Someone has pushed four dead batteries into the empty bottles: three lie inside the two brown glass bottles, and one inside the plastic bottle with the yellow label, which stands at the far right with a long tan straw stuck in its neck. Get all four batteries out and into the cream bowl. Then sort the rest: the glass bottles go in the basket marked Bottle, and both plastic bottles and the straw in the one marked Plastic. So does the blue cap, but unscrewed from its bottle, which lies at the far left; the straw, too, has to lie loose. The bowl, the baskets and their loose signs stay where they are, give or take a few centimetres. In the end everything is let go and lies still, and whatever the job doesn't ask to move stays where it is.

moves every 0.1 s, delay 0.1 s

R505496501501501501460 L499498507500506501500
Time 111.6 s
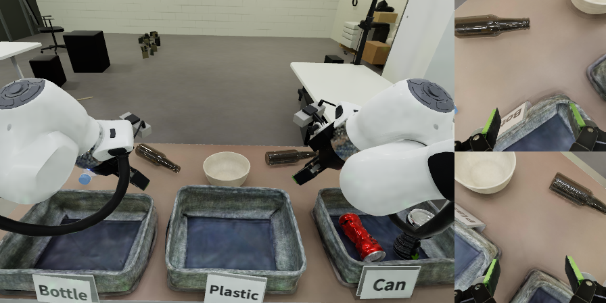C533 R556601386477582553575480563088e613502257 L444608379514586548587512452088e404502251

R510493501501502501460 L498495514500511501500
R519486501503505503463 L497493523499516500500
R523482501503506503473 L497493525499519501500
R530477502505507504483 L497492527499520501500
R533476503505508505493 L497492527500520501500
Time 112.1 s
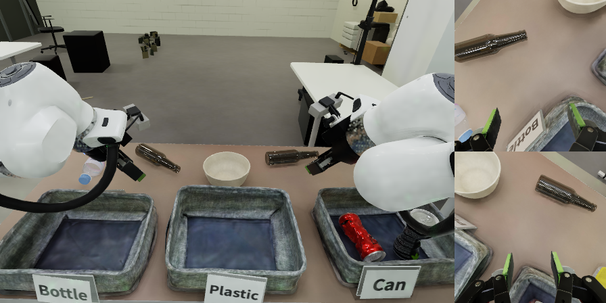C533 R565594388478578559581481555047e616503251 L442604389525587542569515430088e401502259

R535475502505508506500 L498493527500521501500
R535476502505508505500 L498494528499522501500
R536478503505508505500 L497495530499523501500
R537481503505509505500 L497496531499523501500
R537485503506509506500 L496500532500524502500
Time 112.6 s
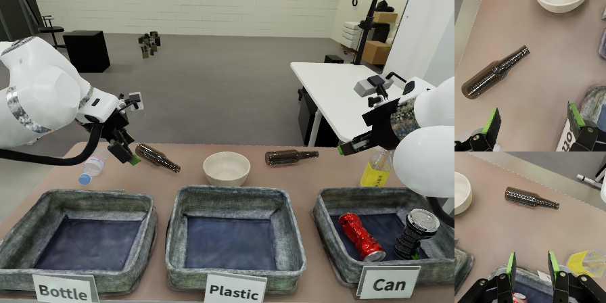C533 R584582390481570569591486540047e620506241 L440602403536588529535516408088e406504275

R538487503506509506500 L496502534500525502500
R540492503506510506500 L495505539499528502500
R541493504506510506500 L494508542499531502500
R541496504507510506500 L494512543499531502500
R541499504507509506500 L495515542499531501500
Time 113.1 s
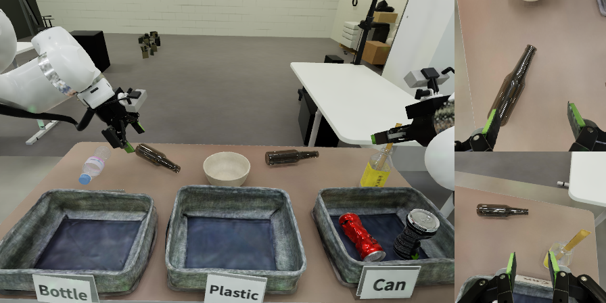C533 R606577393488560579598493521047e623508238 L436606421541591508483516403088e419516300

R536501504506508505500 L495515538499528501500
R531501504504507505500 L495514537499526502500
R522500504503506504500 L498509528500520502500
R516500503503504502500 L498507521499515501500
R506500502 L498501511500508500500
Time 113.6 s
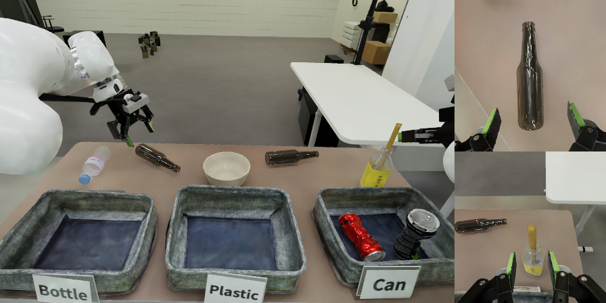C533 R620577395493554584600500508047e627508240 L434614437538592490444514418088e420537324

L498499504
L501498500
L502499499
hold
hold
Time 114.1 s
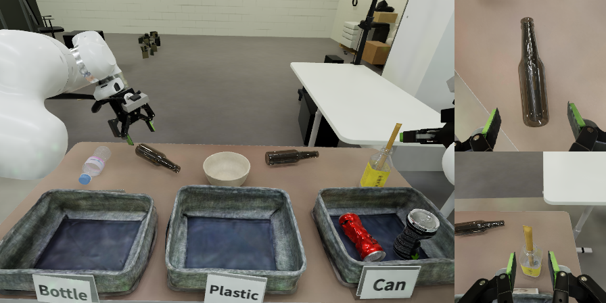C533 R621577395494553584600500508047e628507243 L433614438538592489442514420088e418541327

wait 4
R499505507 L504509498
R498509514 L507518497
R497515523 L511528497
R497516527 L512529497
R497514524 L510526497
R498511520 L509523498
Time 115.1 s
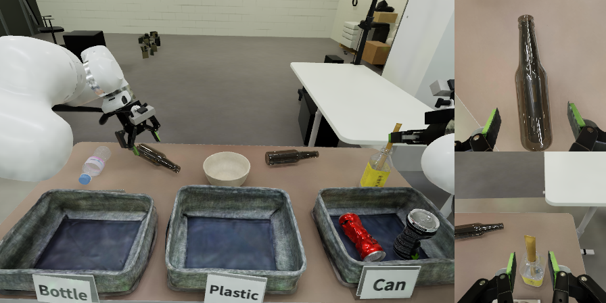C533 R619584405494553584600500508047e630505255 L438626436538592488442514420088e421542326

R499508514 L507517499
R499507512 L506514500
R499504507 L503507500
R500502503 L501502501
hold
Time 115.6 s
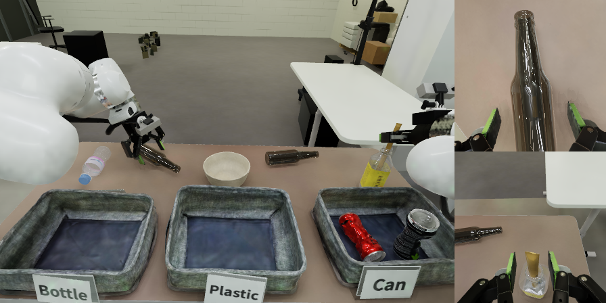C533 R618587409494553584600500508047e630504264 L441632435538592489442514420088e422542327

hold
hold
hold
hold
hold
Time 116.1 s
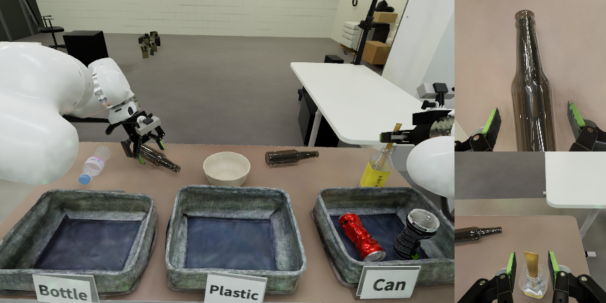C533 R618587409494553584600500508047e630504264 L440632436538592489442514420088e422542327

hold
hold
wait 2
R500500500500500500460 L500500500500500500460
R500500500500500500460 L500500500500500500460
R500499500500500500460 L500500500500500500460
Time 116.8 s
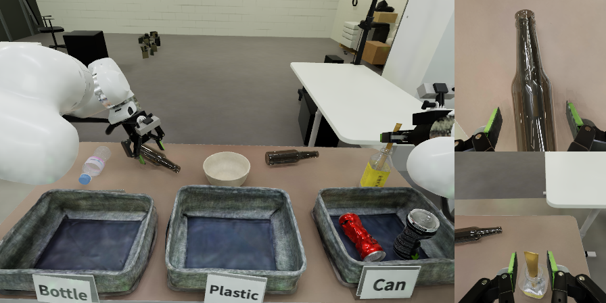C533 R618587409493553585600500508034e630504264 L440632436538592489442514420075e422543327

R500499500500500500466 L500500500500500500460
R500499500500500500476 L500500500500500500460
R499499500500500500486 L500499500500500500460
R500499500500500500493 L500499500500500500460
R500500500500500501493 L500500500500500500460
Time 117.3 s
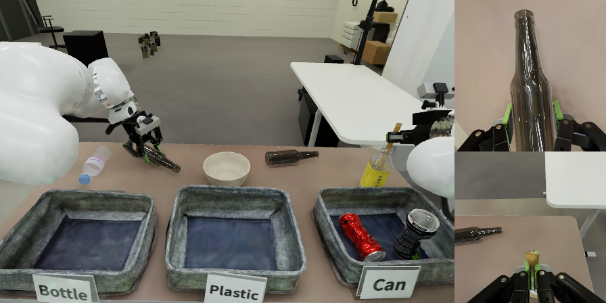C533 R618587409494553585600500508007e630504264 L440632436538592489442514420052e422543327

R500500500500500501493 L500500500500500500460
hold
hold
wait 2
R500489500
R500478500
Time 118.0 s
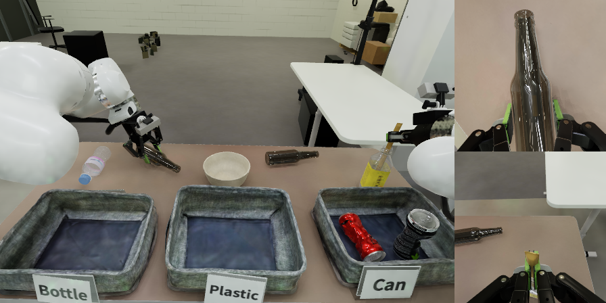C533 R618586409493553585600500508007e629504261 L440632436538592489442514420052e422543327

R501459500
R501448499
R500440499 L500499500
R500440499 L500498500
R500441500 L500493500499500499490
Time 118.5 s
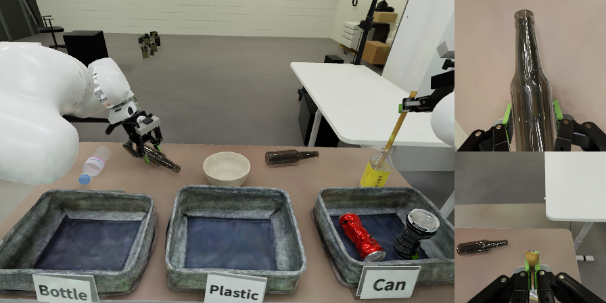C533 R618558409493552585600500508007e623505248 L440632436538592489442514420052e422542327

R500440500 L500488499
R492451498495501500493 L500481499497500498490
R484463495490502500493 L502477498497499497490
R467489491482504500493 L506475495497497497490
R457506487477505501493 L509476492497494498490
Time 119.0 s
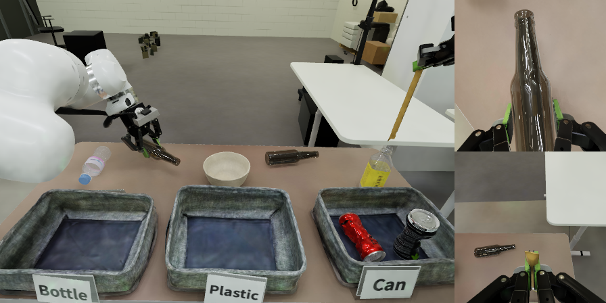C533 R611536406494563577600501506007e615506242 L441622435541590486444513418052e421540325

R449519485473506501493 L516479484497490499490
R448519486473506501493 L519482480497487501490
R449521484473508501493 L522488475498484502490
R447523482474510502493 L524491473497482504490
R448524480477512503493 L525492472498482504490
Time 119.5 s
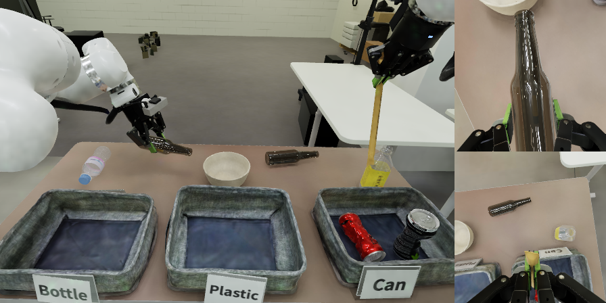C533 R584548395500592538600503492007e607503253 L452614426543590491466507406052e424528315

R450524479479512504493 L525491472498483504490
R451526477481514505493 L523491474498483504490
R450527475482516506493 L522492475498485505490
R451527474484518507493 L520493480499487506490
R453528472486520508493 L518493482499489508490
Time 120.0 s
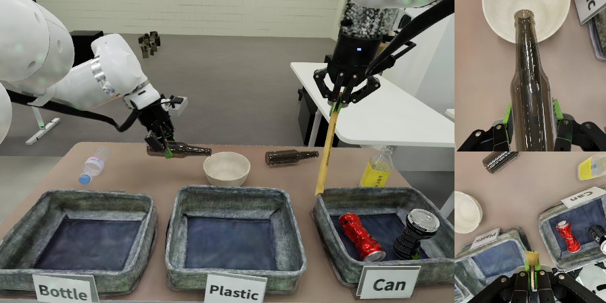C533 R561561383499600507594504467007e604502265 L464610415538592498491501400052e428517301

R455530471488522508493 L514493487499492510490
R455533469490523507493 L512493490500494511490
R455534468492525506493 L509494495500496513490
R457534467493527506493 L506495497500498515490
R461536468494525506493 L506494500500499516490
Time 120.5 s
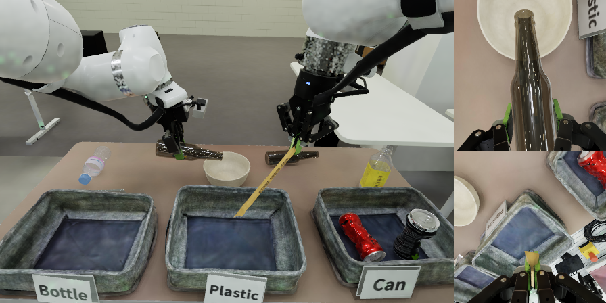C533 R537578364485598489567502425007e602502266 L471607409517599500503500400052e432515295

R465539472495522506493 L507494501500500516490
R474541480496517504493 L507494501500500516490
R481540486497512503493 L507494501500499516490
R490541494499506502493 L506494502500499515490
R493544497500503502493 L505494501500500513490
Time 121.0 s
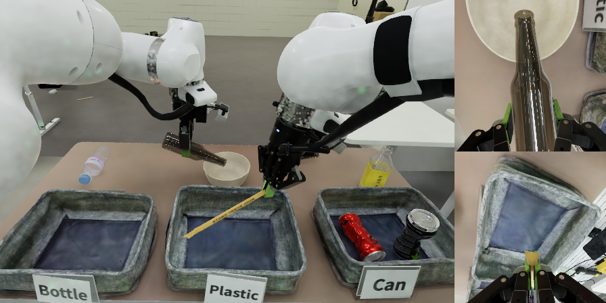C533 R526598354476596488544500410007e601503263 L475604409489599499504500400052e441521298

R496547499 L505494502500500512490
R497545500 L506493501500500512490
R498536501 L506494501500500512490
R498528501 L506494501500500512490
R497519500 L504494501500500510490
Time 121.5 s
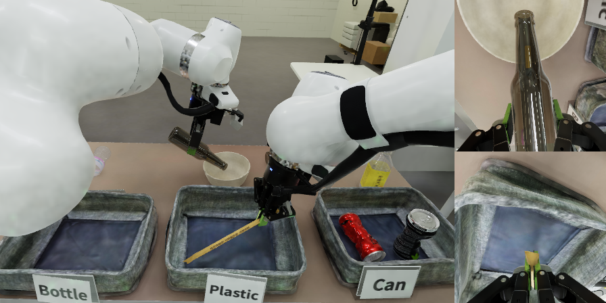C533 R525618353475596488543500410007e600503271 L478602409469595498503499400052e448528302

R497516500 L504495502500500508490
R498509500 L502497502501500503490
R499504500 L499498501
L498499501
L499499500
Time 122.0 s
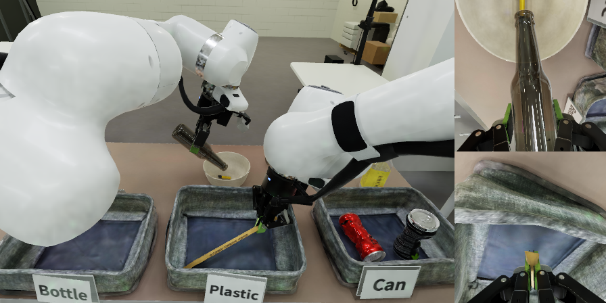C533 R525622353475596488543500410007e599503274 L479601410463593498504500400052e451533304

hold
hold
hold
hold
hold
R500500500500500500529 L492491499500500499490
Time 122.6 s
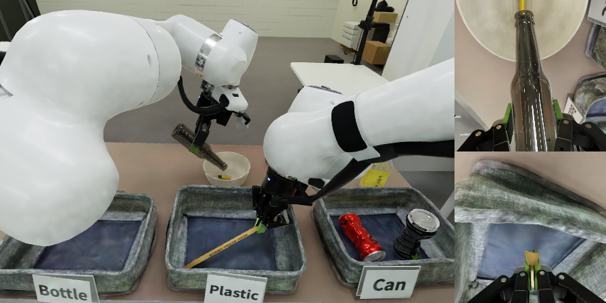C533 R525622353475596488543500410007e599503273 L479601410463593499503500400052e450531303

R500500500500500500529 L485483499500500497490
R500494501500500500527 L472472494499499492490
R500489501500500500518 L465469489498499489490
R502473501499500500508 L461477472495499485490
R504461500 L463486459493498482490
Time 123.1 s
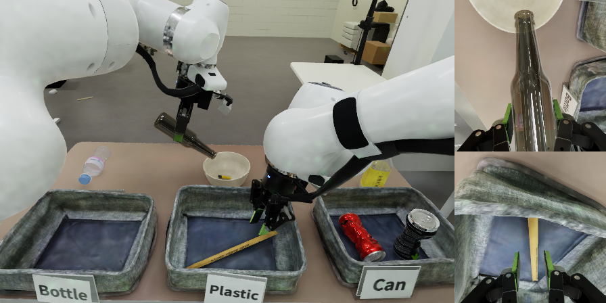C533 R525618354475596488543501410036e600503271 L465588404477597496505497400052e437519295

R506452503500500499500 L464495450492497481490
R506452505500501498500 L463496451493497481490
R510466516500501495500 L464499450493498482490
R512477526501502493500 L465502451494498483490
R514495540502503489500 L465506452494498485490
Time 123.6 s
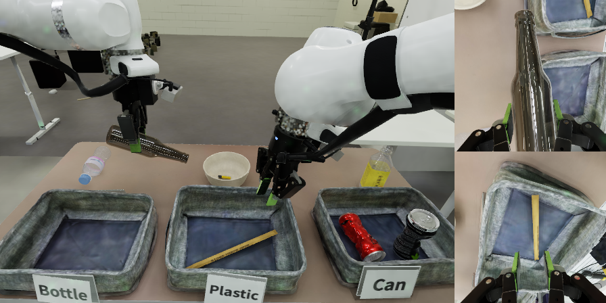C533 R527599358478597490542500409036e601503266 L448585380507598483506483402052e412504277

R514504546503503487500 L466509452495498487490
R515510552504504486500 L466513452495498488490
R516511553504504486500 L465515453496498489490
R516511553504504486500 L464519454497499491490
R515510553504504486500 L465522455497499492490
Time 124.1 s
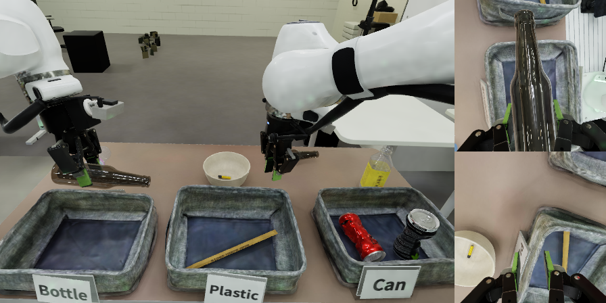C533 R534602383499600498536499407036e600506287 L430591355529593475504473404052e388503257

R516510554504504485500 L473528463498499493490
R517510553504505485500 L478532471498499494490
R515510554504505485500 L487536481499499497490
R517510555504504486500 L492538487
R517510555504504486500 L497540494
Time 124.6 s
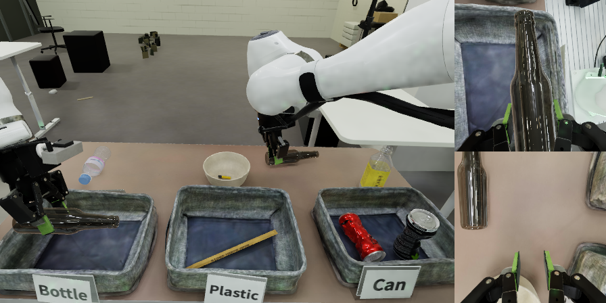C533 R542610413526596506529498404036e594521313 L419610337537589472502469405052e379507245

R516509554505505486500 L499543496
R515508550504505486500 L500536499
R513507547504504487500 L502528500
R511504536503503490500 L501518501
R509502527502502493500 L500515501
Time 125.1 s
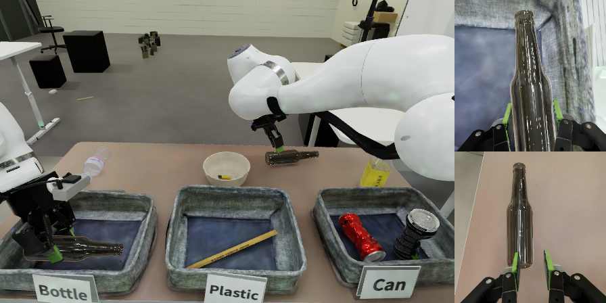C533 R549616437546588510522500403036e583540329 L418627335537589472502469405052e381505251

R506498512501501496500 L500508501
R504496504 L501502502
R502496499 L500499501
R502497500 L500499501
R502499501 L500499501
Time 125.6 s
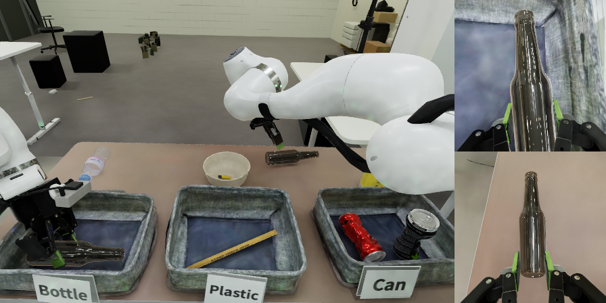C533 R549616440548587511522500403036e580547331 L418629335537589472502469405052e382505253

R502499501
R502499500
R501499500
hold
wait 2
R500500500500500500540 L500499500500500499514
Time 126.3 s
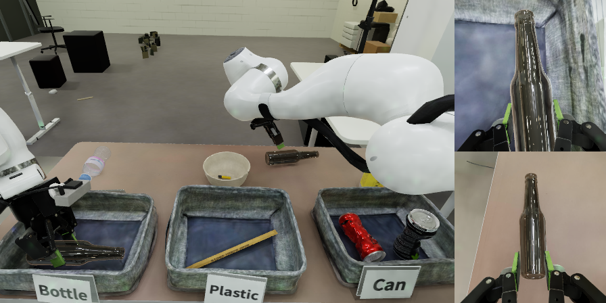C533 R550615440549587511522500402036e579547331 L418629335538589473503469405052e382505253

R500500500500500500540 L500499501500500499512
R500500500500500500540 L499492501500500500512
R501500500500500500540 L499486501500500500506
R501501500500500500530 L496466502
R501501500500500500520 L492451503
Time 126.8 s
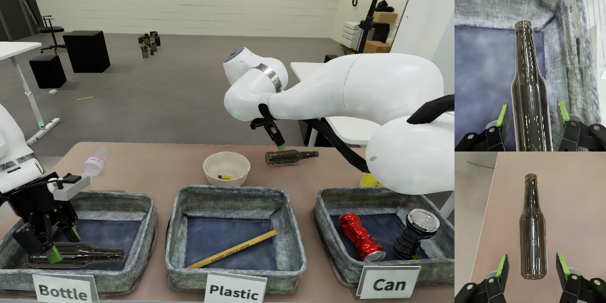C533 R550615440549587511522500402072e579547331 L418624336539588472502469405064e382505251

R500501500500500500511 L490443510500496502500
R500501501 L490448516499493504500
L489463531499485507500
R501501501 L488472542498479509500
R503506501 L487485554499474510500
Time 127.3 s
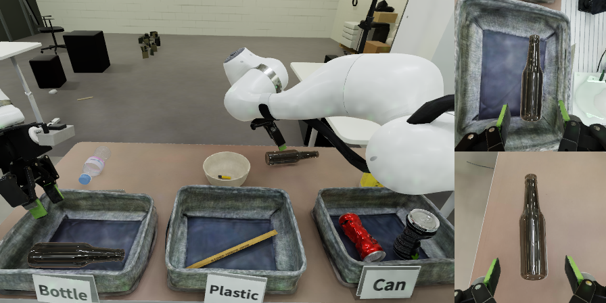C533 R550616440549586511522500402088e580547332 L412598349537591480525469408064e383506248

R506511501 L488491559499470511500
R509516502 L487497561499469512500
R511517502 L485500559498469511500
R511517502 L486505560499470511500
R510517501 L486509560499470511500
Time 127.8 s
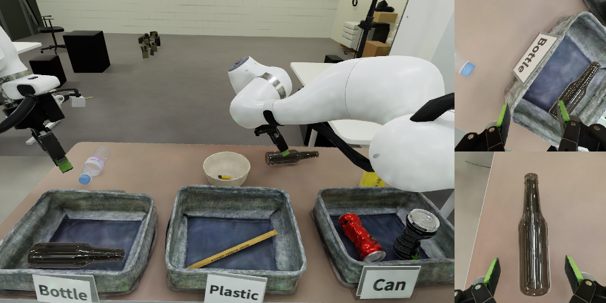C533 R555623441549587511521500402088e582547332 L404596380524597495576478439064e398503268

R509515501 L486515559499470512500
R508513501 L486518561499470512500
R507510501 L487521559499471511500
R506509501 L486522557499471510500
R505507501 L488517543499478508500
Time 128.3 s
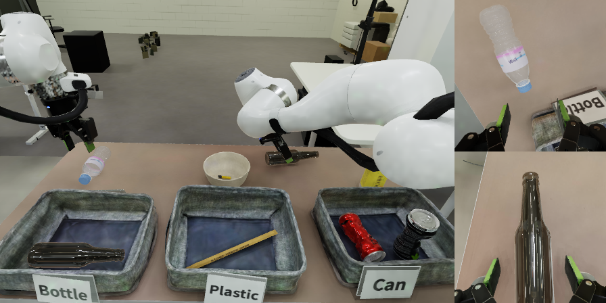C533 R559630442549587511521500402088e584546333 L397606410505600500599495490064e413510292

R504506501 L492512531499485505500
R502503500 L496503512499493502500
L496500504
L498499499
L498500499
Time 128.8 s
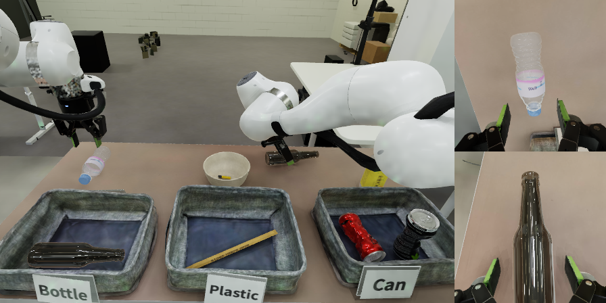C533 R560632442549587511522500402088e584546333 L395609418500600499600500502064e418516303

L498500499
L498500499
hold
hold
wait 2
R500500500500500500460 L499509500500499500524
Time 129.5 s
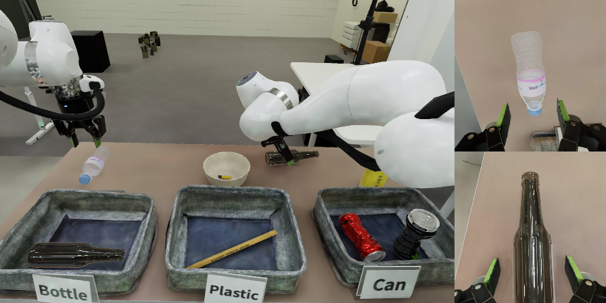C533 R560632442549586511522500402088e584546333 L394609418500600499600500503064e418516303

R500500500500500500460 L500518500500500500524
R500500500500500500460 L500528500501500500521
R500500500500500500460 L500531501501500499511
R500500500500500500460 L499531501
R500500500500500500460 L499531502
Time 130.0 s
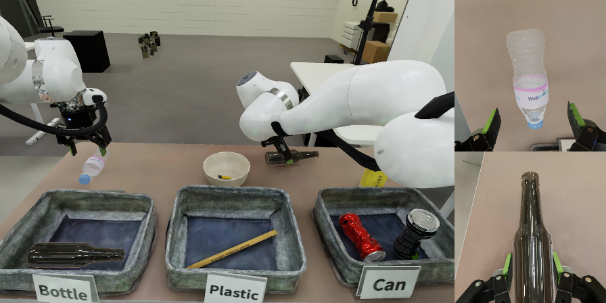C533 R560632442549586511522500402052e584546333 L394622417500600499600500503088e419518306

R500500500500500500460 L500526502
R500500500500500500460 L500523501
R500500500500500500460 L499516501
L500514502
L501507502
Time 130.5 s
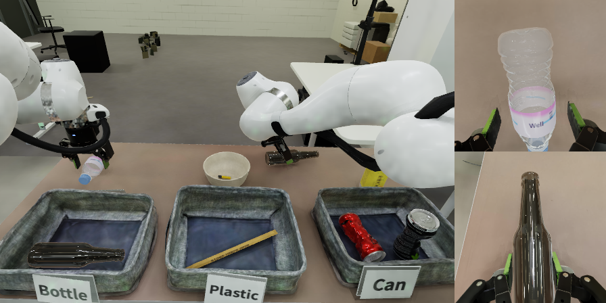C533 R560632442549586511522500402052e584546333 L394633417500600499600500503088e420521309

L500502502
hold
hold
hold
hold
R500489500 L500500501500500500460
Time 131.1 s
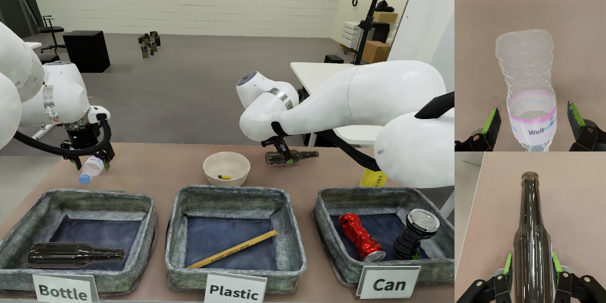C533 R560632442549586511522500402052e584546333 L394633417500600500600500503088e420521309

R500478500500500498490 L500500500500500500460
R500456500500500496490 L500501500500500500460
R500444500500500495490 L500501500500500500460
R498443497500497496490 L500501500500500500460
R497449493500494496490 L500500500500500500460
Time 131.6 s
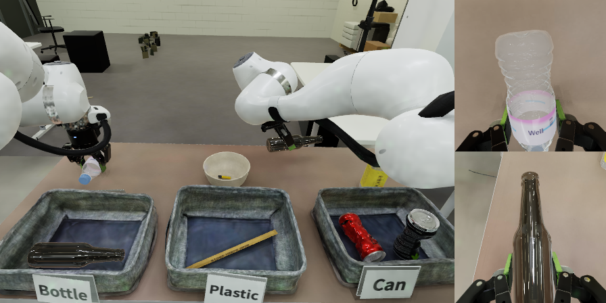C533 R559611442553584513523500403052e583540328 L394633417500600500600500503056e420521310

R492468483500486497490 L500500500500500500460
R488483474500479498490 L500500500500500500460
R487496466500473500490
R489499465499470500490
R489500466499469501490
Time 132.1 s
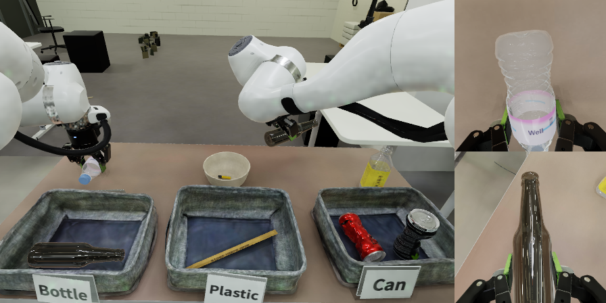C533 R552601429547582532560498420052e589521312 L394633417500600500600500503056e420521310

R488501466499468501490
R490500467499467501490
R491499469499468501490
R491499472499468501490
R491499472498468501490
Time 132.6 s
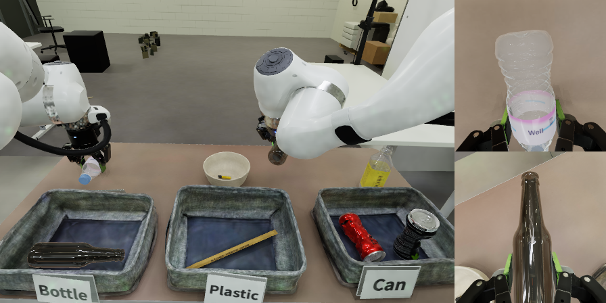C533 R546601412520584551595496468052e599507291 L394633417500600500600500503056e420521310

R493498476498470501490
R494498479498473501490
R494498484499476501490
R494498486499478502490
R494497489499480502490
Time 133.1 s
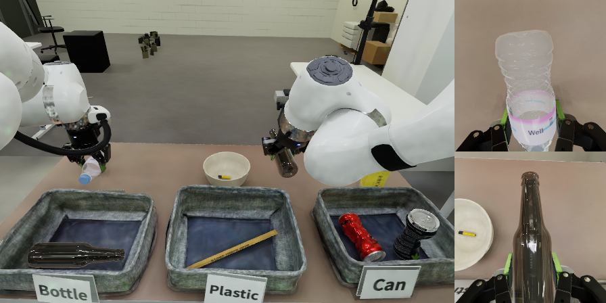C533 R543602401494585552599497517052e603503278 L394633417500600500600500503056e420521310

R494497490498481501490
R494497492499482501490
R494497493499483501490
R495497493499483501490
R493498493499483501490
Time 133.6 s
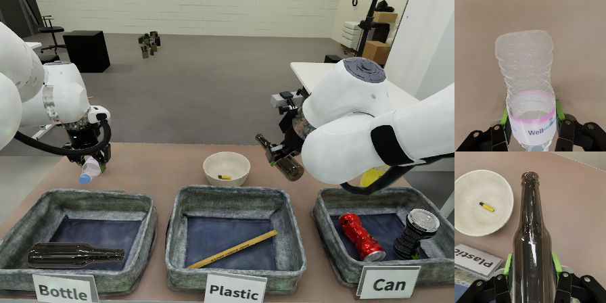C533 R540602396478586546588497548052e605503274 L394633417500600500600500503056e420521310

R493497493499482501490
R493497493499481501490
R490497494497478501490
R488497495496476500490
R487498499493482495490
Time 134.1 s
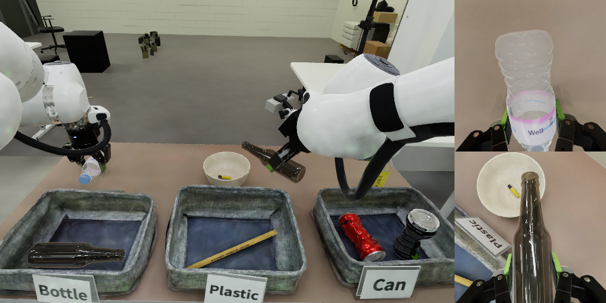C533 R536602392464588531563499577052e606503276 L394633417500600500600500503056e420521310

R488500503490488489490
R488501506487494483490
R489499510486498480490
R490498512486500479490
R488497511486500479490
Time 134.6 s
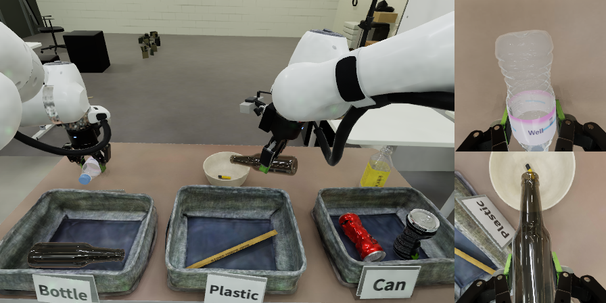C533 R531603393489599507554500584052e597507289 L394633417500600500600500503056e420521310

R488494510487500481490
R489490510488500482490
R491489508490500486490
R492489507491500488490
R495493505496500494490
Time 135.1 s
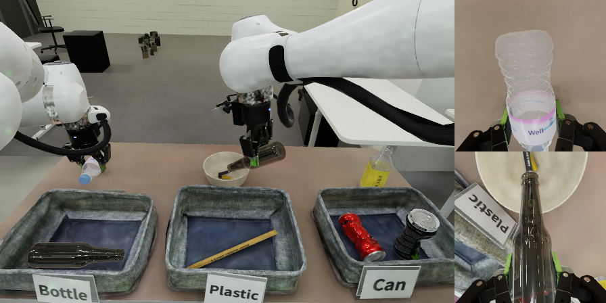C533 R527601396519597488554500584052e584518306 L394633417500600500600500503056e420521310

R498496503
R500498500
R501498499
hold
hold
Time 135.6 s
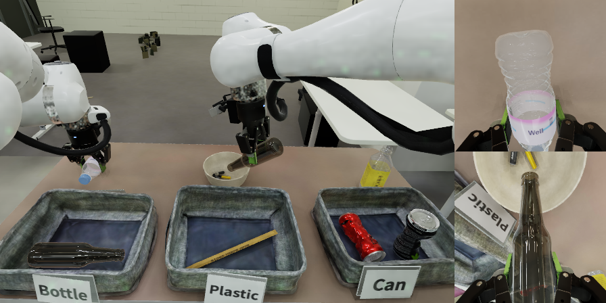C533 R526600397520597487554500584052e583519307 L394633417500600500600500503056e420521309

R506490496501500501490 L500489500
R512482492502500503490 L500477500499499500490
R512473483503499506490 L499456499497495500490
R507472478504497509490 L499444498495492500490
R479487476506494510490 L499438499492487499490
R456500477507491510490 L500440499489482498490
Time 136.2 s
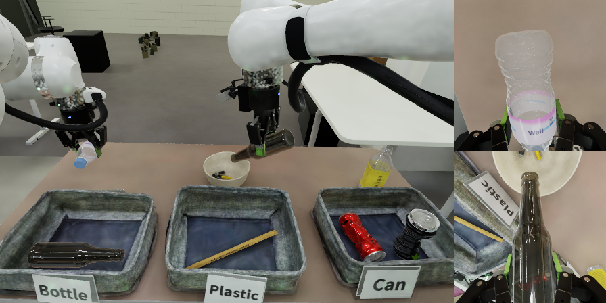C533 R528588389509599494550500586052e588512298 L395612417503600494599498515056e417520308

R439511478506490510490 L498447500487479498490
R439510479506490510490 L499452502487478497490
R441506481506490511490 L499468502490485498490
R440506479506490511490 L499478502494491499490
R439507479506490511490 L500492502498495500490
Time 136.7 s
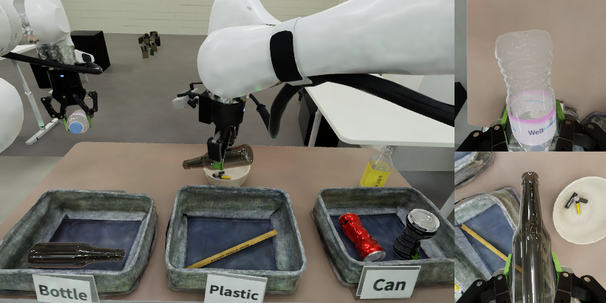C533 R495592377491599506532498595052e587510292 L394591417511597477590500544056e414526316

R440508481506490510490 L500496501
R439508480506490510490 L498499501
R438508480506490511490
R439506481506489511490
R439507481506489511490
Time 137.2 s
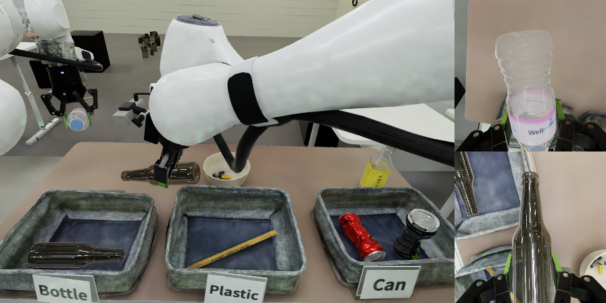C533 R464596365470595513514491599052e580513292 L394590417512597477589500546056e413528317

R438507481506490510490
R438507481506490510490
R447514485505491509490
R457520490504493508490
R474530497503496505490
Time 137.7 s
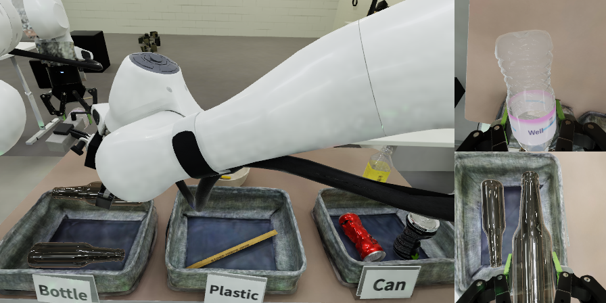C533 R435603355453587514499483599052e569520296 L394590417512597477589500546056e413528317

R481533498502497503490
R491538501
R496541504
R499536505
R499529503
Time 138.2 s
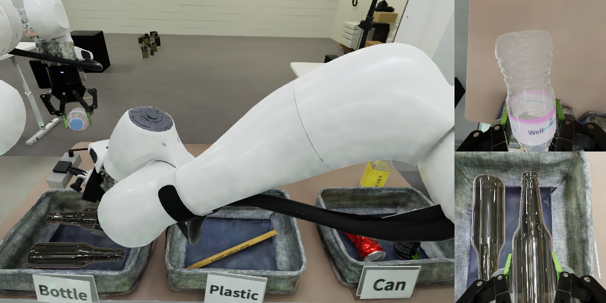C533 R431621355450586514497482598052e563528300 L394590417512597477589500546056e413528317

R499518502
R500515502
R500507502
R500502501
R499498501
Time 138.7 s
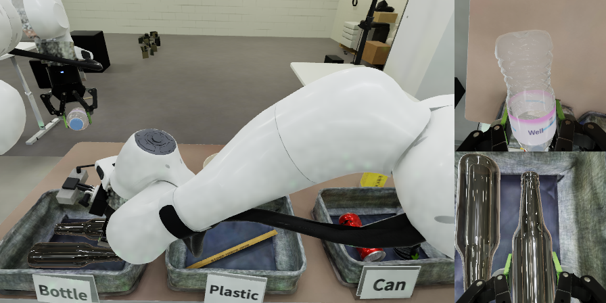C533 R431630355450585514497482598052e560532303 L394590417512597477589500546056e413528317

hold
hold
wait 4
R500500500500500500514
R500499500500500500512
R501493499500500500512
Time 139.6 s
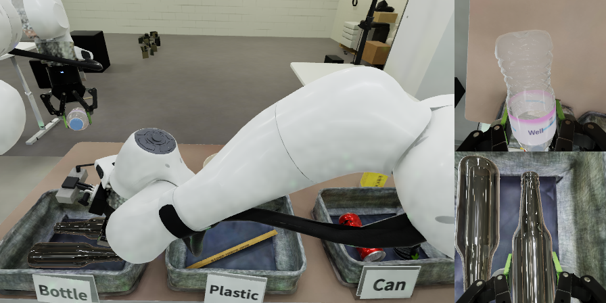C533 R430629355450585515497481598058e561530302 L394590417512597477589500546056e412528317

R503487499500500500506
R507469497
R509455496
R513446497498502500500 L502501498499499499490
R514448499497504501500 L505501497
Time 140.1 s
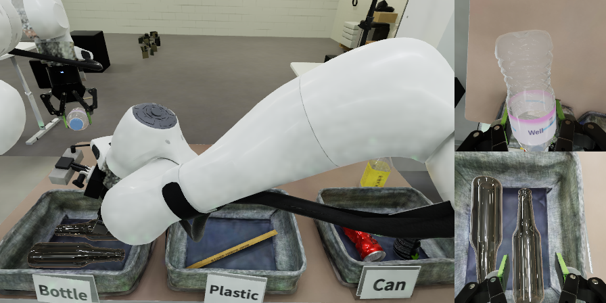C533 R432614355449585515498481598064e565525299 L394590417512597477589500546056e413527317

R518459505493511504500 L516502492497496496490
R520466509490516506500 L525502488495492495490
R525475515488520508500 L535505482492489492490
R526478518486524509500 L541506481491487491490
R527480520485525510500 L545506478491486490490
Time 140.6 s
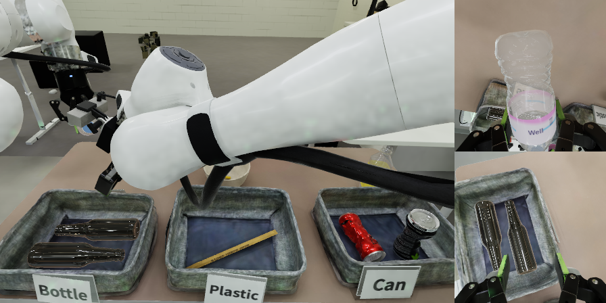C533 R443592362445582517531502595064e576515293 L409593410526591469580497560056e414525315

R526480520485525510500 L545505478491486491490
R525480519485525510500 L546505477491485490490
R526480520486526509500 L545507479491485490490
R526480520486526509500 L545507478491485490490
R526480520485526509500 L545506478491485490490
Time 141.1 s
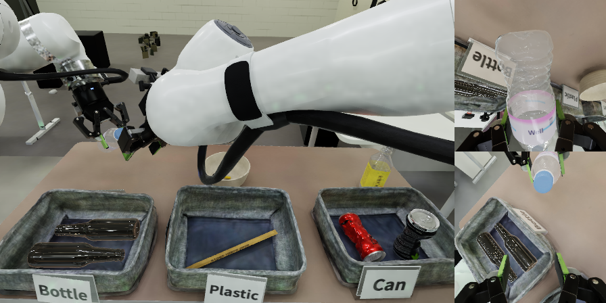C533 R455581373441577522566531569064e583511290 L430595400548581465563497578056e415520309

R525481519486525509500 L542505480492487491490
R524482518487524509500 L537505483493488492490
R518487512490518507500 L527503488495491494490
R513491509493512505500 L519502492496493495490
R506498503496505502500 L508500497498496497490
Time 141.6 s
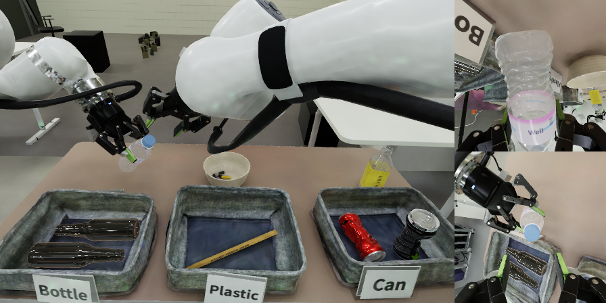C533 R466571383440574529580555526064e589508287 L450598391566568467545500589056e416515301

R503501501 L503500501
R500502499 L500499502
hold
hold
R495508502500500500483
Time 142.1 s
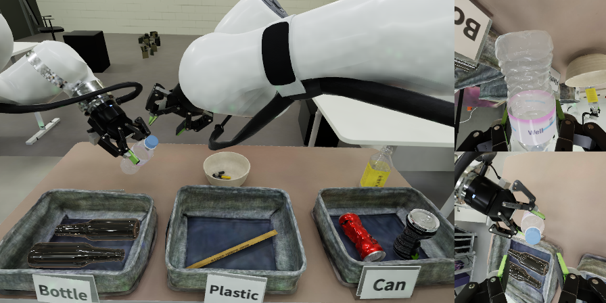C533 R466571384440574529580555525064e588508287 L451598391567567467544500590056e416514300

R490514505500500500483
R484520510500500500487
R482521512
R484518510
R487515508
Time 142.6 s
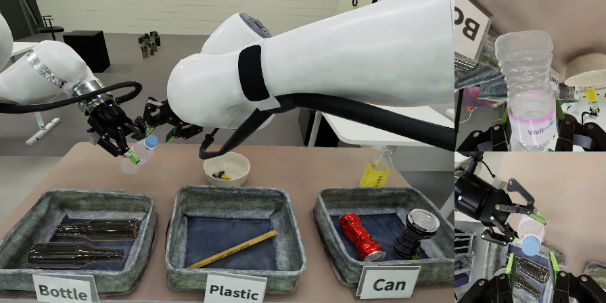C533 R459580387440575528580555525048e583512292 L450598391567567468544500590056e416514300

R491510506
R492508505
R495504503
R498502501
hold
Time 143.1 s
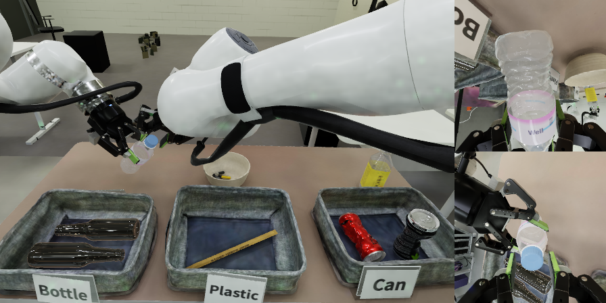C533 R456584389440575528580555525048e580514296 L450598391567567468544500590056e416514301

hold
hold
R501500500501501500460
R501500500501501500460
R501500499500500500460
R501500500500500500465
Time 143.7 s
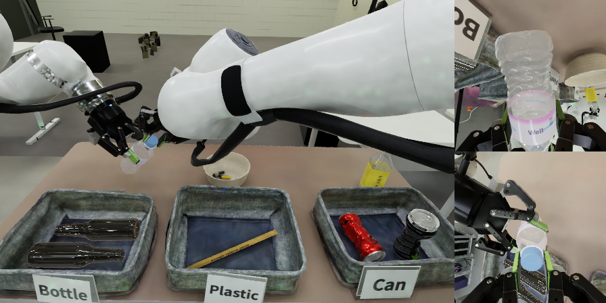C533 R456584389440574529580555525030e580514296 L451598391567567467544500590056e416514301

R501500500501498499470
R500500500503496498470
R500500500513484493470
R500500500521473489490
R501500500527465486490
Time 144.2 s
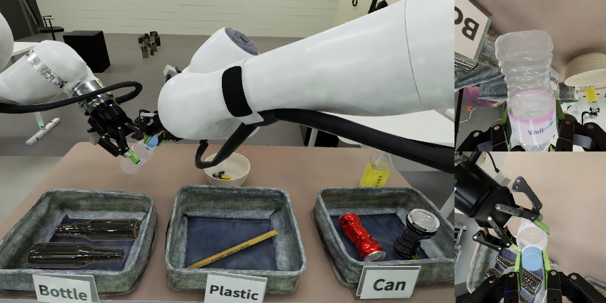C533 R456584389440575529577544545030e580514296 L451598391567566467544500590056e416514301

R501500500532460484490
R501500500533458483490
R501500500533459483490
R501500500533459483490
R501500500533459483490
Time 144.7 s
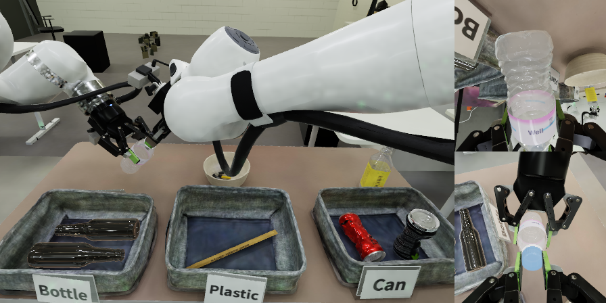C533 R457583389440575530516475595030e583514299 L450598391567567468544500590056e416514301

R501500500533458483490
R501501500532458483490
R501500500529463485490
R500500500526467487490
R501499500519477491490
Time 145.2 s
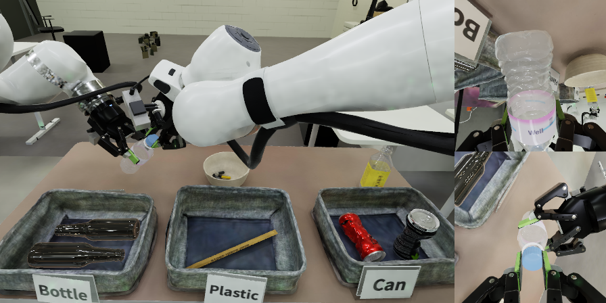C533 R457583389440575529443435550030e586514301 L450598391567567467544500590056e416514301

R502498500511485495490
R503496499506493497490
R504495498
R503497499
hold
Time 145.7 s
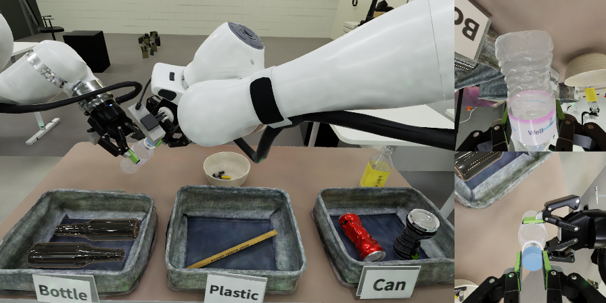C533 R459581388440575530434433536030e588513301 L450598391567567468544500590056e416514301

hold
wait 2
R506494495499500500490
R513487491498501500490
R527494476490507497490
R534506463483512494490
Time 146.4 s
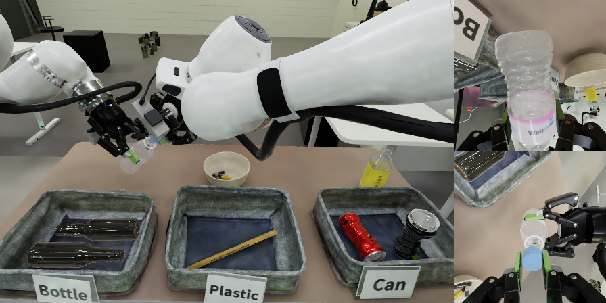C533 R464579385442577527436437543030e591511295 L450598391567567467544500590056e416514301

R537519454479516491490
R538521454477518491490
R539523454476519491490
R539522454476519492490
R535525457478517492490
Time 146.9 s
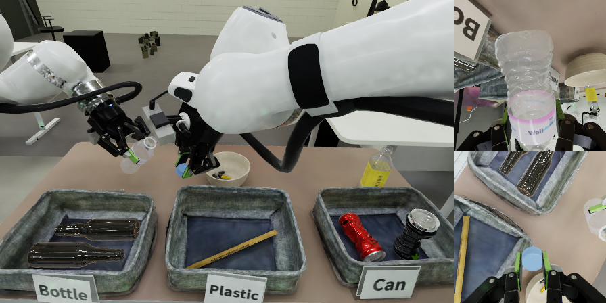C533 R482589363461592509447470579030e595505282 L450598391567567467544500590056e416514301

R530528460480515493490
R519532473486511495490
R512534481491507497490
R501539489495504499490
R495542493498502500490
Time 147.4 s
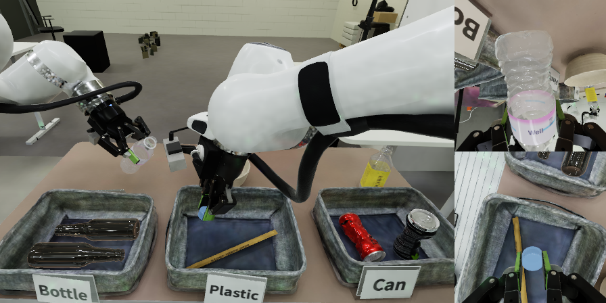C533 R494607347471595489464500593030e595505279 L450598391567567467544500590056e416514301

R492544497
R493543498
R493535499
R494528500
R496518500
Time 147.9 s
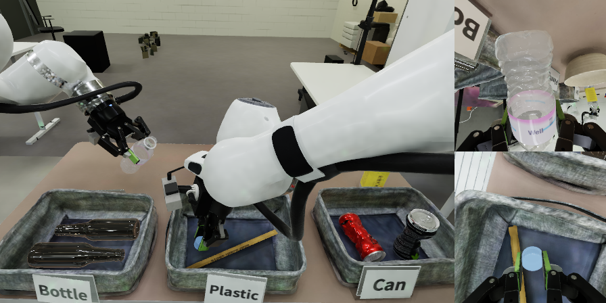C533 R490627345471595488464500593030e592508290 L450598391567567467544500590056e416514301

R497515500
R498508500
R500503501
R501499501
hold
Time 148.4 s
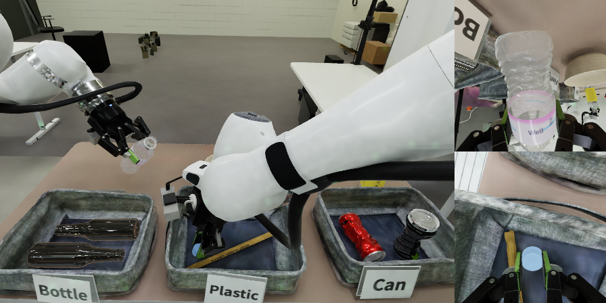C533 R490631345471595489464500593030e591509293 L450598391567567467544500590056e416514301

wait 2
R501499501500500500520
R500499500500500500520
R501492500500500500520
R501485500500500500513
R503465501
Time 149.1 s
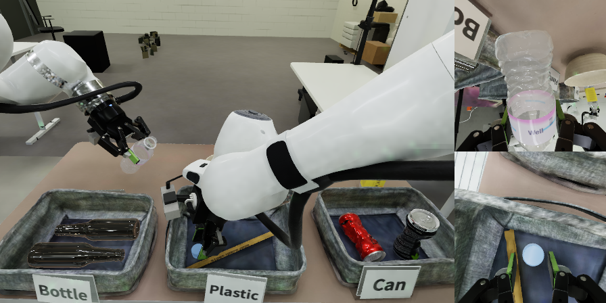C533 R490629345471595490465499594050e592508289 L450598391567567467544500590056e416514301

R504452501
R506440501
R507438501
R517449506499499498500
R527459511500499497500
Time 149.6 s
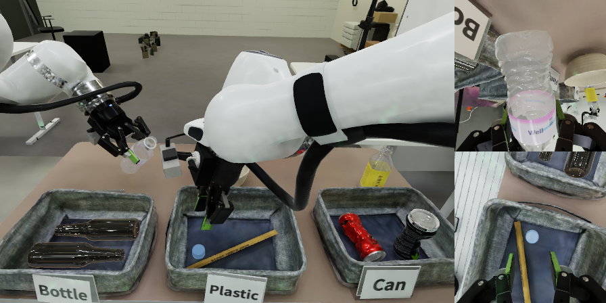C533 R493603346472595490465499594050e596504277 L450598391567567467544500590056e416514301

R542477517501499496500
R551486520502498495500
R558494522502497494500 L507497496502498503490
R559495524502498493500 L514494492503496505490
R559496523502498494500 L527489483506494509490
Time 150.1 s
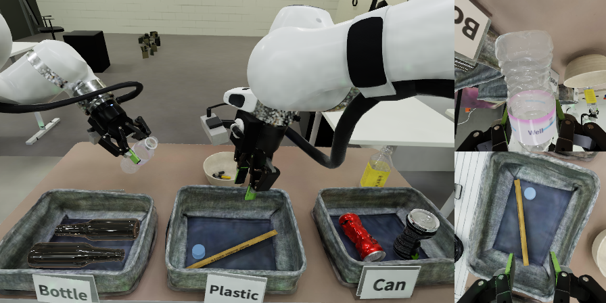C533 R520592358482598493462500593050e601503268 L453596390565570471541500591056e415512295

R560496522502498494500 L533487478507492512490
R560496521502498496500 L540486475509490514490
R560496520501498498500 L541486474509489515490
R560497518 L538492475509489515490
R561498517499499502500 L537495476509490514490
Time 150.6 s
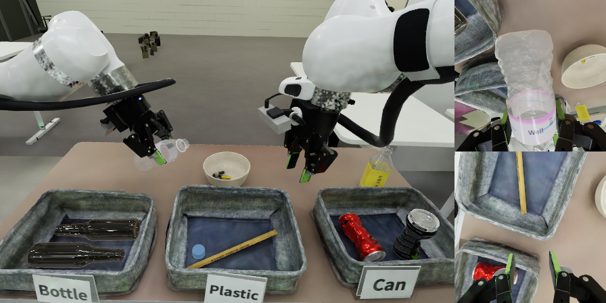C533 R549590369488599495460500592050e604502265 L471590380551585490527495596056e410503275

R560499515499500504500 L534499479508490513490
R560499514498500506500 L532500480508490513490
R560500512497501508500 L532502480508491512490
R559500511497501510500 L530504481507491512490
R559500511496501512500 L529508482507491512490
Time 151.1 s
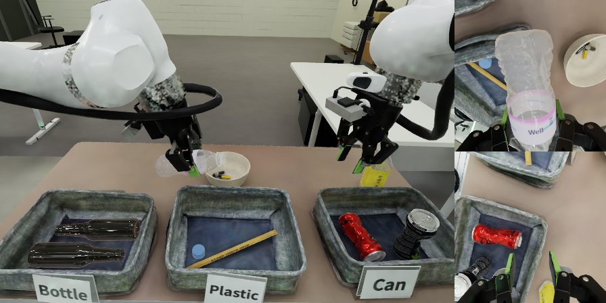C533 R584590378477597492462499592050e609502267 L492589367528595511511485598056e409502264

R560500510495502514500 L530509483507491512490
R560500509494502517500 L532514484507491512490
R560501509494503518500 L530518485507491512490
R560502508493503519500 L524523490506493510490
R558502508493503520500 L519526493504495507490
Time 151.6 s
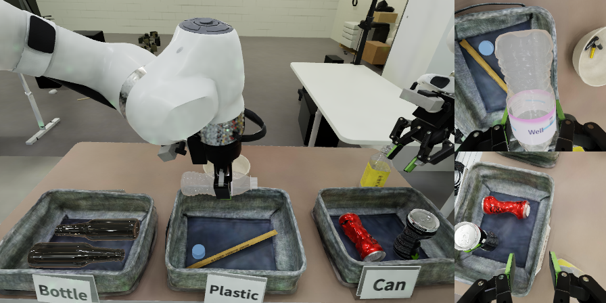C533 R616591382449585484468499595050e618505283 L508597358505597525502475597056e417502266

R550506513493502521500 L510531499502496505490
R545510517494502521500 L508534501502497503490
R531518525494501520500 L504538502
R523523529495501520500 L500540504
R510530536495500520500 L498538505
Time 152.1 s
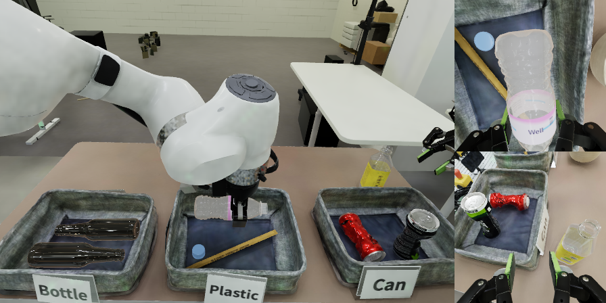C533 R637599391422558477472500596050e632522311 L511615358500596527499473596056e425505273

R503534540495500520500 L499534506
R496536542495500519500 L500526504
R493535541495500518500 L500521503
R494523530497500513500 L499515503
R498514520499500508500 L499513503
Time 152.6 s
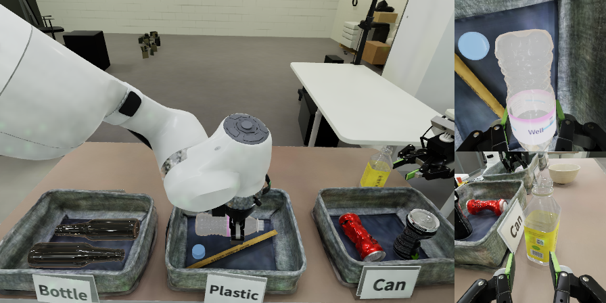C533 R634618409408528473473501596050e646550331 L511628359500596527499473596056e430507278

R501501509 L499508503
R501497504 L499503502
L499500502
hold
L499500502
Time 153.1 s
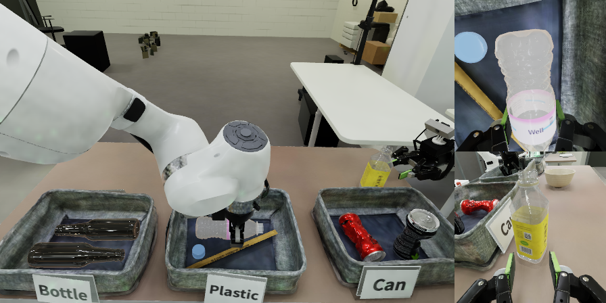C533 R634618411407526473473501596050e649559334 L511630359500596527499473596056e431508279

L499500502
hold
hold
hold
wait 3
R497501499500500500535 L500500500500500500514
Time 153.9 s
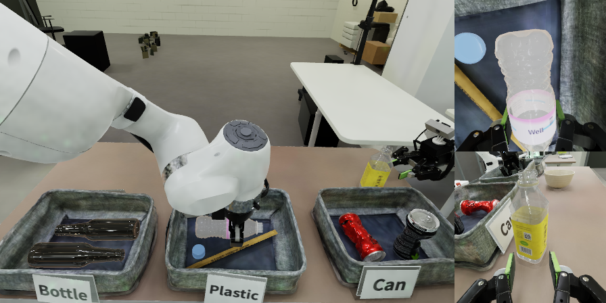C533 R634618411407526474473500596050e649559334 L511630360500596527499473596056e431508280

R494501498500500500535 L500500500500500500512
R483504495500500500532 L500493499500500500512
R475507493500500499523 L500485499500500500506
R470509490500500499513 L499463496
R470509490 L499447493
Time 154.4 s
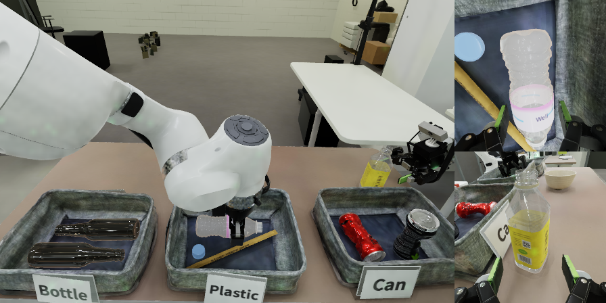C533 R625620409407525473472500596086e645553333 L511624360500596528499472596068e428507277

R476507491 L499436491
R480506492 L499437491
R485504494 L500453493
R488504494 L500467495
R494503497 L501488497
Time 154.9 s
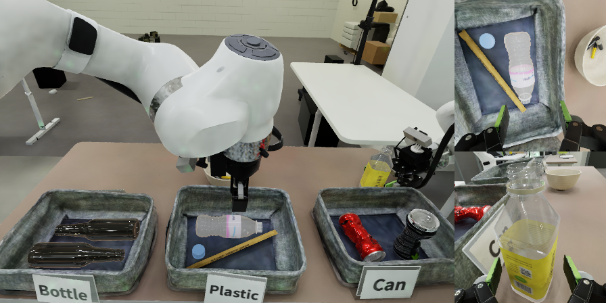C533 R615623406407525474473500596085e640546332 L511597357499596528498472596068e420503268

R498501498 L501497498
L500501497
L501501498
hold
hold
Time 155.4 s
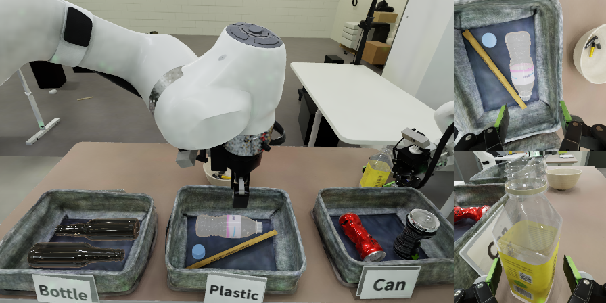C533 R615623406407526474473500596085e639545332 L511595357500596527499472596068e420503267

hold
hold
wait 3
R500500500500500500460
R500500500500500500460
R500500500500500500460
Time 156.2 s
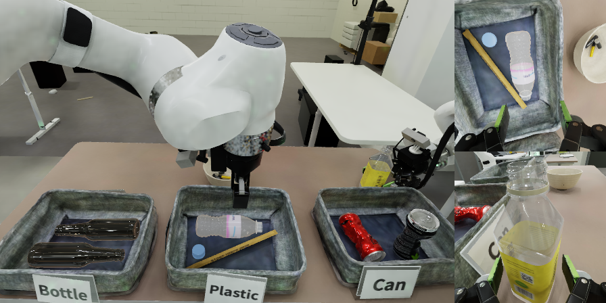C533 R615623405407526474473500596076e639544331 L511595357500596527499473596068e420503267

R500500500500500500460
R500500500500500500460
R500500500500500500460
R500500500500500500460
hold
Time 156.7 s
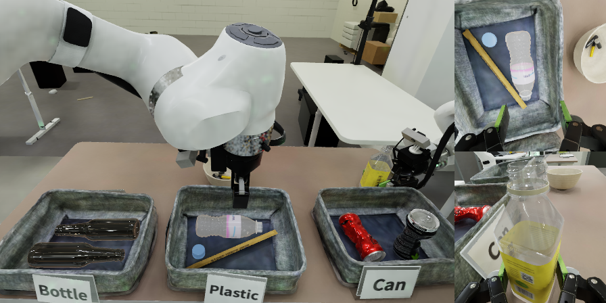C533 R615623405407526474473500596063e639542330 L511595357500596527499473596068e418503266

R500489500500500498490 L488499501499502500500
R500477500501500497490 L477497503498504501500
R499454500501500494490 L456495508496506501500
R499443499501500493490 L446494509495508501500
R494445500503499490490 L438494509495509501500
R489454502503499489490 L437493509495510501500
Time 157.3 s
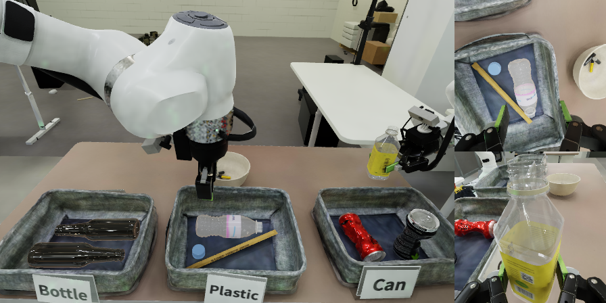C533 R614601406411537474472500596063e633531324 L489593360501598521511479597068e410502260

R472479508505498483490 L438493508494510501500
R460496511507498479490 L437493510494509501500
R450509513508498476490 L438493510495509501500
R450510513509498476490 L438494509495510502500
R453509514509498475490 L437494509494510502500
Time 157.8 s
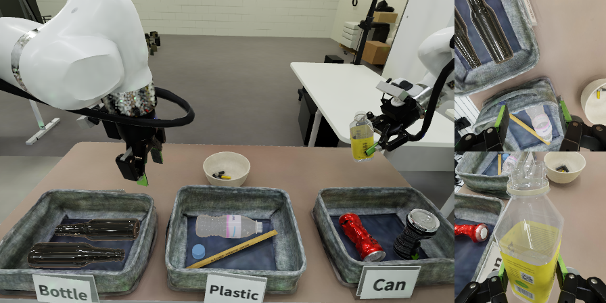C533 R594598411432571479467497594063e619518313 L456589364502599512529488595068e399502253

R451508514509498475490 L437493510494509502500
R448506515509498475490 L438492511494509501500
R449505515509498475490 L439492510495510502500
R450504515508498475490 L451494508496508502500
R449502515508498475490 L463495507497505502500
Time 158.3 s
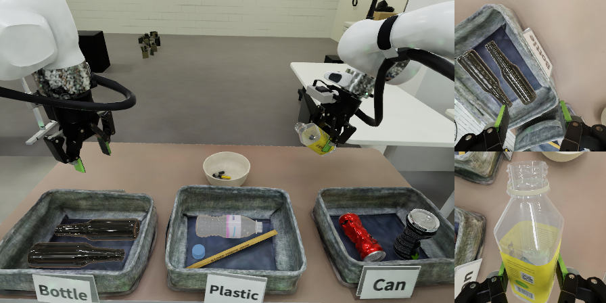C533 R567601417472596492461497592063e603514308 L424586368501600502544498590068e395502251

R448501516509498475490 L481498504498503501500
R447501517509498475490 L491499503
R449500516509498475490
R450499515509499475490
R464497510510500475490
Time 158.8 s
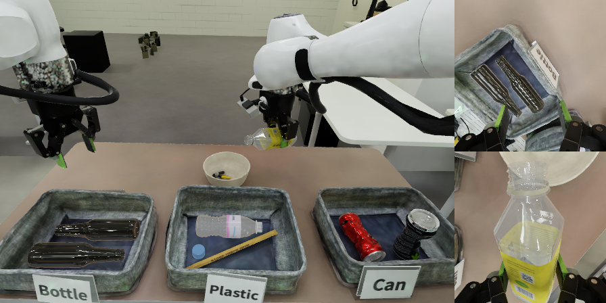C533 R538602423517598510454499589063e586521312 L420585369501600500547499588068e395502251

R476496506510500476490
R489494501511501476490
R491494499511501476490
R490495496512501476490
R489495496512501476490
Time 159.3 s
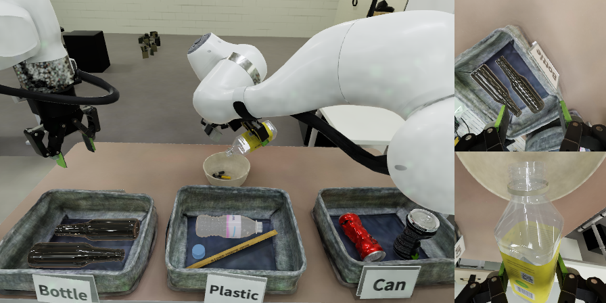C533 R529600423556578529453501589063e568533313 L420585369500600500547500588068e395502252

R490493497511501478490
R490491497510501479490
R490489497510501481490
R489489495510501482490
R489491495508501485490
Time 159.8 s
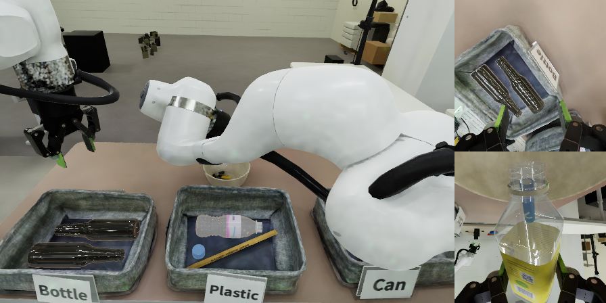C533 R523597420579546541453501588063e554546310 L419585369500600500547500588068e395502252

R491491496507501486490
R497494499504501493490
R499497500
R502496501
R501497500
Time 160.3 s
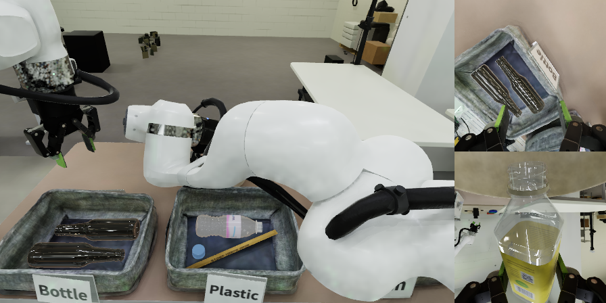C533 R521594419583534543454500589063e549554309 L419585369500600500547500588068e395502252

hold
hold
hold
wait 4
R506493503499500501490
R513485506498500502490
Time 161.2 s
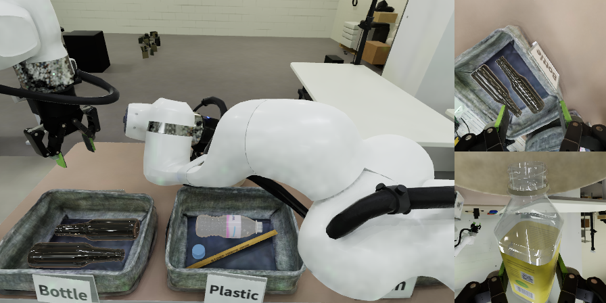C533 R521594419584534543454500589063e550551309 L419585369500600500547500588068e395502252

R521475505497501507490
R523472501496501510490
R513484478495504513490
R502498458495507515490
R492509441494509517490
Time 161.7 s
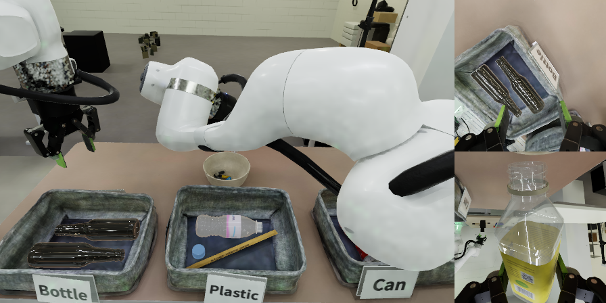C533 R529585413578553534461499592063e559536306 L419585369500600500547500588068e395502252

R492508439494509517490
R494508438494510518490
R494510438495510518490
R492512439495509518490
R493511439495509518490
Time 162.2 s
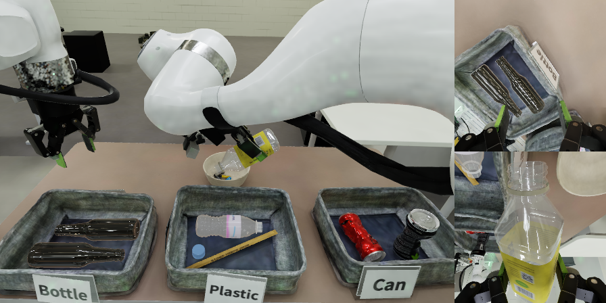C533 R525589381561578513479500598063e572519295 L419585369500600500547500588068e395502252

R493510438494509518490
R492510438494509519490
R493513442495509517490
R494518446496509516490
R495526460497506511490
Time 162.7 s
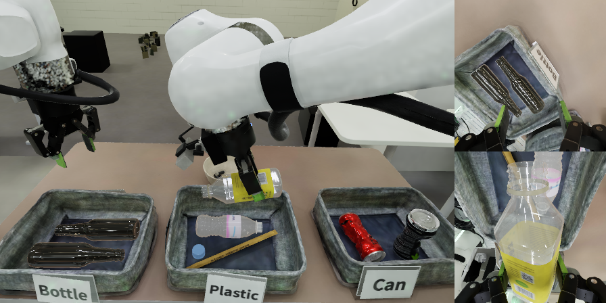C533 R521594350535594495495507600063e588507283 L419585369500600500547500588068e395502252

R496530471498504508490
R498536483499502504490
R498540488500501503490
R500542494
R499542496
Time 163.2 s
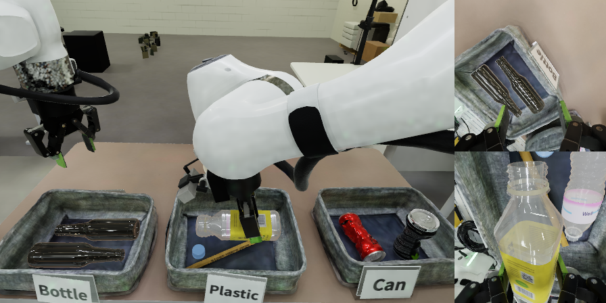C533 R521613341527596491499509600063e592505280 L419585369500600500547500588068e395502252

R499534498
R499526498
R499517498
R500515498
R500509498
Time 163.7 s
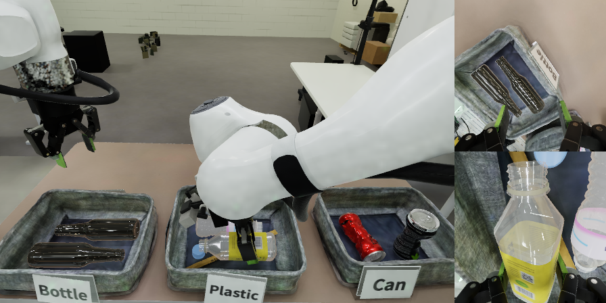C533 R521626341527596491499509600063e589507282 L419585369500600500547500588068e395502252

R500502499
hold
hold
hold
hold
hold
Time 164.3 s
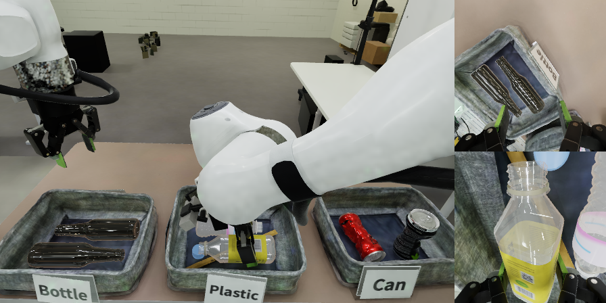C533 R520627340526596491499509600063e588507283 L419585369500600500547500588068e395502252

hold
hold
hold
R500500500500500500514
R500500500500500500512
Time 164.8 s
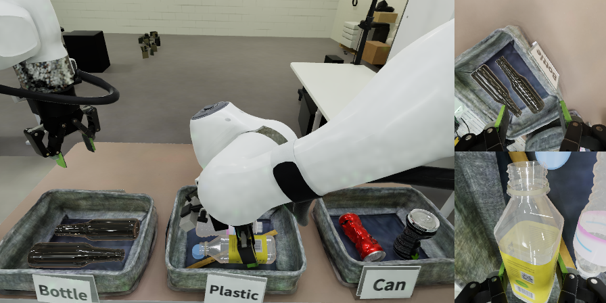C533 R521627340527596492499509600063e589507282 L419585369500600500547500588068e395502252

R499493500500500500512
R499486500500500500505
R497466501
R496452501
R497440501
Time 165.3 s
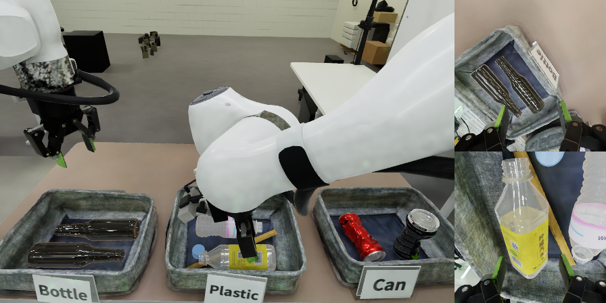C533 R520614341526596492499508600074e592506280 L419585369500600500547500588068e395502252

R498438501
R507441500
R515443499
R521455497
R520464498
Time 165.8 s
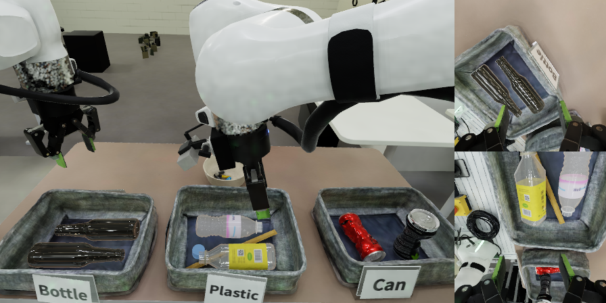C533 R525583341526596492499508600074e599503275 L419585369500600500547500588068e395502252

R511483499
R504494501
R500501501
hold
hold
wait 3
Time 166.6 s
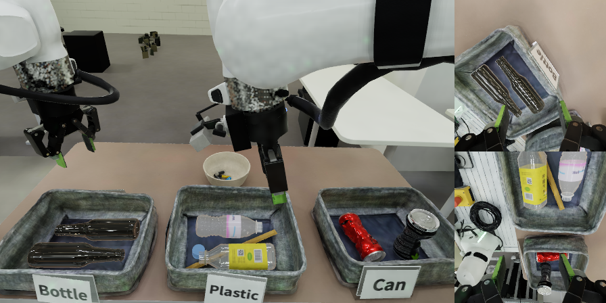C533 R528578341527596492499509600074e603503272 L419585369500600500547500588068e395502252

hold
hold
hold
hold
hold
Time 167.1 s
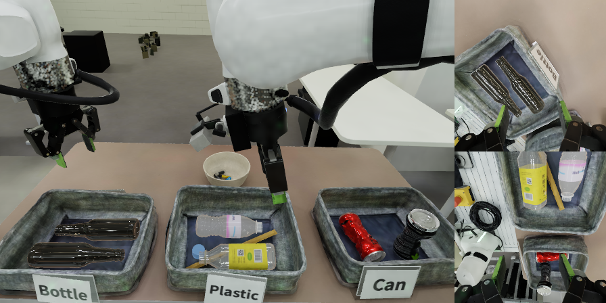C533 R528579341527596492499509600074e603503273 L419585369500600500547500588068e395502252

hold
hold
hold
hold
hold
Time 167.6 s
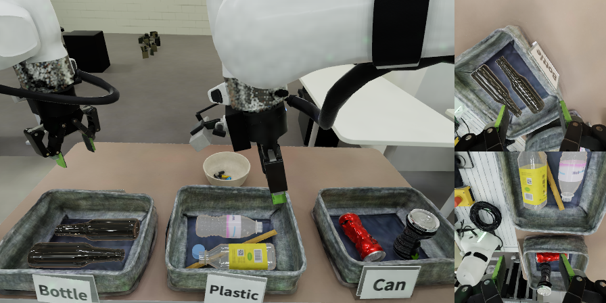C533 R528579341527596492499509600074e603503273 L419585369500600500547500588068e395502252

done
